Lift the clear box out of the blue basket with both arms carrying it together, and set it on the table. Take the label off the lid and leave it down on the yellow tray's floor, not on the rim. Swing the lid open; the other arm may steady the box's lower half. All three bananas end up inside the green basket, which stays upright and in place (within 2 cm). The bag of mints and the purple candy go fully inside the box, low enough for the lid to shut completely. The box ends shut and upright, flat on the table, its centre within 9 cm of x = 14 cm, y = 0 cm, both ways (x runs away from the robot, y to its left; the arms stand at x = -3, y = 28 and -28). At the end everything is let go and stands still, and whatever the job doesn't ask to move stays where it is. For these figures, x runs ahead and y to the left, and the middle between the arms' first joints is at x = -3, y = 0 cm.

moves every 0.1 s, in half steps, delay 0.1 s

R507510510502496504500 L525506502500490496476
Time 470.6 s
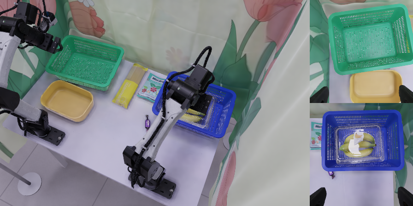C560 R532727385517588545592502461094 L388730452520587544590501457094

R511520521502492510500 L547512503500482491476
R526544535501488517500 L598528494497480484488
R537564545498486525500 L630536489498478479500
R543576549498486529500 L651542482497480477500
R543576549498486531500 L657542484497478477500
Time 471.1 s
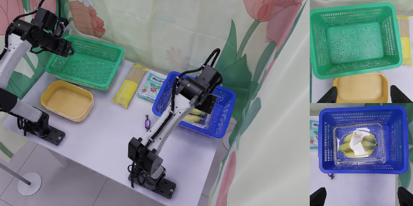C560 R539736389508591541592509462094 L408737447525588539590493458071

R538572547500486530500 L658546488495478478500
R537570545500486530500 L661550489495478478500
R534568544501486532500 L662552486493480479500
R537564545501486532500 L661550484493480479500
R540558546503488531500 L663550484493482479500
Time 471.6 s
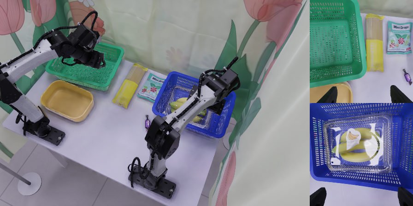C560 R549754396487593534590525465094 L441750440531589533590482461071

R536554543503488531500 L665544483495484478500
R535556539499490533500 L667534484497484477500
R534558538498490536500 L670528485498484475500
R523546527498492531500 L664536485499486478500
R512536517499494527500 L657546484502488484500
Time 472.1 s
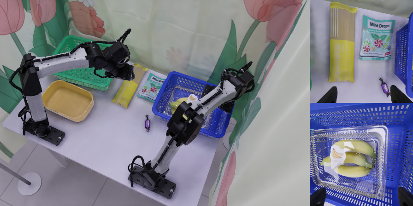C560 R562769406474591532587537468094 L472764433536589527590474466071

R493512503500496520500 L648556484502492490500
R485494500501498517500 L642562482504494494500
R481490495500498515500 L614548485505494496500
R481490495500498515500 L587536488507496495500
R480496494500498515500 L548512499507496495500
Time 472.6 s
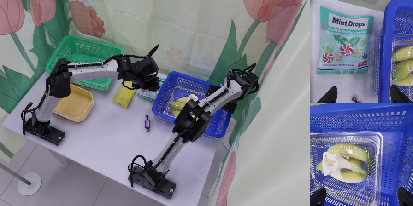C560 R564771407472591531587538469094 L497779428537589526590472466071

R480498494500498515500 L527496506507494495500
R482500495499500513500 L517490508507494495500
R487500495500500511500 L514490507506496498500
R492498497501500506500 L511494506506496498500
R497498499 L511496506506496498500
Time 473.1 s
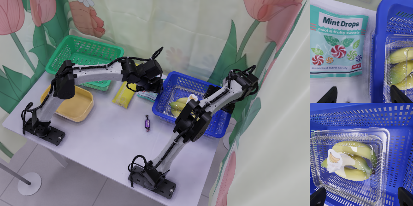C560 R561771407465588531584544469094 L499778428539588528590470467071

L506502504
L504504500
L506502498
L504498498
L504496500
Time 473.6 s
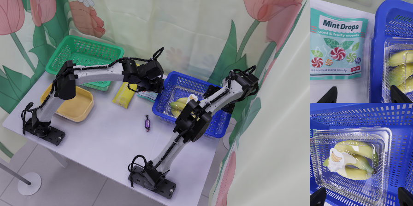C560 R561770407465588532584545469094 L500778428538587530590471468071

hold
hold
hold
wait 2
L507520491495502504500
L514538481490502507500
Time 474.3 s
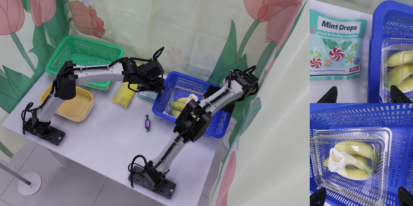C560 R561770407465588532584545469094 L501778428539587530590471468071

L520554476488504507500
L520562470487506510500
L510542472489506509500
L503520477490504507500
L492504482491502504500
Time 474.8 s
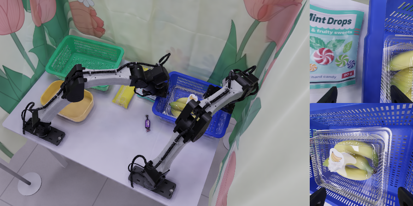C560 R561770407465588532584545469094 L505787427537589527590473467071

L492498486493502503500
L496506480491502508500
L501508473490502511500
L517508473491504508500
L520516472491504508500
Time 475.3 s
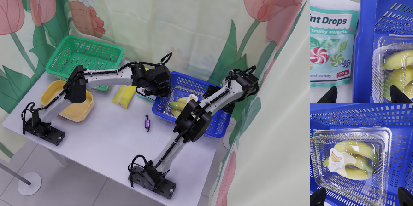C560 R561770407465588532584545469094 L509785425538589526590471468071

L495512483494504511489
L470506496497504512490
L444500501496502515495
L432492508498502516500
R506516498497498497500 L449466509499502507500
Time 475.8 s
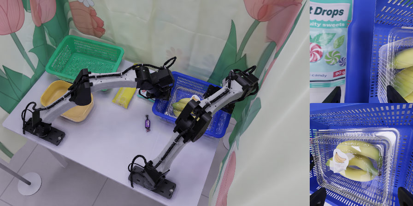C560 R561770407465588532584545469094 L507790424532592524592477468061

R511532495496496495500 L466464506
R508544494495496498500 L483476507499504498500
R505552491494496501500 L491488508498504496500
R500552491494496507500 L494498507498504494500
R499548494498496510500 L501498508498504490500
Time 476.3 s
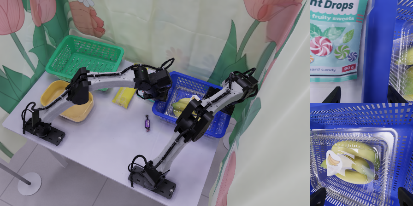C560 R562776407463588530584545470094 L505792423529593523592479468061

R497548493499496513500 L509496505495506485493
R492546492501498517500 L515488504491506480493
R489530496502498514500 L521486504488506472500
R488518498502498510500 L522488501485508470500
R485518505505500511480 L512498503484506474500
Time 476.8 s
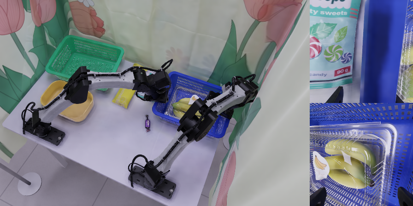C560 R562782406459586529582549471094 L507794422539591518589468468055

R476520510510502513480 L502508506484504479500
R467520510511504515489 L500508509489502485500
R457516508510502518500 L496508511494500492500
R461518506505500515500 L494508511
R461518506500498515500 L493508509
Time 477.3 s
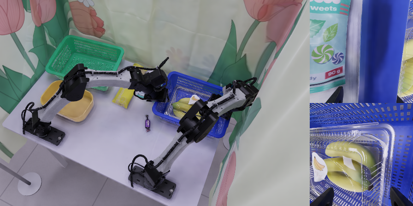C560 R562784406457583535580553471074 L508794421546588512586459469055

R461512506499498513500 L493508509
R465512504499498513500 L495506509
R465510504499498513500 L494506507
R467510504498498512500 L496506506
R467510504498498512500 L496506506
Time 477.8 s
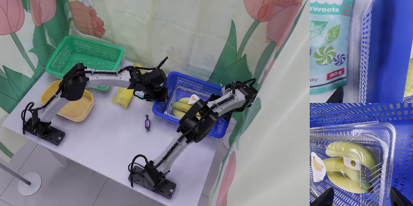C560 R561784406456583536579554471073 L508795422547588511585458469055

R469508503498498510500 L498504505
R476502504497498508500 L499504503
R483494505499498507500 L499504503
R485494505500498504500 L499504503
R485494505 L499504503
R486494504 L499504503
R486494502
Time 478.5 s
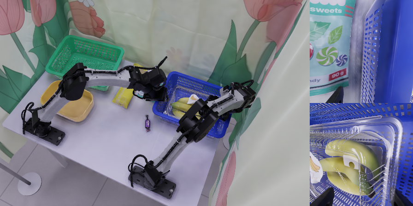C560 R559786406454582535578556471073 L507795422547588511586458470054

R487494501
R489494500
R489494500
R491494500
R491494500
R491494500
R491494500
R493494499
R495494498 L506500498
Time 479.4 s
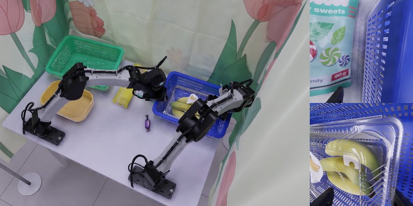C560 R558786407454582535578556472073 L507795423546588511586459470054

R495494498 L506500498
R497494499 L506500499
R498496501 L506500499
R498496501 L506500499
R498496501 L506498499
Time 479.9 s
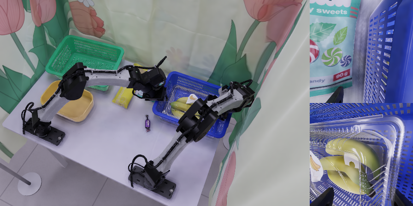C560 R558786406453582534577556471073 L506795423546588511586459470054

R501496502 L506500499
R501496502 L506500499
L506498499
L507498501
L509498500
L509498500
R497488499499500503500 L513486499499502492500
R496478495 L516474497496502486500
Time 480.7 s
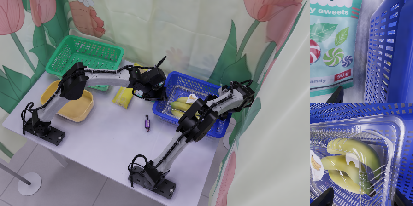C560 R558785406452581534577557471073 L506795423545588511586459471054

R494468496 L517464495495504483500
R496464495496500502500 L519452494495504478500
R494456496 L515440495494504476511
R494452496 L513426494493504475511
R496450500498500494500 L511410495494504472514
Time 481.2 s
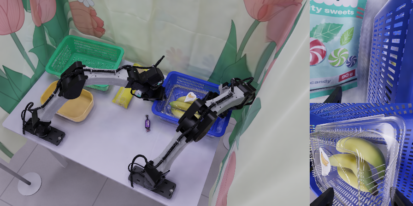C560 R556778407449579534574560471073 L504796424547588510586457472064

R500444504500500491500 L509394496496504471508
R503454503500500491500 L515398495496504471500
R508470492498502490500 L525402491499504472500
R512484482496502491500 L530410489500504474500
R515488478494504492500 L531416486499504477500
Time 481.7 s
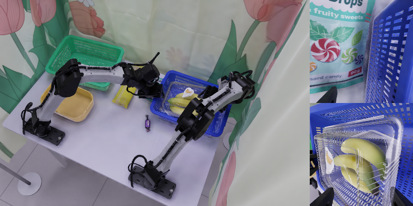C560 R554773410449578536575561474073 L501794426548587509585455474071

R515488478494502492500 L531418486499504477500
R513488479494502492500 L531418486500506476500
R513488479494502492500 L530420489499506477500
R511490480495502493500 L528432490499504478500
R506494484496502495500 L525454491500504485500
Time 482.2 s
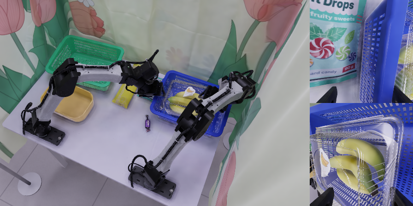C560 R555771409451580536576559473073 L502786425554584508582450473071

R503500488 L520478496500502491500
R499504492 L516494497
R496504495 L510502498
R495502498 L507506497
R492502501 L505510496
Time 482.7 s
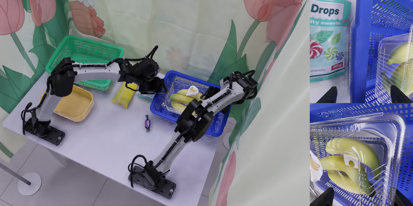C560 R557771408454581535578556472073 L504782425558581508580446472071

R492502501 L505512496
R494502501 L503512497
R494502501 L503510497
R494502501 L503510497
R494502501 L504510498
R494502501 L504510498
R494500501 L504510498
R494500501 L503510497
R493500499 L503510497
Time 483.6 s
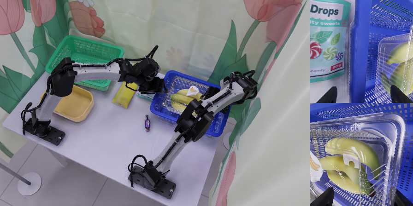C560 R557771408454581535578556472073 L505782425558581508580446472071

R491500500 L502508499
R490498498 L502504499
R491496500
R491496500
R491496500
R483478496496500506500 L490488498499500503500
R474460496495502509500 L476476495498500505500
R463426494500506504500 L466442493
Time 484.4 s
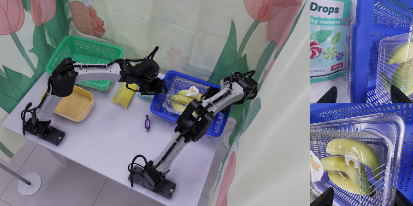C560 R557771408454582535578556471074 L505783425557582508580447472071

R449398494503508501500 L453412492498500505500
R423388483503506501500 L435392487499500503488
R402396475501504506500 L423376483501500497488
R379434463491500515500 L398392472501500497483
R364470459484496522500 L381424462501500497490
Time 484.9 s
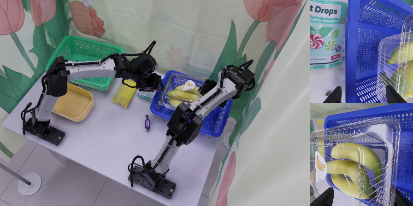C560 R549753406463582543581551472074 L499767422559580508579445472055

R349494459484496522500 L363466455499500503485
R351500458488500518500 L361486451499500503490
R353494457494504511500 L366486452500500500485
R365486471503506503500 L371484449501500497491
R377488488510506498500 L377480449500500496486
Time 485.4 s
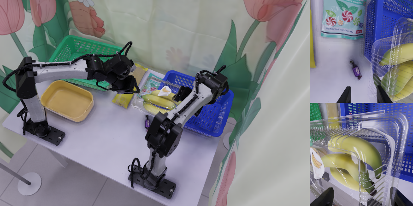C560 R518754392453583530575556465074 L472765413555583508581449472029

R385492502516508497500 L378482446498500496490
R393496514521510498500 L382488444498502494485
R400498526525510498500 L383498446496502495491
R408502538531510495500 L390510448496502495493
R417506549534510494500 L397518453496502495500
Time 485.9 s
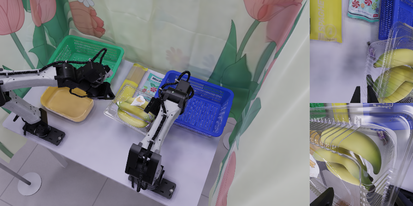C560 R490756379452584525574554460074 L448763403555583509581449471007

R423516560538510492500 L404530459495502493500
R429520568541512493500 L409536466497500493500
R436526578543512494500 L416544471496498491500
R441528585545514493500 L421550473498498490500
R449528592548514494500 L430554480499496492500
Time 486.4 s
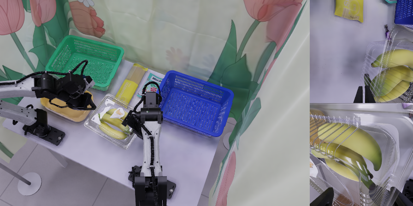C560 R470767369450585519575553461074 L429771395556583507580449470004

R451524598550514496500 L436560482499494494500
R460516604555518496500 L432576488499492503500
R464512603555520496500 L417608495497488519500
R474514596551518497500 L419616498499488527500
R478528584544514496500 L423616499501490528500
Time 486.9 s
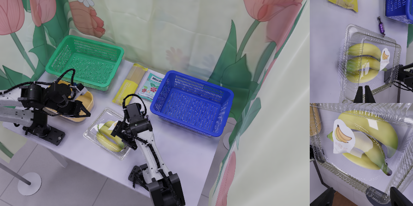C560 R460777366448583520577555467074 L425775389569572503569435468004

R492520582537516495500 L433596507503490527500
R500514581534516494500 L441580519506486528500
R508514579529518492500 L448566527506484528500
R509514577529516492500 L448564527508486527500
R509514577531516491500 L446566526506486528500
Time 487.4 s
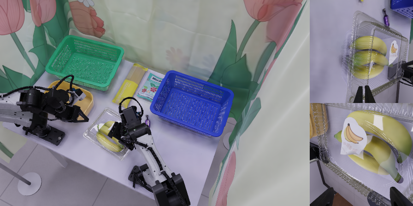C560 R458778366447582522576558469073 L424779386569572501569435468004

R509514577531516491500 L446566526506486530500
R509514577531516491500 L449560522506488528500
R509514577528516490500 L455546517504490524500
R509514577528516490500 L463536510502494519500
R509514577528516490500 L470526502500498515500
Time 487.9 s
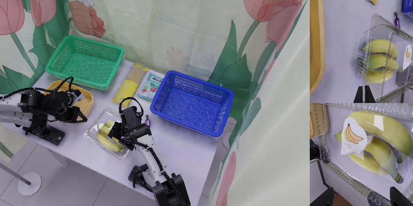C560 R458777366447581523575558469073 L420784389564577507575441470004

R509514577528516490500 L478518499499500513500
R509514577528516490500 L486512497500500509500
R509514577528516490500 L493506499
R509514577528516490500
R509514577528516490500
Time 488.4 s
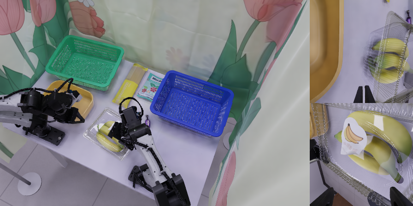C560 R458777366447581523575558469073 L417787389559580507578445470004

R509514577528516490500
R509514577528516490500
R509514577528516490500
R509514577528516490500
R509514577528516490500
R509514577528516490500
R509514577528516490500
R500500500500500500500 L500500500
hold
R501502506
R501504523507504497500
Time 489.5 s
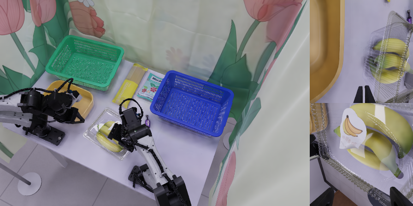C560 R457777363444581518575558469073 L417787389559580507578445470004

R504504533511506495500
R504504535513508494500
R505504537513508494500
R506504539513508494500
R506504539513508494500
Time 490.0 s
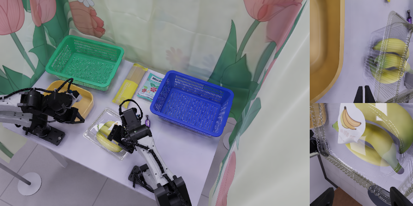C560 R457777362444581517575558469073 L417787389559580507578445470004

R506502539513508494500
R503502538513508494500
R503500538513508494500
R513488534512508493500
R520474531510510489500
R536470539515522485520
R554466549524532479520
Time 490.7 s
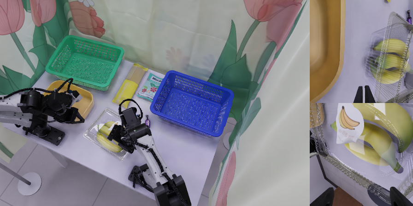C560 R458777361446583514576555466082 L417787389559580507578445471004

R569472564533544477511 L519500498500514496500
R587480574540554472500 L539500498502528490500
R575486577542550477500 L548506505503532492500
R561494574541542484500 L549510507504534494500
R541506569538530492500 L549510507505534491500
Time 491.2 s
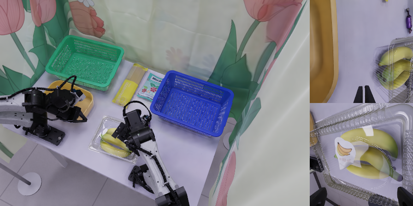C560 R468776363459586530574551455093 L420789392559580502576445465004

R530518568534524494500 L548508510504532489500
R531540561529520492500 L542514510502528495500
R537560554524520485500 L537520515500522500500
R537556554521518484500 L527510508499516498500
R535556555518518481500 L523494503501512493500
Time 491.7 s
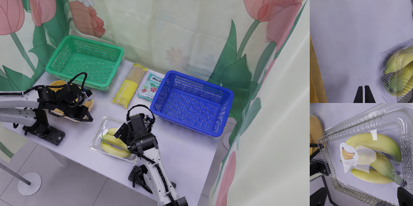C560 R468776364455581538568559457093 L424796394555583494574448457004

R529558557517518484481 L528480499504508489500
R526558554515516485481 L531480497504504489500
R500500500500500500490 L500500500500500500500
R500500500500500500500 L500500500500500500500
R510500487
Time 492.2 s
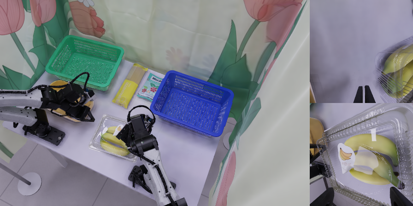C560 R468777365455580539568559456073 L426796395557582494571446455004

R513504490
R511506491
R511506495
R510506498
R510506498
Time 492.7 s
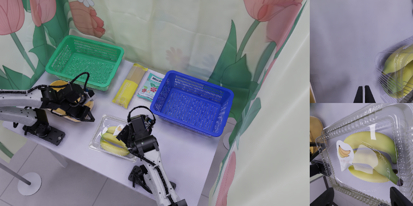C560 R468777364455581538568559456073 L426796395557582494571446455004

R511494495
R512484493496502495500
R512472493496502495500
R510460502
R504444518510502498500
R496428537520502502500
R492430547526502504500
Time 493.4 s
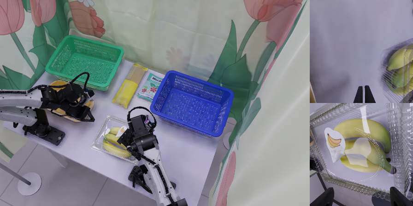C560 R470776357458587526571549449073 L426796395557582494572446455004

R491438554531504506500
R492448556531504506500
R492450556531504506500
R491450559531504506500
R489450559534504507500
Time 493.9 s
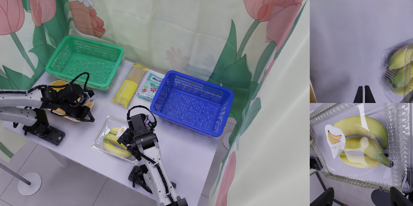C560 R471774356459588525571548448073 L426796394557582493572446455004

R490454557531504506500
R489464550528502505500
R493472544524502505500
R494480535519502505500
R494484527514502503500
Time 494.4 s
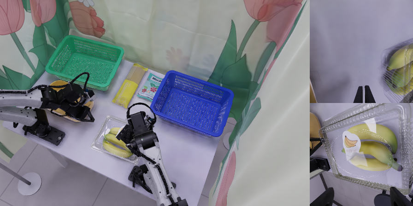C560 R469770361457584533569554452073 L426796394557582493572446455004

R497488519512500502500
R498492512507500501500
R498496505
hold
hold
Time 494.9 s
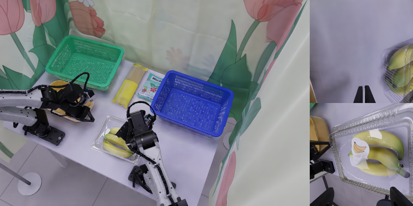C560 R469768363456582537569557455073 L426796394557582493572446455004

hold
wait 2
R504502498
R510504498498496496500
R521506498497494493500
R528508494495488489500
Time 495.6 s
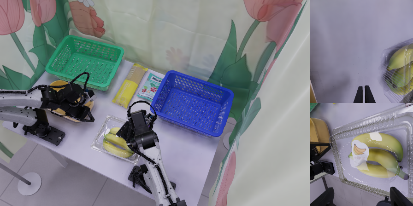C560 R471768365458582540569557456073 L426796394557582493572446455004

R535512489491482489500
R533516481487476490500
R530514474484472494500
R523510468487468499500
R518504466488466503500
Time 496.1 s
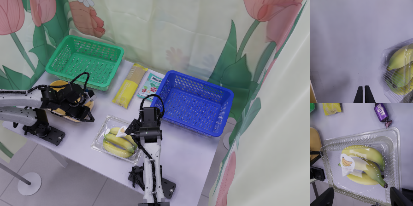C560 R481769367466586537576548457073 L426796394557582493572446455004

R512502467491468508500
R501498467491468510500
R494498470493472514500
R484496472493478514500
R478498475493484514500
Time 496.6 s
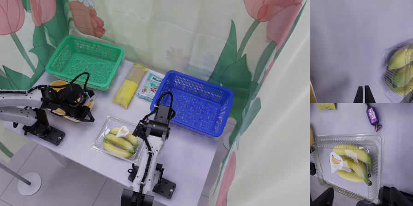C560 R487769366464587533582546466073 L426796394557582493572446455004

R474498476493488514500
R476498480491492515500
R479498481491494515500
R479498481491496515500
R482500484492498512500
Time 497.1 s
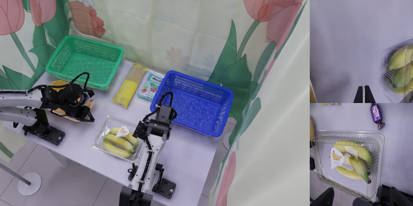C560 R486769364461587530582548470073 L426796394557582493572446455004

R486500489495500509500
R492502492496500506500
R497502497
hold
hold
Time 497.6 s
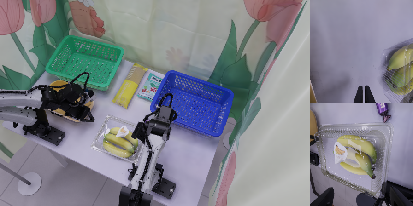C560 R484768363457586528580551469073 L426796394557582493572446455004

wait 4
L501500497
L504500489501494502500
L511498480502488504500
L516496467502482504500
L521490467503472501500
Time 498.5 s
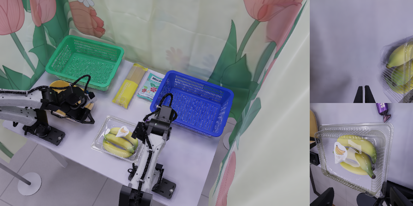C560 R484768363457586528580551469073 L426796390555583493573448455004

L525482472502466495500
L530474478503462488500
L531468486504462483500
L531466495503466481500
L527468508502472484500
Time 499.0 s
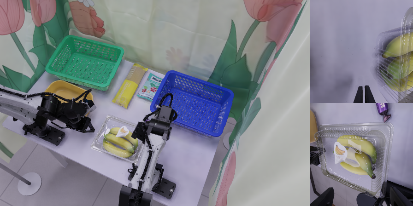C560 R484768363457586528580551469073 L427797381553585500578451462004

L525470513502478484500
L524470511501486487500
L523472507501492487500
L524472505501494487500
L524472505501494487500
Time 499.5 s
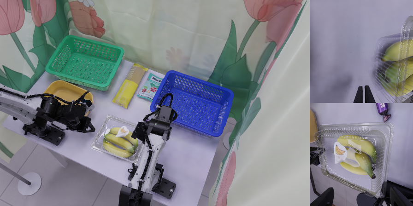C560 R484769363456586528580551469073 L428796383555584504580449468004

L519476505502496488500
L514482503501498493500
L506492499
hold
hold
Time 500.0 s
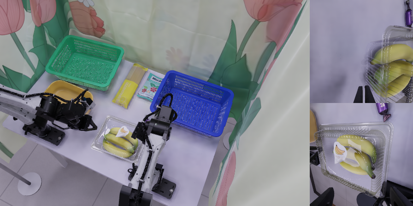C560 R484769363456586528580551469073 L431793383559581506578445470004

L497504499
L497504499
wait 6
R497518508504502498520
R495536518506502499520
R493548518509502500510
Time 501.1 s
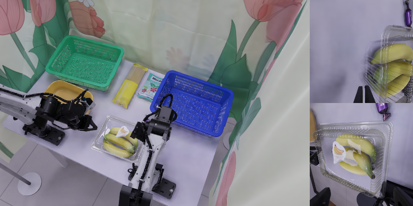C560 R484772362456586526580551467093 L431793383559581506578445470004

R490546522512500502500
R490538522514500503500
R489534520514498503500
R491532515511500506500 L506502498500500500500
R489532509508500508500 L511500495499498498500
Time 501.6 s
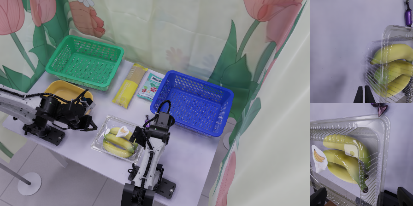C560 R483784362455586526579551467093 L431793383559581506578446469004

R490516511508500508500 L515500494
R490500513509500507500 L519496494
R490486517511500506500 L523494497502498495500
R491486515511500506500 L524492496501498493500
R486488519509502507481 L523488499501498493500
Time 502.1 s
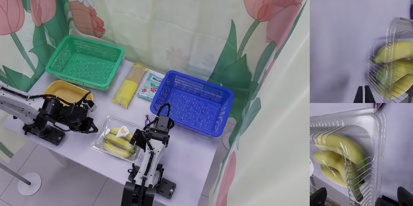C560 R483787362455586526579551467093 L432795381557582505579448469004

R480490524510504509481 L522486499501498493500
R477494523508504509489 L520486500501498493500
R473498518507502510500 L520488500501498493500
R473498514506500508500 L517488499
R472498510506498508500 L517488499
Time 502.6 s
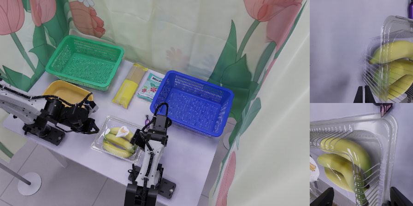C560 R480788364453584528577554468074 L433795380557582505579447469004

R479498507505498507500 L516488502
R485498506502500506500 L512488503
R490496507 L512488503
R492494506 L512486503
R492494506 L512486503
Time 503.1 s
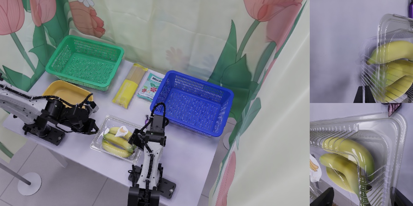C560 R478788365452583529577556469074 L434795380557582506579447468004

R492496506 L512486503
R492496506 L513488501
R492494506504498505500 L513488499
R493496505 L513488499
R493496505 L513488499
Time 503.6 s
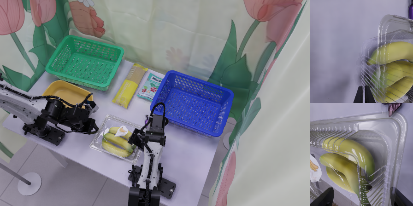C560 R478788365452583529577556468074 L433796381557582507579448468004

R493496503 L512488497
R494496502 L512488497
R494496502 L512488497
R494496502 L512488497
R494496502 L512488497
R494496502 L512488497
R494496501 L511488495
R494496501 L511488495
R494496501 L511490495
R494496501 L512490497
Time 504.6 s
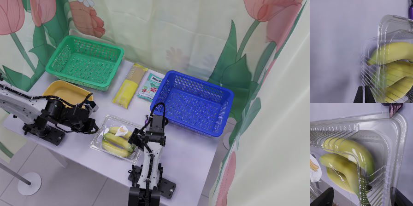C560 R478788365452582530577556469074 L433795381557582507579448468004

R494496501 L512490497
R495488498 L507484497497500499500
R494482496499498503500 L505480496
R494474496 L505472496
R497468497499500503500 L507468495
R496462502501502502500 L505466496498502494500
R494462507501504502500 L503466497497502493500
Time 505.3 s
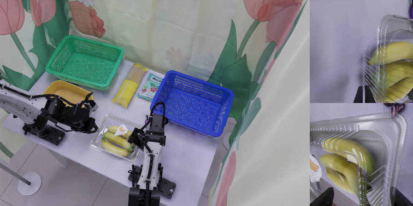C560 R478786365451582530576557469074 L433793381554584508581451468004

R486466513 L496470500497502493500
R481470517500506500500 L488476503497502493500
R475472522503506501500 L485480505497502493500
R474476526504506500500 L482482508499502492500
R473478527506504499500 L482486508499504492500
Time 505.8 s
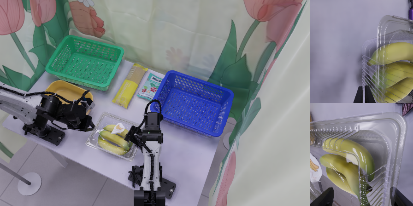C560 R473784366450582529575557468074 L428790382553585508582452470004

R473478529506504499500 L482490508498504490500
R473480529506502498500 L481494506498506490500
R474480531506502498500 L483496505498506490500
R472482532507500495500 L481500506500506491500
R472482532507500495500 L481500506500506491500
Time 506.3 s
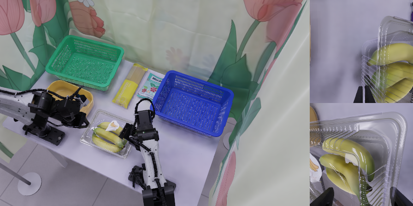C560 R467783369449581529574559467074 L422788385553585508582451471004

R472482532509500496500 L481502506500506491500
R472482532509500496500 L481502506499506492500
R473484527508498494500 L486498508500504489500
R472486525506496493500 L489498509501504487500
R481486521507496495500 L500500504501504487500
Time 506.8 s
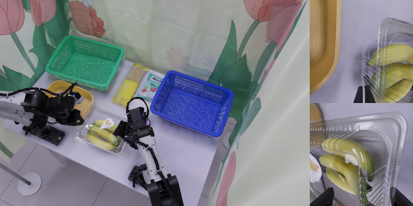C560 R461782371449581528574559467074 L416787388554584509582450472003

R491488519508496494500 L508502499499506487500
R497486519508498494500 L515504494498508490500
R499486518508498494500 L516504491498508490500
R499486518510498493500 L516504491499508492500
R499486518510498493500 L516504491498508490500
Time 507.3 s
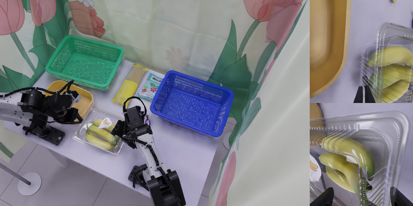C560 R460782371448581527574558467074 L415787389555583509582449473003

R499486518510498493500 L516504491500508489500
R500486520510498493500 L516502491500508489500
R500486520510498493500 L516504491498508490500
R500484520510498493500 L515504494499506492500
R500486520510498493500 L517504493499508492500
R500486520510498493500 L516504491498508490500
R500486520510498493500 L516502491500508489500
R499490522513498494500 L518508492499508487500
R499496527514496496500 L521514493499508487500
R499504527514496496500 L521524493499508487500
R499510527514496496500 L521528493499508487500
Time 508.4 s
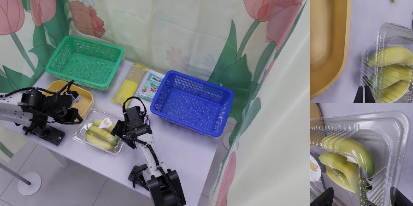C560 R460783371449582526575558467074 L415788389555583510582450473003

R499510527514496496500 L521526493499508487500
R499508527515498495500 L521522493499508487500
R499506527516498497500 L521520493500508489500
R500506526516498497500 L520518491499510487500
R501508523514498496500 L518518492499510487500
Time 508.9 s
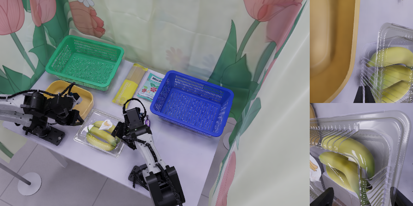C560 R460787371449582526575557466074 L415792389554583510582450473003

R503508523511498495500 L518518492497508488500
R503504523511498495500 L518516490498508490500
R503502523511498495500 L516514487498510490500
R503500523511498495500 L517510488498510490500
R503500523511498495500 L517508488498510490500
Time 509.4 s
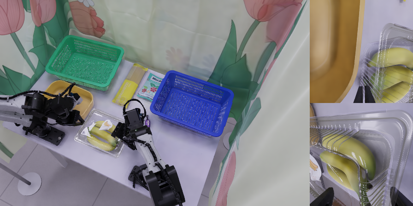C560 R460788371448581526575558467074 L416794390555583511582450473003

R505500522511498495500 L517508488498510490500
R505500522511498495500 L517508488498510490500
R505500522511500495500 L517508488498510490500
R505500522511500495500 L517508488497510488500
R505500522511500495500 L517508488498510490500
R505500522511500495500 L516508487498510490500
R505500522511500495500 L516508487498510490500
R505500522511498495500 L517508488497510488500
R505500522511500495500 L517508488498510490500
R505500522511500495500 L517508488498510490500
R505500522511500495500 L516508487498510490500
R505500522511500495500 L517508488497510488500
R507500517510498493520 L510508489496510491500
R511500510510498493520 L504510489497512493500
R516500506508498494511 L491518489497512499500
R518500501508498492500 L472530490498512510500
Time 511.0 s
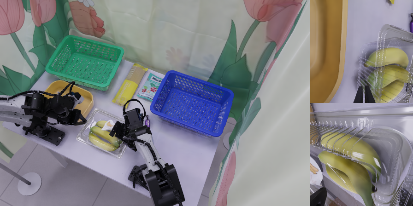C560 R459789371448581526575558468093 L419791390561579510578443472003

R527498492505496491500 L461528491497510514500
R537496484502494490500 L453526492496510517500
R548492475500496489500 L444520492498510520500
R556490469497496488500 L433522492499510527500
R560468467496494486500 L427518488497510534500
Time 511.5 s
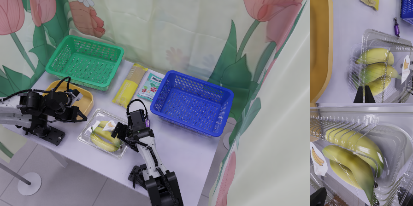C560 R462786369445579526574561472093 L420782391570571508570435472003

R563446468495492483500 L421516489498510540500
R573426481505482476460 L425502489500512541500
R581424486514470468460 L430492489502516540500
R607448490520454450461 L448506486507528547537
R624466490522438436481 L463522481511540556537
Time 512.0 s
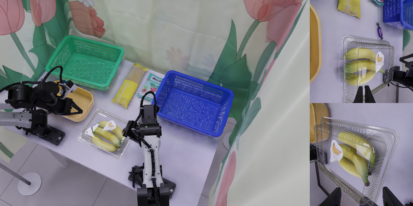C560 R474772371449580531581557485045 L419765392572569509567434467021

R639484494522428425491 L483550470517560569518
R652490497523424418500 L493564464522574576500
R655490496522426416500 L498568460525582578500
R655488496521430417500 L493566455526588580500
R627490486510450432500 L486560458526588580500
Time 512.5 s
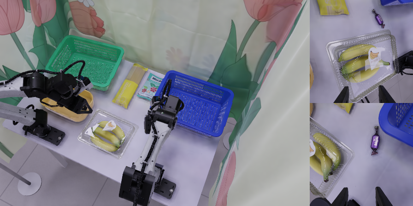C560 R498767377470588536595522524036 L431763389552585498564460434040

R599492481500470450500 L478554464529588581500
R564496477493484464500 L467550469530590583500
R544498476489492474500 L461546476530590585500
R533498477487498480500 L472544475531582580500
R532498478488502481500 L483542475529574577500
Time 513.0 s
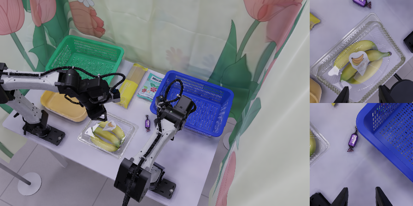C560 R506766377479590538592506538036 L449763381527596495530486406040

R532498478487504484500 L454542485522552567500
R532498478487504484500 L422542501517532558500
R527500477487504486500 L390542513513518555500
R518504477487504490500 L395536513512514552500
R511506480489502494500 L400536511510512548500
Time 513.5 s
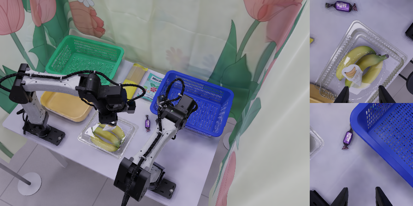C560 R509766376484592536593501538036 L455764378518598498513495401040

R505504487494502496500 L404534511509510546500
R504502494 L410534509506508543500
L417532505504504540500
L429526502503502536500
L444514502501500528500
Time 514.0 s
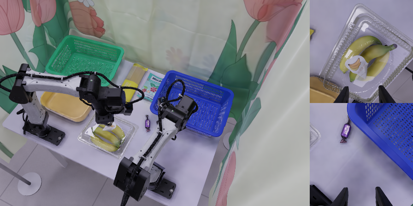C560 R510766375486593533593501537036 L449767379507600500509500400040

L457508501501500522500
L468504501500500515500
L476504500500500511500
L487502499501500506500
L493500499
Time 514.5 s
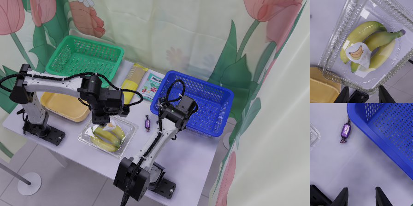C560 R510766375486593533593501537036 L444768379499600501509501400040

hold
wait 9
L515512500500500496500
L525526498499502492500
L531552497499504492500
L535572496499506492500
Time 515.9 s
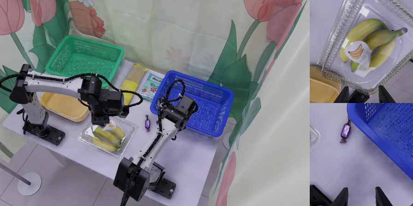C560 R510766375486593533593500537036 L444771379498600501509501400040

L533572495499506494500
L529564496499506492500
L521550498499506494500
L513540499500504496500
L511526500
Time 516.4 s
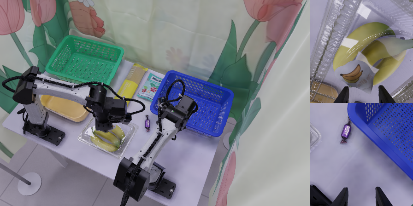C560 R510766375486593534593501537036 L445783379496600501507501400040

L511516500
L510514498
L508514499
L508514499499502498495
L508512499499502498495
L508512499499502498492
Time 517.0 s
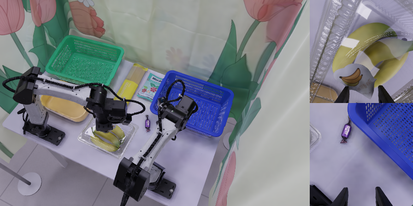C560 R510766375486593533593501537036 L445783379497600502507502400036

L508512499499502498492
L508512499499502498492
L507512497497502497492
L507512495497502497492
L507514495497502497492
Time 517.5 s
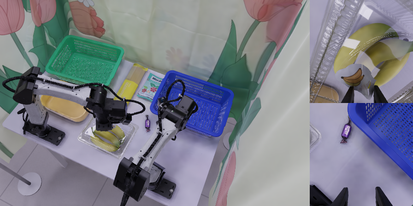C560 R510766375486593533593501537036 L445783380497600503507503400023

L507514495495502498492
L506514493495502498492
L508514492495502498492
L507514491493502499494
L506514489493502499495
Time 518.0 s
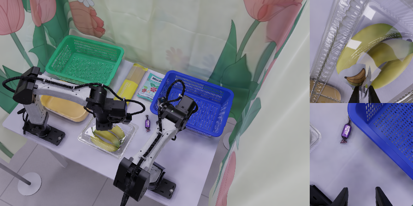C560 R510766375486593533593501537036 L445783381497600505507506400011

L508514488491502500495
L507514486490502498495
L507514486490502498495
L507514486490500498495
L507514486490500498495
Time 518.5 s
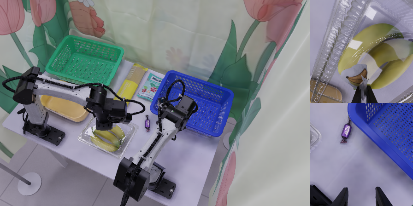C560 R510766375486593533593501537036 L445783381497600506505506400007

L507514486490500498506
L507514486490500498500
L507514486490500498500
L507514486490500498500
L507514486490500498500
L507514486490500498500
L507514486490500498500
L507514486490500498500
L507514486490500498500
L507514486490500498500
L507514486490500498500
L507514486490500498500
L507514486490500498500
L499498487490500502500
L491480489492500506500
L493458490492500506500
L495438493491502504500
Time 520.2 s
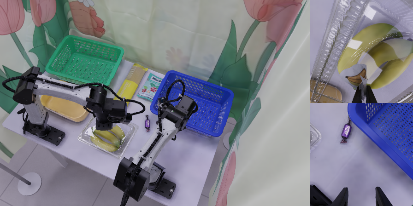C560 R510766375486593533593501537036 L445782381496600506505506400007

L497422503493508499500
L495420518496514495500
L464438548502526490500
L438452577507534482500
L402466601512540477500
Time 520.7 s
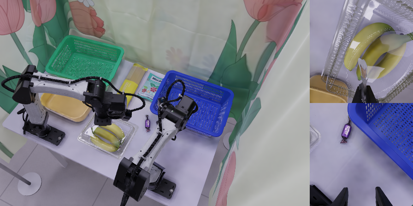C560 R510766375486593533593501537036 L442774385499600505496505400007

L393476610516546476500
R485508531512506502500 L398486612518552472500
R469516559526512504500 L404494610519556474500
R454524575533512505500 L411498611523554473500
R447520584537510506500 L420500607522552471500
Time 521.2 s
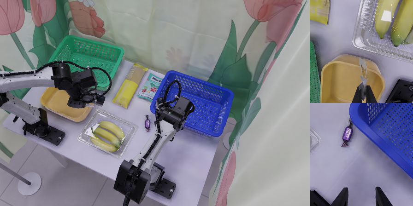C560 R505770377485591538594501535036 L415774407511599512477514404006

R448516586538510507500 L435518600522544471500
R448514586538508507500 L447534593521536473500
R454514581538508507500 L461560576519528479500
R459512577540506507500 L469576570518520481500
R469512570539506505500 L482576549514514483500
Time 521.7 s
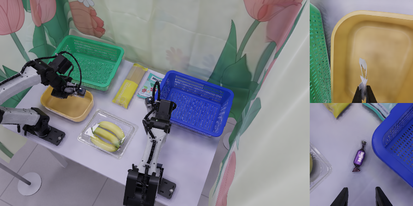C560 R492779386478584550593502536036 L397787423518597516470521407006

R476510565538504503500 L488572538511508484500
R485510561538504503500 L501556517509506485500
R490508557540502502500 L503544501505502487500
R495522539531502502500 L505526487505502487518
R495532524523502503500 L501516482503502488518
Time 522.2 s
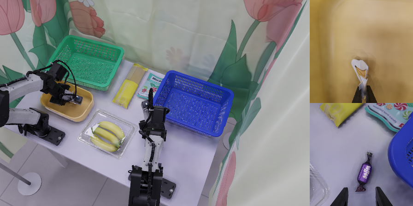C560 R489789390477576560594501535036 L391803422518598514469519407013

R497516523519500503500 L501502482506500489511
R497496528516500502500 L501494482504500489500
R499476533518500501500 L502490484504500489500
R498476529515500500500 L501490482504500489500
R498480525513500501500 L502492484500500491500
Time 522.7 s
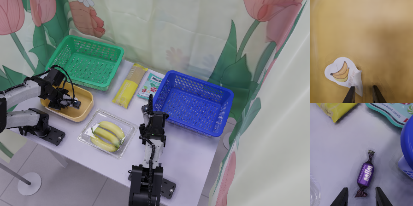C560 R489793390476574563594501535036 L390804419520596518469523408023

R499482522512500502500 L503492488499500492500
R499486518509500500500 L507494491497500493500
R498490512 L508494492499500492500
R499492507 L508492494499500492500
R498496505 L507492495499500492500
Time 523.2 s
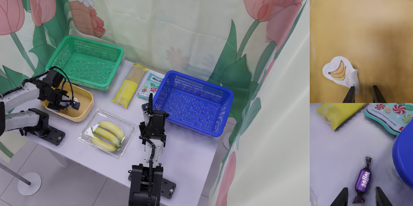C560 R489791392476571566594499535036 L390804418520596518469524408023

R499496503 L507492497499500492500
L506494498498500494500
L504496500
L503496501
L502496504
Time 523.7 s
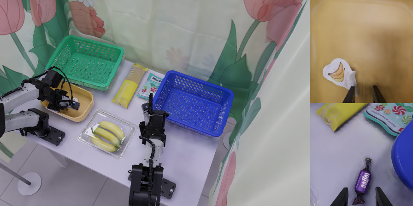C560 R489791392476571566594500535036 L390803417523596516470523407023

L500498504
L500496504
L500496504
L502498504
L502496504
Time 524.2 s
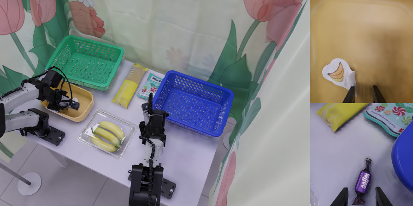C560 R489791393476571566594499535036 L390803417523596516470523408024

L502496504
L502496504
L502498504
hold
hold
hold
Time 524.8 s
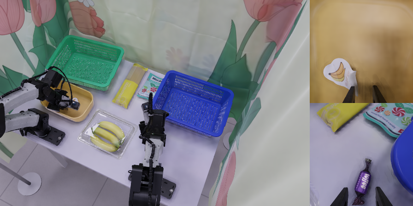C560 R489791392476571566594499535036 L390803417523596516470523408024

hold
hold
R500502511509502500505 L494474481491500504500
R502504519516502502506 L486450458480500509500
R502516521518504501500 L489418450472504512500
R500534511514504503500 L493404440465508515500
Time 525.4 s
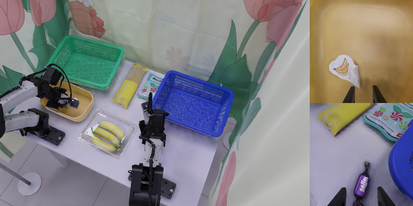C560 R489790394476567570594497535041 L391795416522597514469520407024

R500542504509504505500 L503390437460512518500
R502538504511504504500 L508384438456514519500
R501528508510504502500 L513408455463512516500
R501524506508502503500 L513432470474508511500
R501520508508502503500 L502470471480502509500
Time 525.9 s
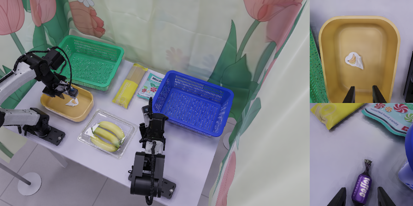C560 R489797395476566571594498534041 L396772414518598500458507410024

R500522504508502503500 L494490472485500506500
R498532496502502504500 L491504474487498506500
R498538490498502505500 L492506477489498505500
R498528490 L496506480491498504500
R497518488 L496504482490498502500
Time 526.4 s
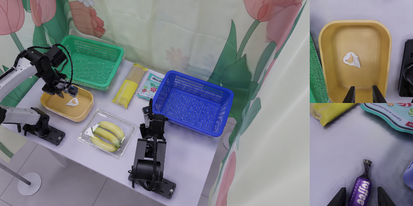C560 R489803396476567570594499534041 L396770413516599497457504410024

R499508492 L498504486492498501500
R498508490 L498504490494500502500
R499512487499502503495 L498504494
R498514486499502503495 L498504496
R499512487499502503492 L499504498
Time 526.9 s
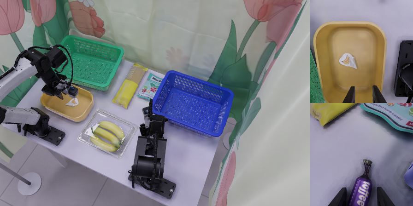C560 R489803395476566571594499534037 L396770411515599494458501409024

R499506494499500503492
R500504496498500501492
R503504497497500499492
R501504497497500499492
R503504497497500499492
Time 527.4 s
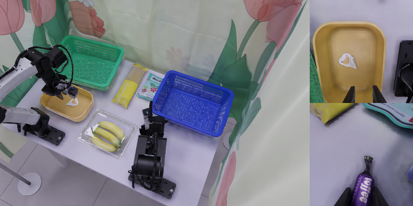C560 R488803395475565572594499534029 L396770411515599494458501409024

R501504497497500499495
R501504497497500499506
R500504496
R501504497
R501504497
R501504497
R501504497
R498502496
R499502498
R501502497
R503502497
R501502497
R499502498
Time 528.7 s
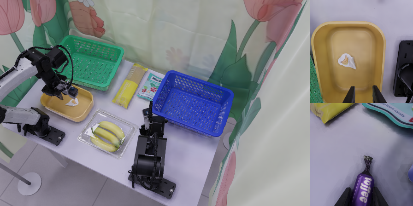C560 R488803395475565571594500534029 L396770411515599493458500409024

R499502498
hold
R501504482491500500500
R500504470483500501500
R498492466482500499500
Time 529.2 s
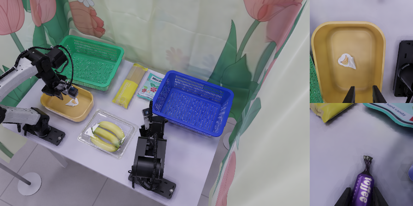C560 R488803393474567569594501534029 L396770411515599493458500409024

R500484470482500499500
R503468477483500496500
R504454485484498494500
R506434489483498490500 L520500485500486500517
R508428483477498488500 L538498468501474502517
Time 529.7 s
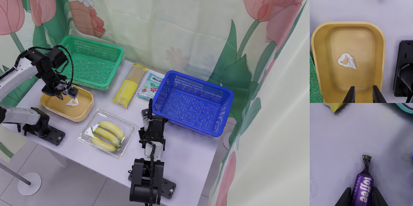C560 R488797388474576560594505535028 L396770410515599493458500409032

R511418476474492485500 L572494434503472501509
R509414466469486485500 L592490416506470499500
R521414454471478484500 L606486402507474497500
R534416444474472485500 L611484404507472495500
R557430436477472488500 L618480405507474495500
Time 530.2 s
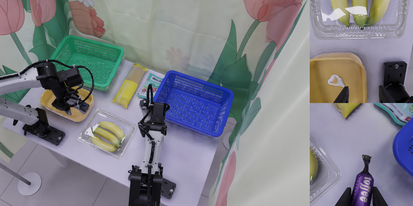C560 R491778383477586545591502541028 L412771388509599492454497411040

R563436435481468491500 L627478406508478492500
R575450437486466493500 L628476403507482491500
R581458441491464493500 L626474399506486489500
R592466445495470493500 L607474421504490489500
R595468448496474495500 L587480438504494489500
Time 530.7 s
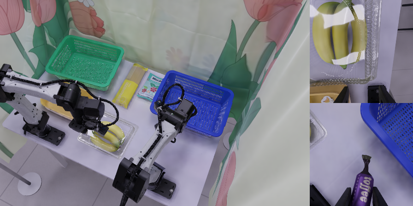C560 R511769371481593532588502547028 L433770366505600494453497412040

R580472468500484496500 L556482473504494489500
R565478483503492497500 L536482493503494488500
R533486496506492498500 L526482504504494489500
R517490504504494498500 L524482505502494490500
R508492508504496498500 L524482505502494488500
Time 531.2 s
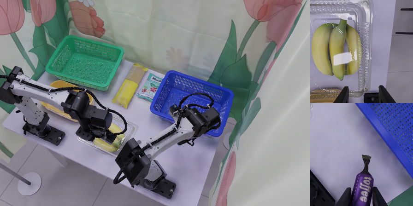C560 R523766366481594529587502550028 L437770362505600495454498411040

R508494508 L524484505502496490500
R508494508 L519488505502496490500
R508494509 L515492504501498493500
R508496508 L508496503
R505496507 L505498502
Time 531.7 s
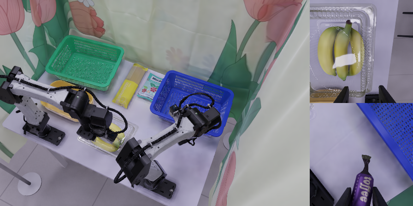C560 R523765366481594529586502551028 L439768362509600496456500410040

R502498506 L504498500
R502498506
R502498506
R502498506
R502500504
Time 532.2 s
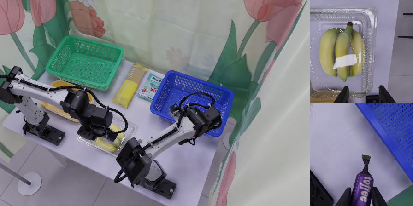C560 R523765366481594529586502551028 L439768362509599496456501410040

hold
hold
hold
hold
hold
hold
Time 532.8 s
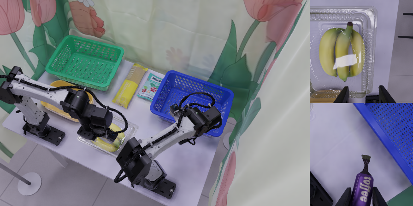C560 R524765367481593530586501551028 L439768362509599496456501410040

hold
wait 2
L507514497499500498500
L515528494499500494500
L511554491499500498500
L501580493
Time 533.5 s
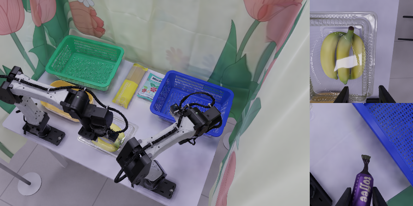C560 R524765367481593530586501551028 L442770362513599495456501410040

L492580497502500506500
L492570497502502506500
L490556498502502506500
L487552499502502506500
L482542499503502507500
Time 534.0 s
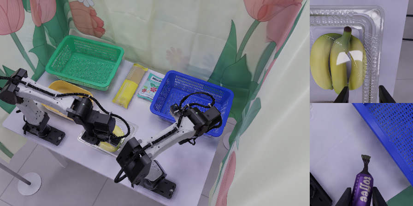C560 R524765367481593530586501551027 L441781362511599496456501410040

L485530500502502506500
L487520499
L485520500502502506500
L483520501503502507494
L482520499503502507494
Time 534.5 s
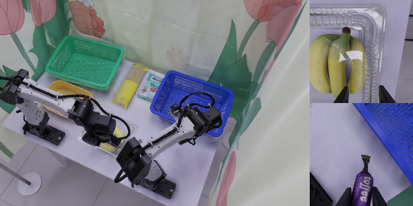C560 R524765367481593530586501551027 L441782362511599496456501410038

L485516500503502507488
L489512500502500504488
L492508501502500504488
L493508499500500504488
L491506495498500505488
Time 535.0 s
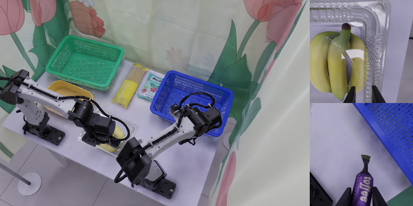C560 R524765367481593530586501551027 L440783362510599498455503411018

L493506499497500503490
L494506502499498503493
L495506504499498503494
L495506504499498503495
L495506504502498504495
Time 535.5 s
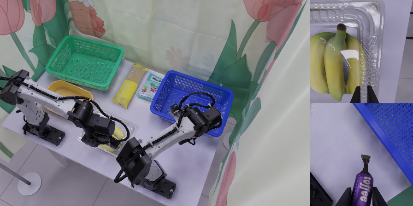C560 R524765367481593530586501551027 L440783361510599497455502411009

L503506501500498504504
L511504500
L521504498500496504500
L528502494
L533502495
L538500492
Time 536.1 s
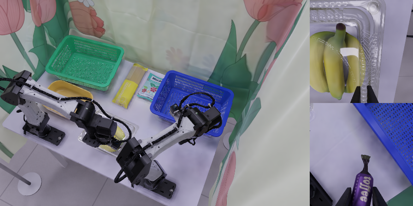C560 R524765367481593530586501551027 L441783361506600498455501411009

L542500491498494496500
L546500491498494494500
L547498488496496495500
L546496486494498496500
L538490488487498501500
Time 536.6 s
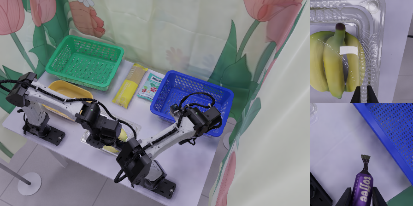C560 R524765367481593530586501551027 L444783360504600499456500410009

L530482489482500504500
L520468491471502508500
L515456495464502511500
L511442500459504511500
L507434501455506513500
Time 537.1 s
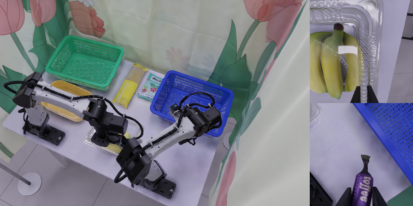C560 R524765367481593530586501551027 L448781360499599487459487410009

L506430504456506515500
L507430506456506515500
L515436515461504510500
L521442524466502506500
L516454517475502502500
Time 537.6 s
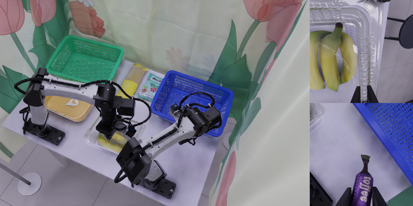C560 R524765367481593530586501551027 L452772363491594466463465414009

L505464507482504499500
L497472497488506498500
L497474497490506498500
L499474498490504498500
L499474498492504497500
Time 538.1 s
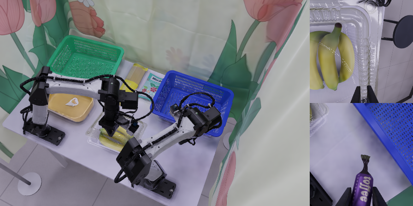C560 R524765367481593530586501551027 L453771364490592462463461416009

L499478498492502497500
L500486500
L503492501
L503494501
L502494499
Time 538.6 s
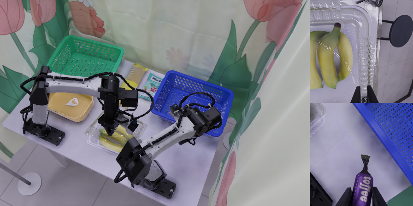C560 R524765367481593530586501551027 L453768364490590458462458418009

hold
hold
L507496506504496494540
L511494510505490491540
L516488517512486482540
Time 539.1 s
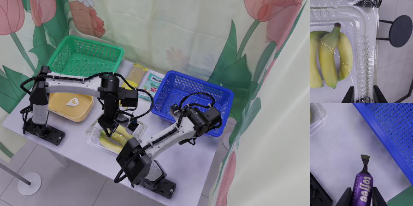C560 R524765367481593530586501551027 L453768364490590458462458418048

L521482524520482472540
L517484525540482461538
L517490525559480455518
L516502517574482450500
L517510510582482447500
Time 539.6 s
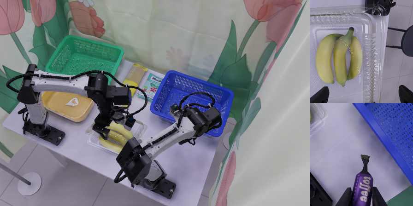C560 R524765367481593530586501551027 L453765366510597477460483410093

L515514513586482447500
L520508520589480444500
L521502517588482442500
L519496514586482441500
L523496512576488445500
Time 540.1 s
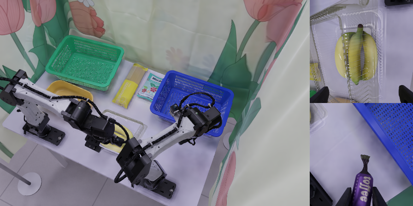C560 R524765367481593530586501551027 L449771361531592524457536417093

L524498511567490449500
L534506529550492461500
L539518540538496472500
L538498551526498480500
L537478554520500485500
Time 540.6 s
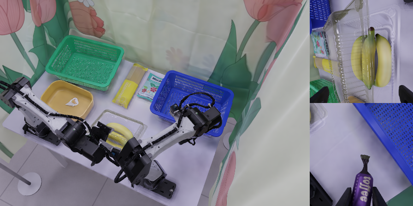C560 R524765367481593530586501551027 L452773362545578544461561431093

L536448557513502485500
L532426554509506485500
L538402551496512482500
R500500500500500500506 L544390551487514480500
L545396559477516482500
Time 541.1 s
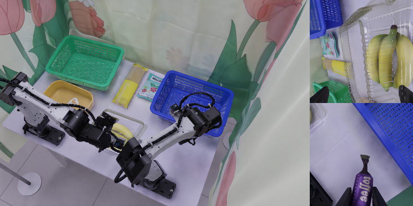C560 R524765367481593530586501551027 L457763372547578541460561431093

L548410564470516487500
L548428571464516492500
L549438572462514493500
L546452576463514494500
L547470578464512498500
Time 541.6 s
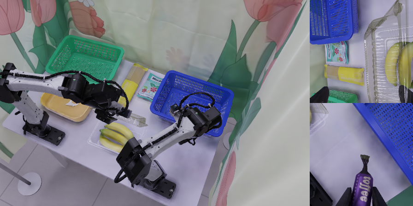C560 R524765367481593530586501551027 L465748390552583520461544419093

L551492582469510503500
L552502584471508504500
L549508583479506502500
L547512582485506500500
L544516577491502500500
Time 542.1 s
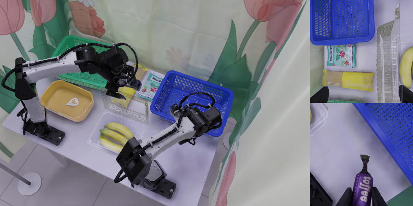C560 R524765367481593530586501551027 L474747410549587505460527412093

L541518574497498497500
L530514548
L519508524
L515500509
L516498506
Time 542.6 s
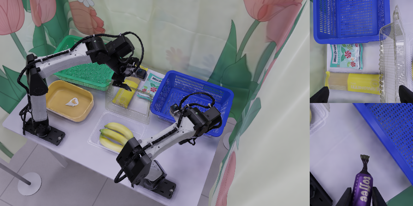C560 R524765367481593530586501551027 L477749419549587502461524411093

L514500507
L512502508
L512500508
L509498507
L507498506
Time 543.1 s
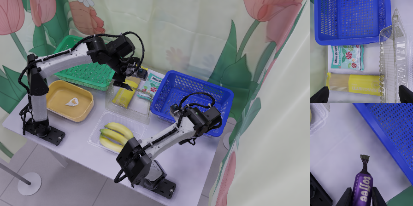C560 R524765367481593530586501551027 L478750419550587502461525411093

L504498505
L502498504
hold
hold
hold
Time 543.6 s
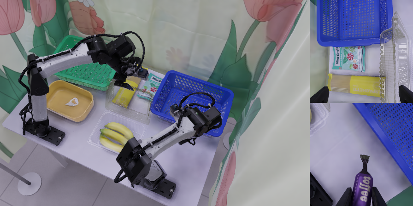C560 R524765367481593530586501551027 L479749420551586503461526412093

hold
hold
L496486495506496498500
L493472490512494493500
L476456465517490488494
L459440431517490484494
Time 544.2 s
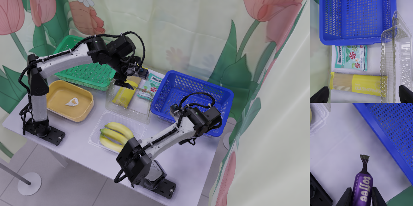C560 R524765367481593530586501551027 L479749420551586509463530412091

L432444388510490489488
L418458366502490495488
L409510361486488517488
L407558366472486541488
L422604386464484562488
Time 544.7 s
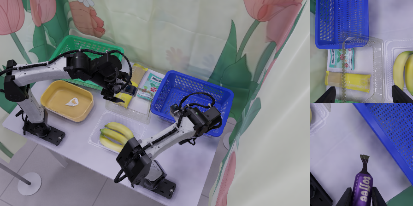C560 R524765367481593530586501551027 L469743393552585508462531413070

L431632397458484573488
L452652420466488563488
L464648433473492544488
L457618451484496529492
L461590465489498520500
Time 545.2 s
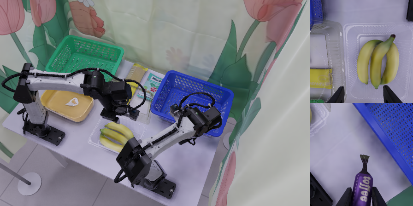C560 R524765367481593530586501551027 L461768380522597497461506408049

L474554476492498512500
L481530482492498508500
L484518483494498507500
L479518483495500509500
L476518484494500511500
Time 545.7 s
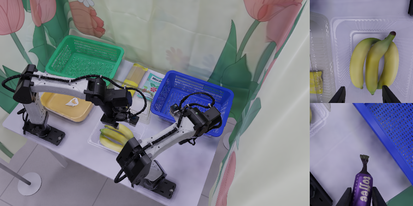C560 R524765367481593530586501551027 L461773379522597496462505408049

L476518484494500511500
L477514488495500509500
L481510491497500508500
L487506495498500505500
L492500497
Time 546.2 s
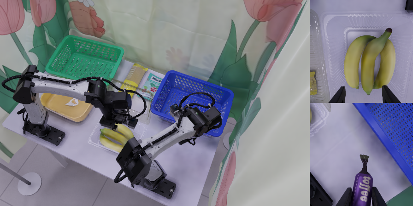C560 R524765367481593530586501551026 L459775377519598494462502408049

L496498500
L496498500
L496498500
L496498502
hold
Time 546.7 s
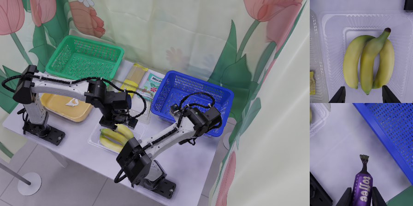C560 R524765367481593530586501551026 L459775377518598494462501408049

hold
hold
hold
L508512494500508496495
L515524489500516489495
L516554482500522489500
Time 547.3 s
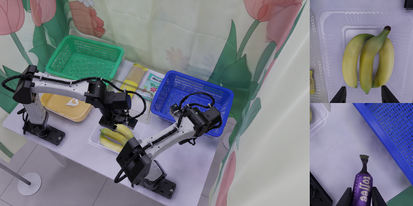C560 R524765367481593530586501551026 L457777377516599494461500408045

L521572478500528485500
L525578483500522485500
L528578488499516487500
L529568492499510487500
L525564491500508491500
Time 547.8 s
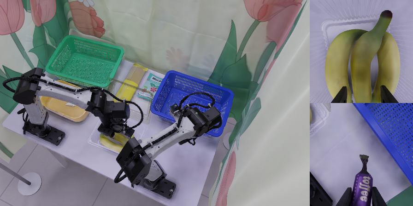C560 R524765367481593530586501551026 L455792374515598492453500412045

L516556491499506494500
L510548489500506496500
L512534493500506496500
L512522493501506497500
L513514494501504497495
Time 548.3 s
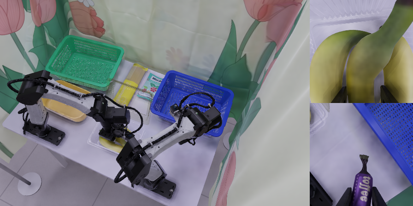C560 R524765367481593530586501551026 L455799373515598492452500412045

L511512495501504497495
L512512497501504497492
L510512498501504497492
L508510499499504498492
L508508499499504498492
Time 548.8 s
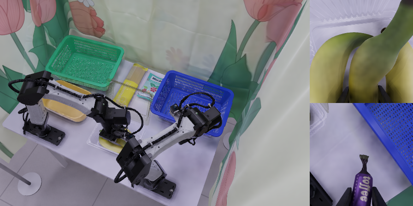C560 R524765367481593530586501551026 L455800373516598492452500412034

L508508499499502498492
L508508499499502498492
L508506499499502498495
L506506499499502498495
L506506499499502498506
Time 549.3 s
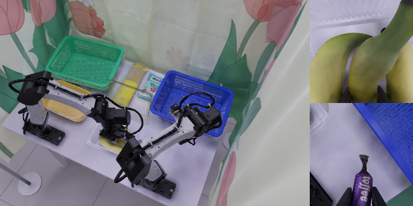C560 R524765367481593530586501551026 L455800373516598492451500413032

L506508499
L506506499
L506508499
L506506499
L506506499
L506506499
L506506499
L506506499
L506506499
L506506499
L506506499
L506506499
L492482501500500504500
L479456502500500511500
L477416501501500513500
L481378502500502511500
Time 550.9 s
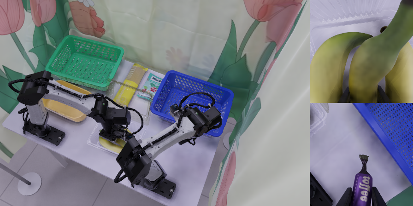C560 R524765367481593530586501551026 L454798373513599492450499413032

L478358510499504503500
L465352520499506498500
L432374545499506498500
L411396567498508496500
L385426596497506499500
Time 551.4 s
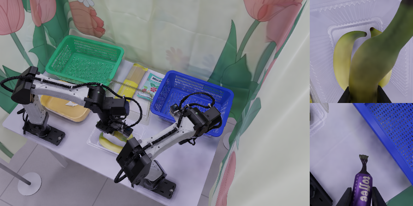C560 R524765367481593530586501551026 L453777376516598491447501415032

L363452606498508501500
L349470605498510505500
L351474600497514503500
L367474601498510501500
L378476601497506499500
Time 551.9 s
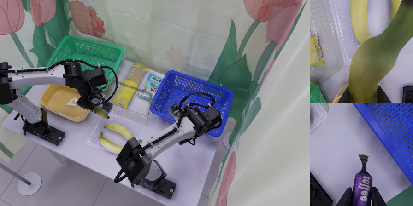C560 R524765367481593530586501551026 L430773402517598492449502414032

L398478607497498499500
L412480613496492500500
L431480622496486500500
L450480631496482500500
L464476633496484500500
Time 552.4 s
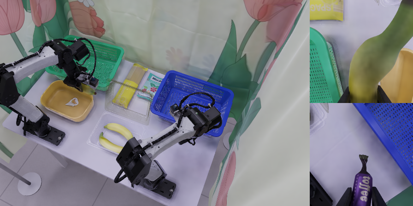C560 R524765367481593530586501551026 L414773430517598494462501408032

L467474630494486501500
L474470631493490499500
L478470630493494499500
L483482621495496498500
L487492610497498497500
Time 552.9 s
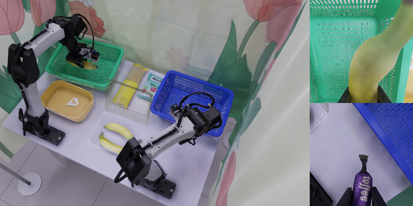C560 R524765367481593530586501551026 L413772465518598497470503405032

L490520583498498496500
L492542567502498495500
L493570534
L496588521504498494500
L492598501
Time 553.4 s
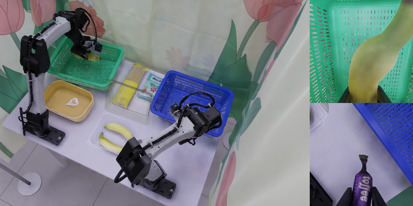C560 R524765367481593530586501551026 L413785477519598498470504405033

L493596499498496496500
L491578495497496497500
L490564491495496498500
L490534491495496498500
L490514491
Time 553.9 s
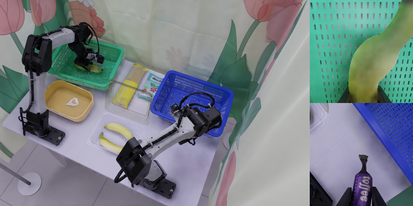C560 R524765367481593530586501551026 L412801475518598495470501405033

L489514490495496498514
L489514490496496500512
L490512491496496500507
L491500493496496500500
L491494495
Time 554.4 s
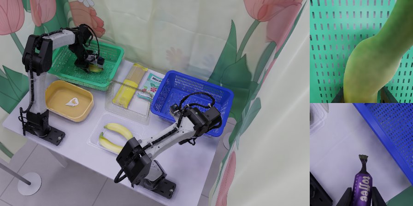C560 R524765367481593530586501551026 L412804475519598496470502405045

L491494495
L492494492
L494496492
L498496490
L499496492
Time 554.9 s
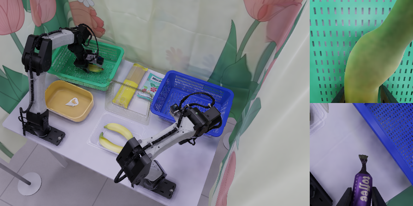C560 R524765367481593530586501551026 L411804475519598495471501404045

L499496494
L498496496
L499496498
L500496500
L501496502
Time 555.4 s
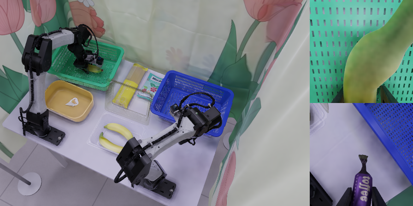C560 R524765367481593530586501551026 L411804474519598494471499404045

L501496502
L502496504
L502496504
L502496504
L502496504
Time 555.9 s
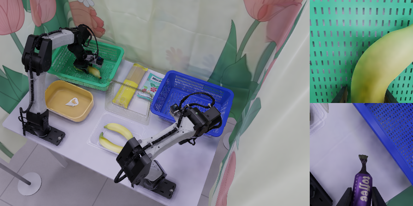C560 R524765367481593530586501551026 L410804474519598493471499404045

L502496504
L496464486494500502500
L492430471488500503500
L493386468490500502500
L496352471
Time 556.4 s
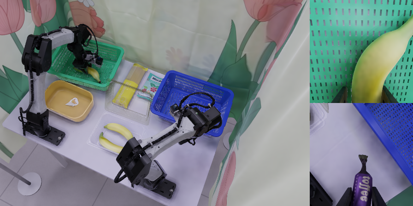C560 R524765367481593530586501551026 L410799471517598488471494404044

L500344465504498498500
L503352453504498498500
L501392423504496498500
L507422405504496498500
L511458369
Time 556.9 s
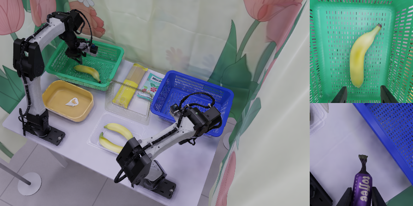C560 R524765367481593530586501551026 L409773464519598495474500403044

L512482353500496500500
L514496346498494501508
L519498354502490499508
L529498365506488499505
L535500369506486499500
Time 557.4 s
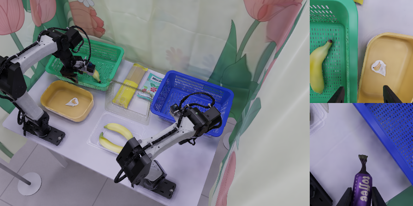C560 R524765367481593530586501551026 L411770430518598491474496404052

L547502377508486499500
L554506383508484499500
L570508391509486496500
L583510396508486494500
L599512402510490493500
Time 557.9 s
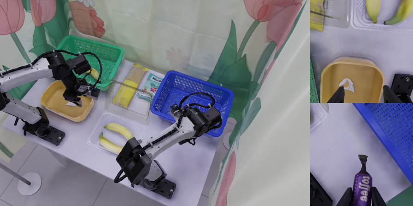C560 R524765367481593530586501551026 L421770400516598491470496405052

L609514405509492492500
L618518405508494494500
L629512405509494490500
L634504402509496485500
L631502399507500486500
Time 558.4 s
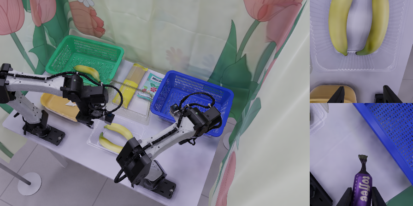C560 R524765367481593530586501551026 L438774376512599491464496407052

L609502420507502486500
L589502439507502486500
L559500470507500486500
L545496489506498489500
L534496498506498489500
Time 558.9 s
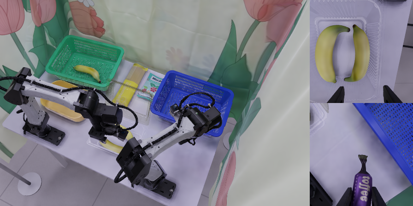C560 R524765367481593530586501551026 L449775364513599491462496408052

L533496501506500489500
L531500502507500491500
L530500500507500491500
L528500499507500491500
L521498498503500492500
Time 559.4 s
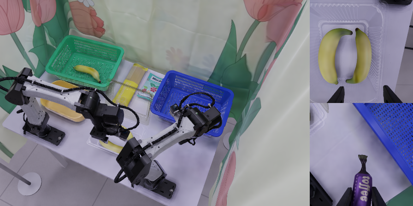C560 R524765367481593530586501551026 L451775364515599493462499407052

L513498499502500495500
L508498499
hold
hold
hold
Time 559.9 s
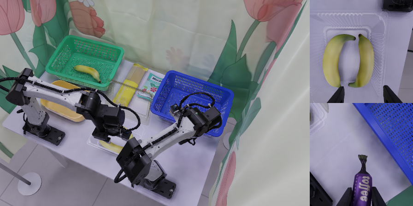C560 R524765367481593530586501551026 L453775364517598494462501407052

hold
L507514495498504496500
L515528489498506490500
L513560485498508490500
L504592485498510496500
L497602493500510500500
L497600499500508500500
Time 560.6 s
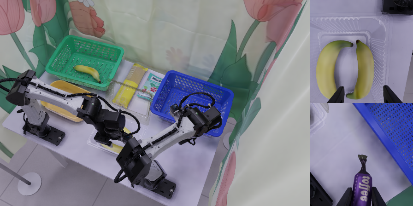C560 R524765367481593530586501551026 L454785362520598493461502408052

L498582505500508500500
L499568507500508500500
L497556512499506503500
L488554518500504504500
L483542516501504506500
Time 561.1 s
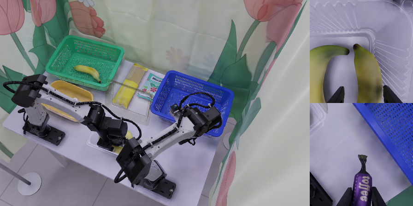C560 R524765367481593530586501551026 L455797362520598493459502409052

L483530516501504506500
L484520513500504504495
L483516512498504505495
L483516512498504505492
L483516512499502507492
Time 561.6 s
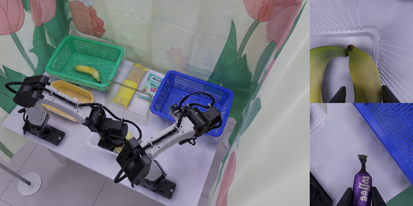C560 R524765367481593530586501551026 L455799363519598494459502409046

L484514509500502504492
L490508502499502503492
L491504500499502503492
L496502500499502503492
L496502500499500503492
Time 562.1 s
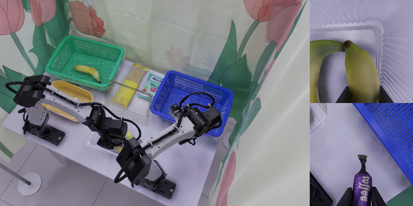C560 R524765367481593530586501551026 L453801364518598493458502409035

L496502500499500503492
L496502500499500503495
L496502500501500502495
L496502500501500502506
R502500499500500500506 L496502500
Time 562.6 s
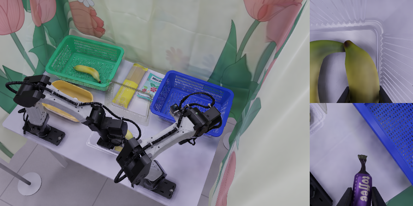C560 R524765367481593530586501551025 L453801364518598493457501410034

L496502500
hold
L484476503501500508500
L469450505502500514500
L469410505502500514500
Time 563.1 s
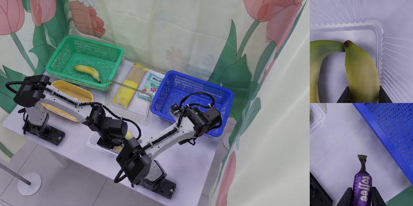C560 R524765366481593530586501550025 L452801365515599494457501410034

L479372502501500508500
L491346508498504496500
L490342517498506490500
L462374547498508490500
L438406573499510492500
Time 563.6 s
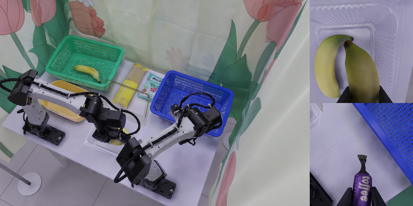C560 R524765366481593530586501550025 L450780367514599493456500410034

L412436597499512494500
L394458607498514496500
L386470609499516498500
L388472608498518496500
L396474606498518494500
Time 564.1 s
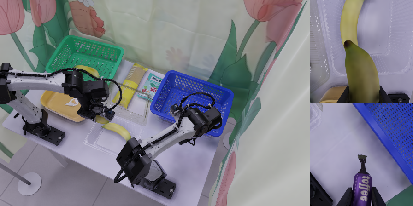C560 R524765366481593530586501550025 L431773391515599492457500410034

L403476608496518495500
L418478612492514497500
L429482614490512498500
L448480621487506499500
L465476631485502500500
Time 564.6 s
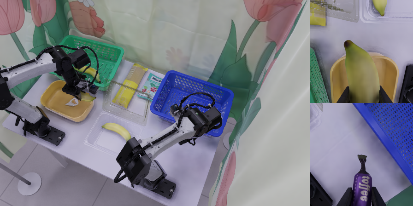C560 R524765366481593530586501550025 L413773418514598487463493407034

L470474635485502500500
L467474634485502500500
L459472631489504500500
L455472631495504498500
L459492616501504497500
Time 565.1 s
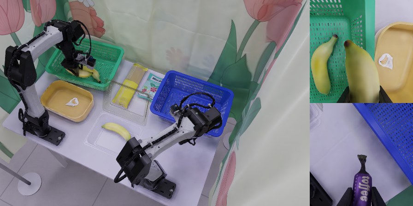C560 R524765366481593530586501550025 L407772452515597482469488406034

L464514603506502498500
L480556563506504498500
L495586544510502498500
L501606522508502499500
L503614512506502499500
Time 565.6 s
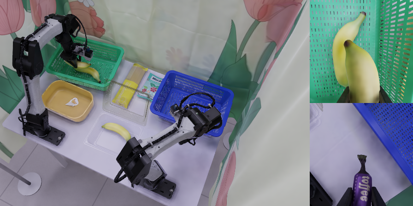C560 R524765366481593530586501550025 L402785463516597482469488406034

L502600506503502501500
L498586496498502501500
L501550502
L502522506
L505502511504502500514
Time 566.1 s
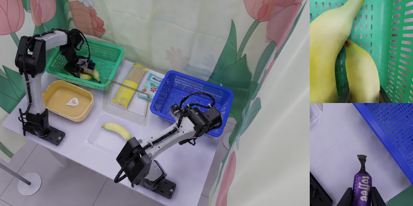C560 R524765366481593530586501550025 L401800460515597479469484406034

L504500509504502500512
L502500504502502499507
hold
hold
hold
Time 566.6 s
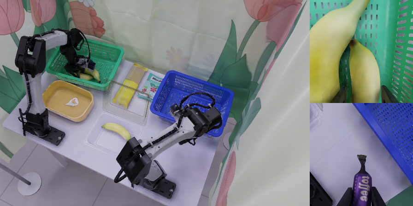C560 R524765366481593530586501550025 L401800462516597481469486406046

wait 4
L496460482493498503500
L492422466485498506500
L496376465487498506500
L500340470493496503500
L512336458501492502500
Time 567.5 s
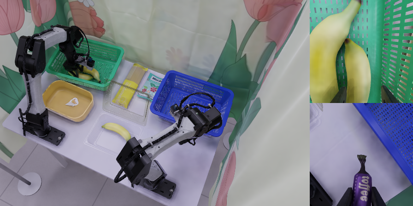C560 R524765366481593530586501550025 L401790461514596477469482407046

L525344443506490499500
L541390399504490500500
L556428373504488498500
L551460342499486498506
L546476334497484499506
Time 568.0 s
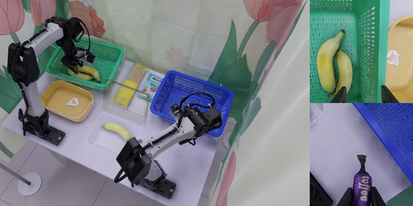C560 R524765366481593530586501550025 L409773443513597480468485406048

L544480346503480497500
L548482355506478493500
L567486368509478490500
L583490381510478489500
L610494397511482486500
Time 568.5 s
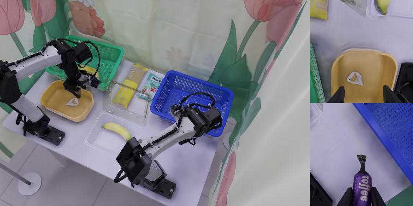C560 R524765366481593530586501550025 L418772411511598482467487407051

L626498413511484486500
L640502426515486485500
L650504435516486487500
L662500441518490486500
L664494440518492481500
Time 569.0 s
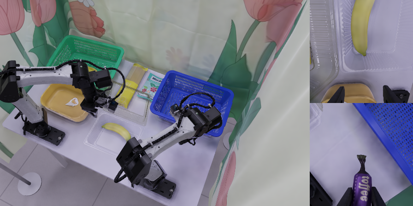C560 R524765366481593530586501550025 L442776391510599487462492408051

L636490452514494483500
L606488463511496484500
L565482485509492485500
L542480497507492486500
L528480503505492487500
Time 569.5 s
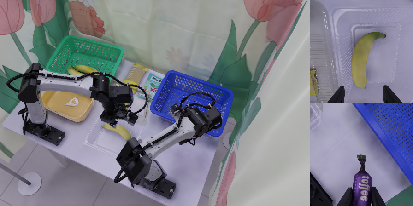C560 R524765366481593530586501550025 L458778383512599491459497409051

L526478504503492488500
L525478502503494488500
L525478502503494488500
L520482502502496490500
L515486500503496492500
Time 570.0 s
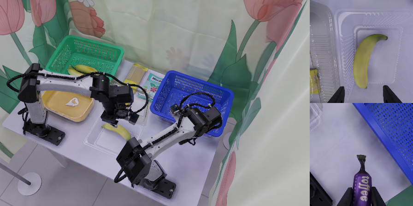C560 R524765366481593530586501550025 L459776383515599492461499408051

L509492500
L504494500
L503496501
L500496500
L500496500
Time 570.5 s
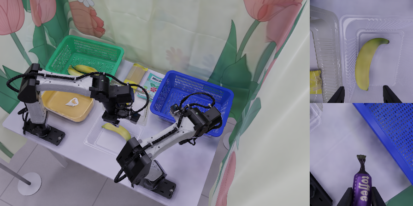C560 R524765366481593530586501550025 L460776383517598494462500407051

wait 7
L506510499499510494500
L513524501500516489500
L508558503500522491500
L496590506500524496500
L492602506499518498500
L494600502497512499500
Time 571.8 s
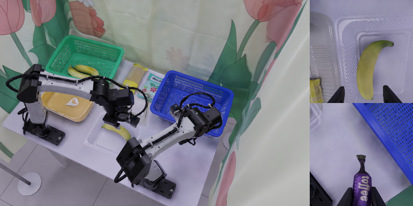C560 R524765366481593530586501550025 L460785383519598494454503411051

L497586499497506499500
L496580495
L485576491497504508500
L477576488495504513500
L479564492495502513500
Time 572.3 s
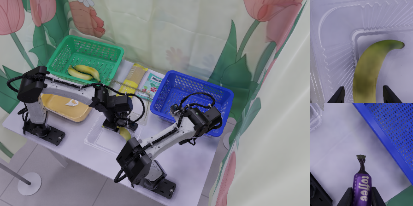C560 R524765366481593530586501550025 L460795383522597494453505412051

L479552492497502512500
L482540493496502511495
L482538493496504511495
L479538492497504512492
L479538492497502512492
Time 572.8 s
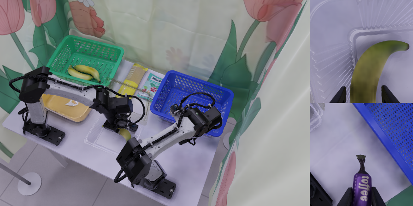C560 R524765366481593530586501550025 L460797383521597494453504412045

L480534494496502511492
L486520493497502508492
L487518495496502506492
L487518495497502508492
L487518495497502508492
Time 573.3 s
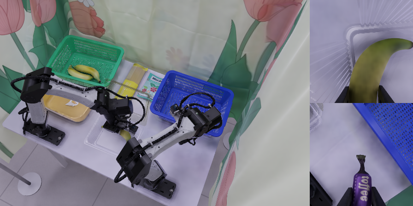C560 R524765366481593530586501550025 L459799383520598493453503412037

L487516495497502508495
L487516495497502508495
L487516495497502508506
L487516495497502508500
L487516495497502508500
L487516495497502508500
L487516495497502508500
L487516495497502508500
L487516495497502508500
L487516495497502508500
L487516495497502508500
L487516495497502508500
L487516495497502508500
L487516495497502508500
L487516495497502508500
L481506495498502510500
L476496495497502512500
L475484493497502512500
L476470491496500511500
L482454488497502508500
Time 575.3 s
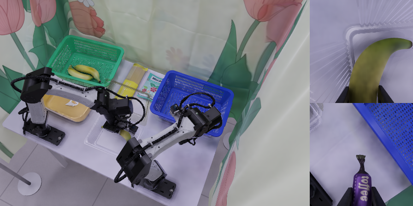C560 R524765366481593530586501550024 L458799382518598492453502412037

L491438489499502503500
L500440491
L507446495
L506452499501498493500
L509452500500498491500
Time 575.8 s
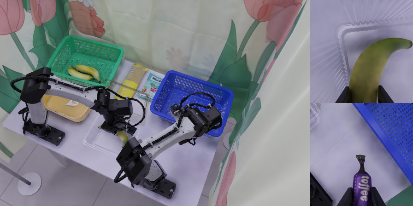C560 R524765366481593530586501550024 L456797380513599491451499413037

L512452502500498491500
L512452502500498491500
L512456502500498491500
L507470501501498493500
L501488502
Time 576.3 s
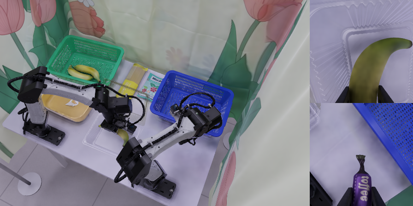C560 R524765366481593530586501550024 L457791380517598492452501413037

hold
hold
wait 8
L490486498500500504500
L478470494500500509500
L474436491500500509500
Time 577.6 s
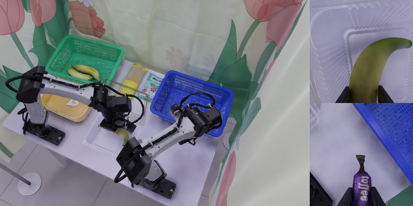C560 R524765366481593530586501550024 L456790380515598491452500412037

L476408491499500507500
L468400501501502502500
L455408511499504498500
L422442532501506502500
L403464549499508503500
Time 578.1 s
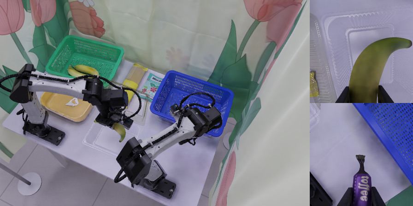C560 R524765366481593530586501550024 L453773379518598491451501413037

L385486566500510504500
L371500569498510510500
L370504563497514508500
L374504557494516507500
L379504557496516506500
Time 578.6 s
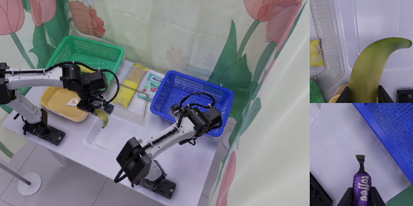C560 R524765366481593530586501550024 L431770395519598494453504412037

L386504558495516504500
R475500502501492502500 L401506569497512503500
R451502504502484506500 L414508577498508501500
R407504506505468507500 L431510591502500499500
R364508509506456508500 L444510601505496496500
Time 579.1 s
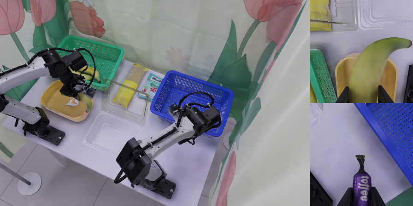C560 R520765367480593530583500556024 L413768415520598499459508409037

R341512510507450510500 L461510611507492495500
R342512512506452513500 L477508623508490492500
R348512516506456513500 L497502634507490491500
R351512523510456513500 L504496640509492490500
R349512535517458514500 L514496638505496491500
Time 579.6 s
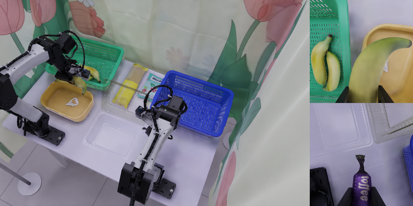C560 R487766369464591520551502586024 L406769439519598506472511405037

R350514546521462517500 L517498634501500493500
R358532551520472522500 L523500632498502494500
R367548556518480527500 L523502628496504495500
R401558539510488522500 L524504625494506496500
R430552524505492517500 L521508619491506495500
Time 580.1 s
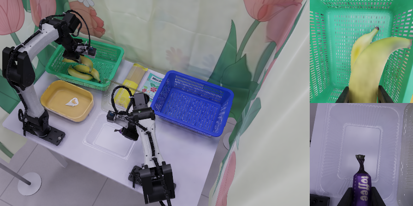C560 R461775371452587510526503597024 L411768469520597511475516404037

R459526520507498512500 L519522609491504495500
R471506519509500511500 L516538596494504496500
R479500516508500509500 L511564571496504495500
R483500512508500508500 L511582556498504494500
R483502507505498507500 L506602534498504494500
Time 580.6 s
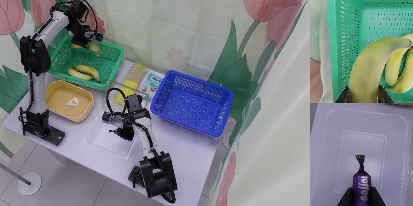C560 R458778373449586511526502597024 L415773488521597512476517405037

R485504506505498507500 L504620524499504494500
R489502505504498505500 L500630509496504495500
R493502503 L498622505496504495500
R494500502 L496604502496504495500
L495596493492504497500
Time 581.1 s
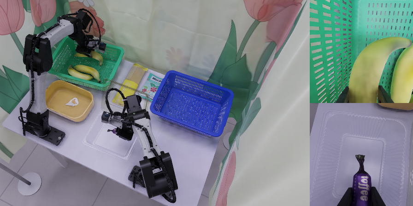C560 R456778374447584513525501597024 L415791488521597511475516404037

L495572493492504497500
L497552497492504497500
L497538497494504496514
L496532495494504496512
L495534493492504497507
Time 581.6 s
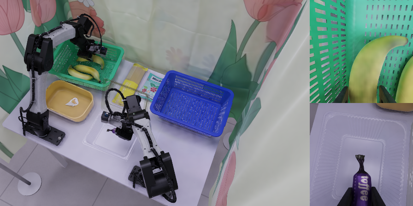C560 R456778374447584513525501597024 L415796489521597511475516404048

L494534492490504498500
L492532492490502498500
L492524492493502499500
L496510495
hold
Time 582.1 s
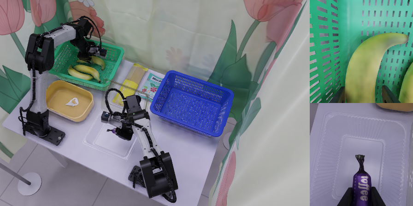C560 R456778374447584513525501597024 L414801488522597507474513404048

hold
hold
hold
R494524511505502502500 L495466485494498502500
R489548524511502504500 L493434468487498506500
R489566524511504504500 L497388464485496505500
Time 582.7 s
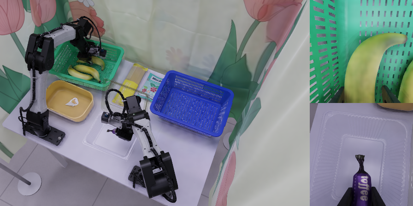C560 R456782373447584513525501597024 L414800486522598505474510404048

R488566527511504504500 L503348468488494503500
R488558527510502502500 L517336464487484501500
R490552526510502502500 L525340452483472501500
R495550518506502499500 L552372434473454499495
R500550509502502499500 L572408421463438494495
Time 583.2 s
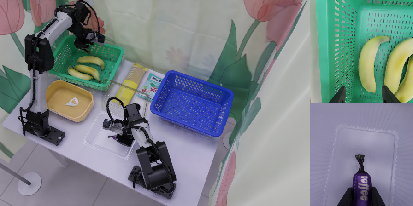C560 R455796373447584512525502597024 L418771488524597507483511402047

R500532509 L593458407449424494492
R500514515 L600486404442414492492
R500502515506502499500 L605494406440408491492
R500504511 L609486409441406489492
R502504510504502498518 L612478416444404487493
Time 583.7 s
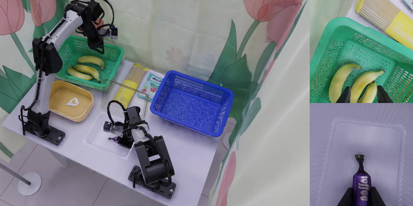C560 R455800373446584512525502597024 L438767473530595492526484405033

R501504508502502499518 L615478419444404487500
R503504507501502497510 L617478423446406486500
R502504506 L620476424448406486500
R502502506 L620466430453410481500
R504500505 L622450434462414477500
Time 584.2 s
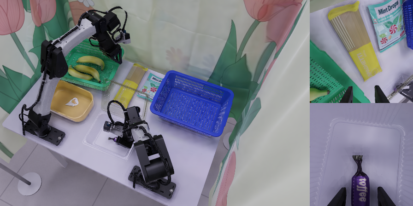C560 R455800374446584512525502597041 L458772457539589477568456442029

R503500503 L613458440475430474500
R502498504 L607476445485446471500
L583520446495466478500
L570556450503480481500
L544554455503490488500
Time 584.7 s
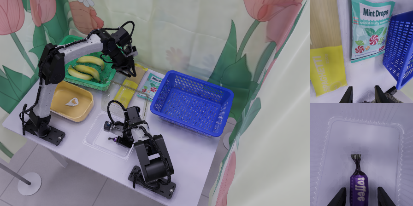C560 R455800374447584513526501597041 L472782441547585476579447470029

L530536463505494491500
L528490488510494489500
L525468502512494488500
L521460508512496488500
L518460507511496491500
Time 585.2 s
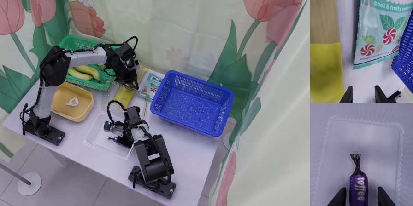C560 R455801374448584513526501597041 L474792436547584475580447472029

L515460504509496492500
L512460503509496492500
L512464503510498493500
L508472503508498494500
L503488503
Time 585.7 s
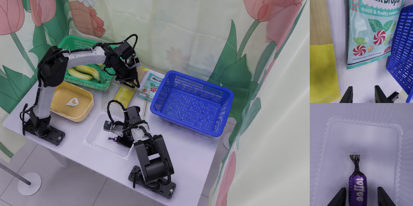C560 R455800374447584513526501597041 L476787436551583479578445471029

hold
L498506501
L498506501
L498506501
L497506499
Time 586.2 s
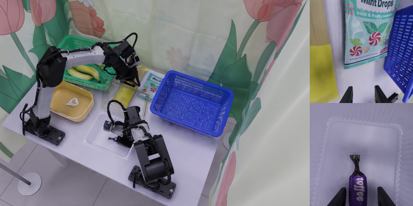C560 R455800374447584513526501597041 L476786437551583480578445471029

L497506499
L499506498
L500502500
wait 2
R507474477490500498500 L509524500500504491500
R518448455480498494500 L515546500502506484500
R521404454482500495500 L511568495500508485500
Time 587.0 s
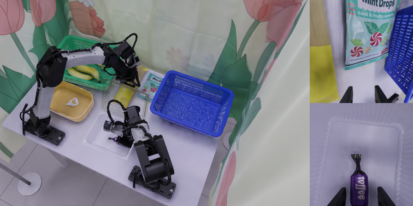C560 R455797373448585511526503597041 L476790436552583480578444471029

R523380453485500496500 L508572492496508486500
R539382455484512494495 L509562496498508490500
R555392456483520492495 L507562497498506494500
R590430461477544488492 L503562497495506498500
R616458467475560483492 L499560494494506501500
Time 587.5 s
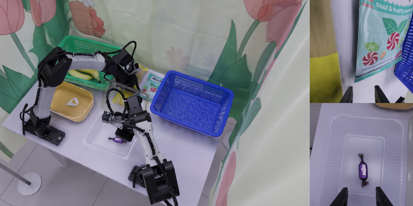C560 R461770371449585516534502594034 L476799435555581480575441470029

R636486467470576480492 L499548494494506501500
R642496471470582480492 L499536494496506500500
R646500474472586480492 L498528494496504500500
R646498476474586481492 L495528493496504502500
R647496477474588481492 L495526493494504502500
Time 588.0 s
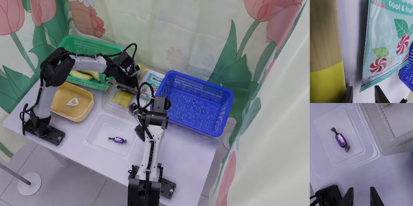C560 R490767370472592527580507559019 L476802435556580479575441470029

R650496478474590481492 L495526493494504502500
R648496479473588483493 L493526494494504502500
R645498478473588483494 L491524495495504504500
R614498481477568488495 L489520496496502506500
R585500485483550492495 L489518494497500508500
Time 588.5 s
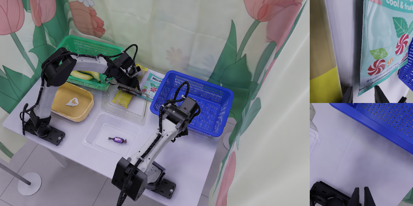C560 R519765368496597523600503504003 L478803434558578476572438468029

R550500489491528495500 L488516497500498509500
R529502492496516495500 L488516498500498509500
R517504493497508497500 L488514498499498507500
R514504496497506497500 L488514498499498507500
R513504494497506497500 L488514498499498507500
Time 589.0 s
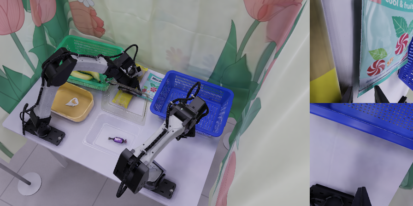C560 R523765367499598521600502494000 L478803434558578476571438468029

R514504496498506496500 L488514498499498507500
R512502497 L488514498499498507500
R507502497 L489514496499498507500
R504502498 L489514496499498507500
L488514498499498507500
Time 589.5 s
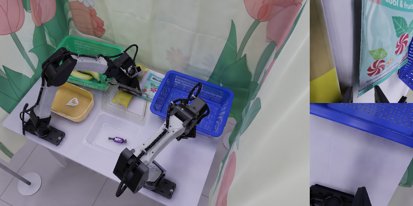C560 R524765366500598520600501492000 L478803434558578476571438468029

L488514498499498507500
L488514498499498507500
L488514498499498507500
L492508497497498508500
L493504494496498506500
L499500494497498503500
L506498493496498502500
L512496493495496498500
L518496492494496496500
L522498490494496496500
L524500485493498494500
L522500486494498496500
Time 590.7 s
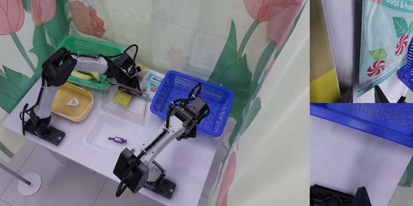C560 R525765367501598520600501492000 L478803434558578476572437470029

L520502487496500495500
L519502488497500497495
L519502488497500497495
L515504489497500499492
L513502490499500498492
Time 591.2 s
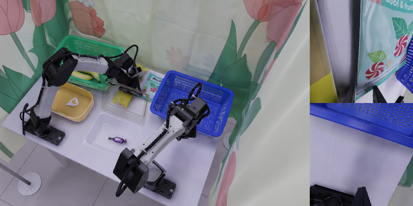C560 R525765367501598520600501492000 L479804434559577475571436471021

L511502491499500498492
L509500492499500498492
L509500492499498498492
L508500492500498500492
L508500492500498500495
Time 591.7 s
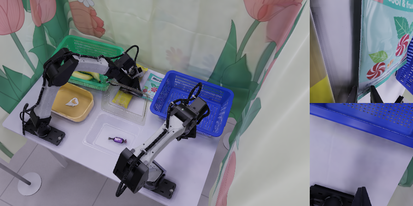C560 R524765366501598520600501492000 L480804433560576474570435471017

L504500494500500500493
L500500496498500501506
hold
hold
hold
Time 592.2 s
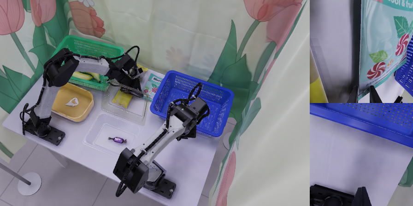C560 R524765366501598520600501492000 L481804433560576474570435471016

L499496498500500500490
L498492496499500503490
L497490497
L497486499
L497478499
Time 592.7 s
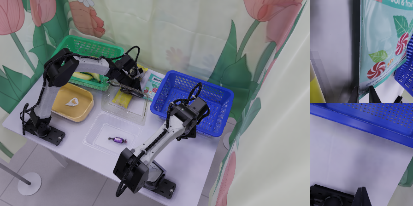C560 R524765366501598520600501492000 L481804432560575474570434471013

L496472500
L489466500500500504490
L483458501499500507490
L469446505500500511490
L457436508502500514490
L445422513505500515490
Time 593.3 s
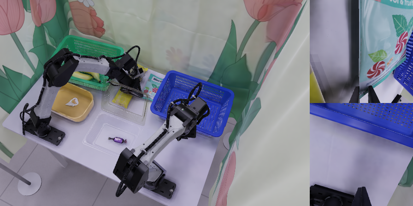C560 R524765366501598520600501492000 L480802431558577472571436471011

L437414521505500515490
L435404526506500513490
L434394533508500509491
L444380546514498503491
L457366556517498495492
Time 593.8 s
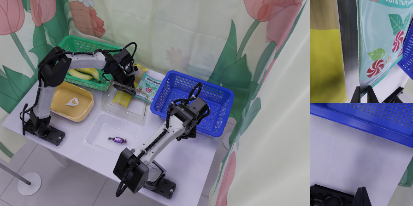C560 R524765366501598520600501492000 L469795431546584471580447472009

L478380549519500488492
L493394540519502483493
L502410530517504479493
L508416527515504480494
L513414529516502478494
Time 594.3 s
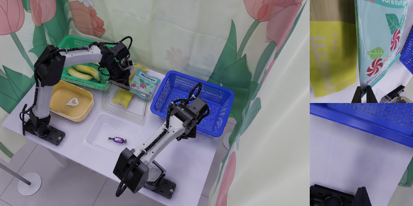C560 R524765366501598520600501492000 L465791434542586472583451473007

L514414531517502475494
L512420528516502478494
L511438521512502482494
L511464510506502489494
L506494498
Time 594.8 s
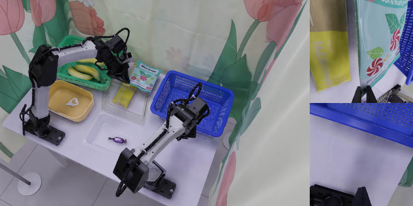C560 R524765366501598520600501492000 L466779439550584479578446468007

L501508493
L499508494
L499508494
L500510496
L498510496
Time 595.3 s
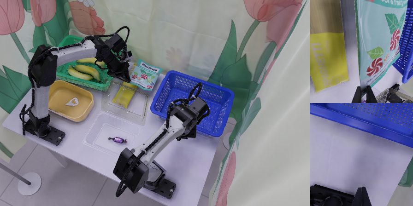C560 R524765366501598520600501492000 L467779438550583478577445468007

L498510496
L498510496
L499510498
L500508500
L500506500
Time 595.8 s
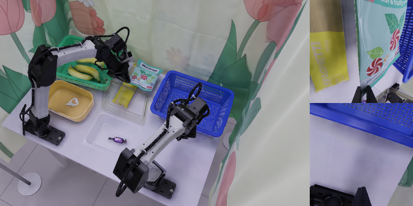C560 R524765366501598520600501492000 L466779438550584477577445468007

L500506500
L500504500
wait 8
L496476491496506495494
L492450482491512493494
L491398480488520483494
L491348484491524475494
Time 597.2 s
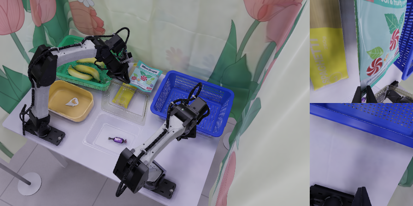C560 R524765366501598520600501492000 L466776436551582472575443468007

L489326485497530469494
L478328475497536469494
L461358456502552471494
L450384445508562473494
L442430436520572476494
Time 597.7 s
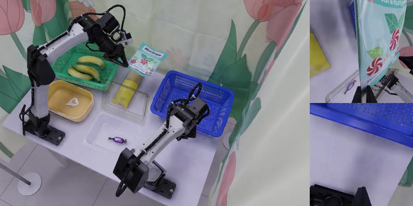C560 R524765366501598520600501492000 L466743436562570466550430449007

L436458432531576476494
L429478417538574481494
L423480407545572483494
L419480389554574488494
L419478380562576493495
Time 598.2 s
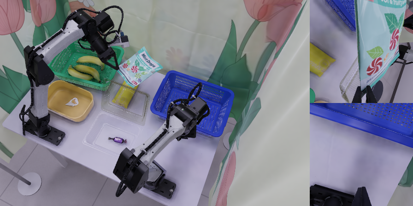C560 R524765366501598520600501492000 L456741425553573457516441421007

L427490377562578501495
L431510386559574509495
L436542408552566525495
L439562424549560533495
L450582441544550542495
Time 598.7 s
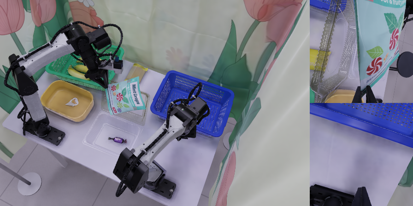C560 R524765366501598520600501492000 L448745402530588464476470408006

L459594455543542544495
L473594468539530533495
L483596477536520522495
L488592488526512515495
L493580494521506508495
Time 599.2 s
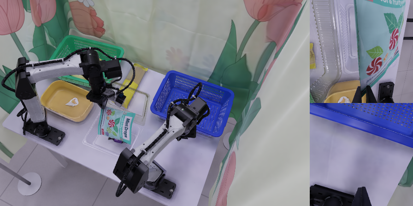C560 R524765366501598520600501492000 L443766391502597477459479411006

L498566501516500502495
L499562503513498499495
L489560500508498503495
L480558498508498508495
L482536499507500506495
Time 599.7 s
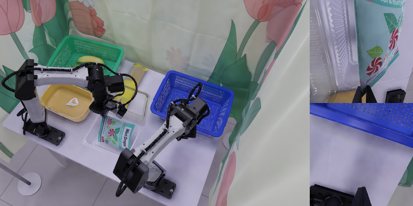C560 R524765366501598520600501492000 L442781390499598480458481411006

L487516499507500506495
L492500501506498504525
L490498502506498504525
L487498501505498507518
L485498500505500507500
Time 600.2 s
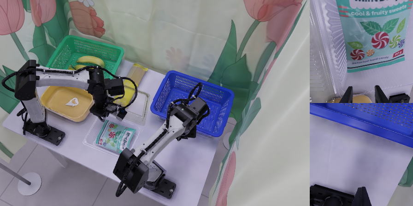C560 R524765366501598520600501492000 L442783390499598481458483411030

L485496500505500507500
L486496502503500507500
L486496502502498506500
L487496501
L491496500
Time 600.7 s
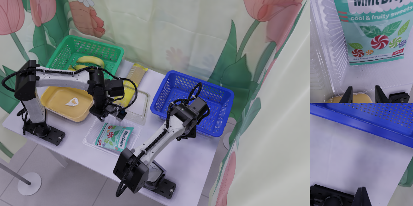C560 R524765366501598520600501492000 L441783390497599483459483410030

L496496500
L497496499
hold
hold
hold
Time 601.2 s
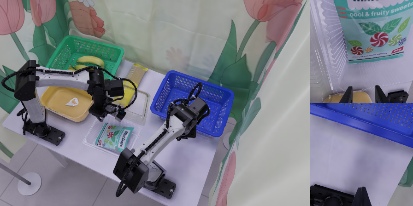C560 R524765366501598520600501492000 L440783390496599483459483410030

hold
hold
hold
L481472495498502505500
L461444491497502512500
L444408496498502510500
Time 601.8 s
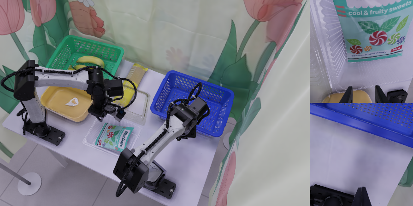C560 R524765366501598520600501492000 L438781389494598483460482410030

L439384505
R480496524496510521500 L423392523503492492500
R459492546492522541500 L410412539507482486500
R438480593488532567500 L387452560511466480500
R415466626485536585500 L374490570514458477500
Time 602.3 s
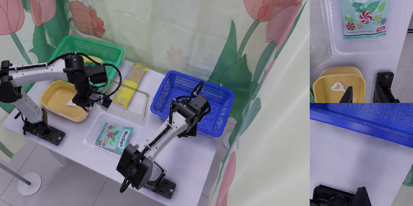C560 R523766372490598515598512484000 L424760394506599486468489406030

R408460645484538594500 L364514574515452478500
R403456649482540595500 L371518576517452475500
R398462641483538586500 L404514566516458478500
R391466635485534576500 L432512554513466484500
R373474619489526559500 L474508531507488491500
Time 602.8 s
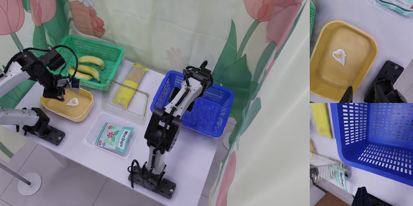C560 R513764402450585514578552465000 L396762407522598503509501400030

R364480607491522545500 L498506516501502493500
R354488590494514531500 L510504509499508494500
R352490582498510520500 L515504509498508494500
R374490557500506515500 L514504507498506494500
R394488533499504513500 L512504508498506494500
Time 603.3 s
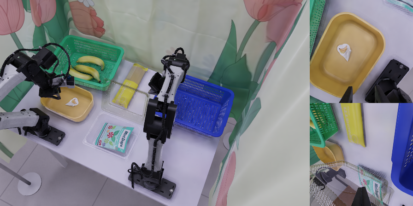C560 R487763417439578513569560460000 L394762408523597504510502401030

R428484501497504512500 L510504509
R448478475496502511500 L508502509
R453464453499502507500 L508502508
R451452438 L505500507
R448448425503500501500 L503498503
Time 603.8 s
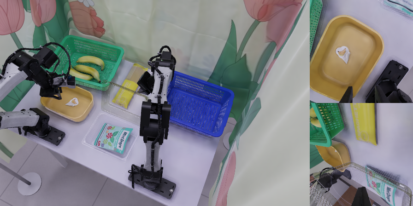C560 R479762414439578513568560458000 L395763408524597502508500400030

R449452418503500497500 L501500502
R451464412504500489500
R455472413504502485500
R458486414505504482500
R460498417506506480500
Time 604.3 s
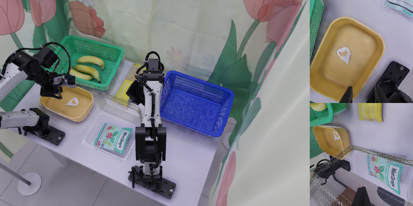C560 R470754396444581515572557461000 L396763409525597502508501400030

R461512421508508479500
R461520425511508480500
R464530433509510481500
R467538438506510484500
R466548447503510486500
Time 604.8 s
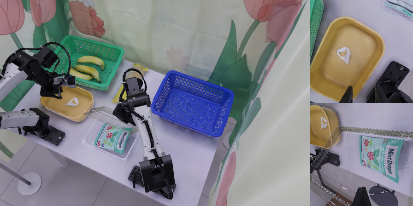C560 R461759377455587517580548464000 L396763409525597502508501400030

R468556453502510488500
R470560461502508488500
R471562469502508490500
R475558478503506492500
R478554485504504494500
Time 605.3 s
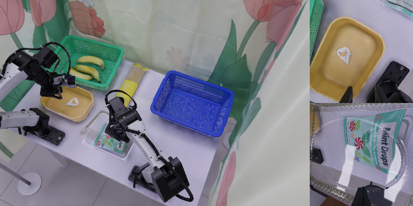C560 R456773364463592512585538463000 L396763409525597502508501400030

R482542495505504496500
R482534499506502498500
R486534497506502498500
R490540491502500495500
R491528495
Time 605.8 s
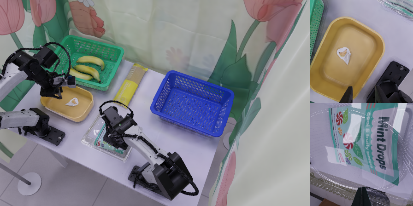C560 R454782361467594512586535463000 L396763409525597502508501400030

R492514501
R494510502
R496510502
R496510502
R496510502
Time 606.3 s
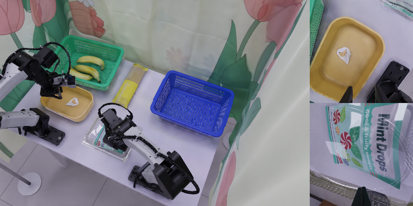C560 R454782361467593513586535463000 L396763409525597502508501400030

R498510501
R499508498
R501506497
R501506497
R503506497
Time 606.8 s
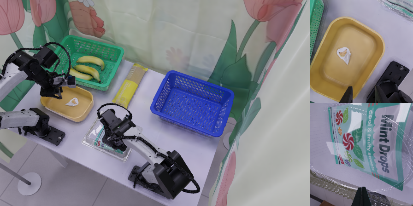C560 R453783362467593514586536463000 L396763409525597502508500400030

R503506497
R503506497
R503506497
R503506497
R503506497
R503506497
R511486486493496494500
R520468476489492490500
R543434475489486490540
R566402476490480491540
R600386489498480496540
R626386493504478498521
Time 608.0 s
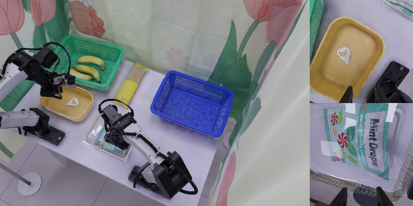C560 R461774363473595512588530464047 L396763409525597502508500400030

R651414495508480483512
R657434499513480470500
R657450506518480462500
R664452516522482455500
R666452521525488452500
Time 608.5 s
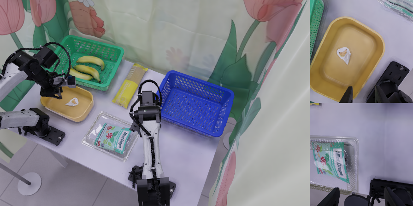C560 R494764369490597520590518460059 L396763409525597502508500400030

R665450524524490450500
R630458518518496462500
R597460517516500471500
R555462515516496482500
R531464515514494487500
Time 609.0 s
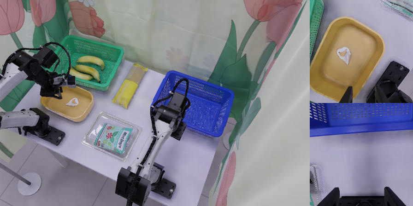C560 R517762369509597524590502456059 L396763409525597502508500400030

R516464513513494490500
R509464511512494493500
R509464511512496493500
R509464511512498493500
R508472508511498495500
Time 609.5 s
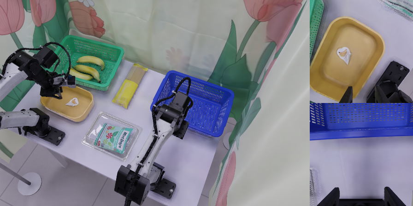C560 R518759370512596527591501458059 L396763409525597502508501400030

R503484503507500497500
R500490500
R498494501
R498496501
hold
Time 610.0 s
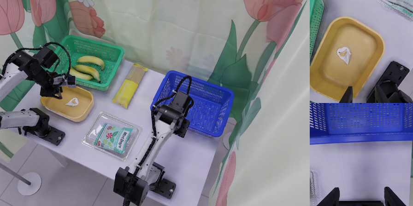C560 R519757371514595530591500458059 L396763409525597502508501400030

hold
hold
hold
hold
hold
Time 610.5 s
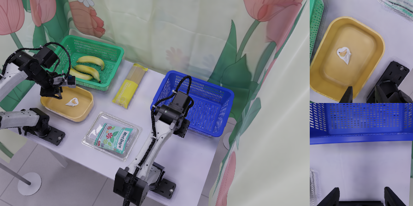C560 R519757370514594530591500458059 L396763409525597502508501400030

hold
hold
hold
hold
hold
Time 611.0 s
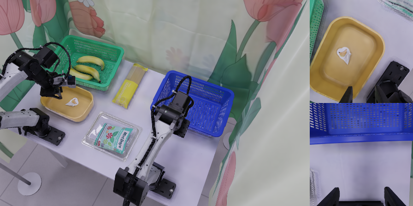C560 R519757370514594530591500458059 L396763409525597502508501400030

hold
hold
hold
hold
hold
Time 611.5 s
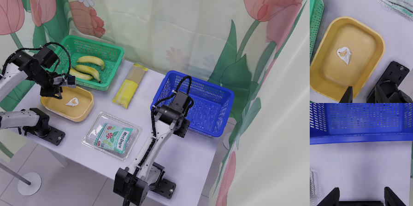C560 R519757370514594530591500458059 L396763409525597502508501400030

done
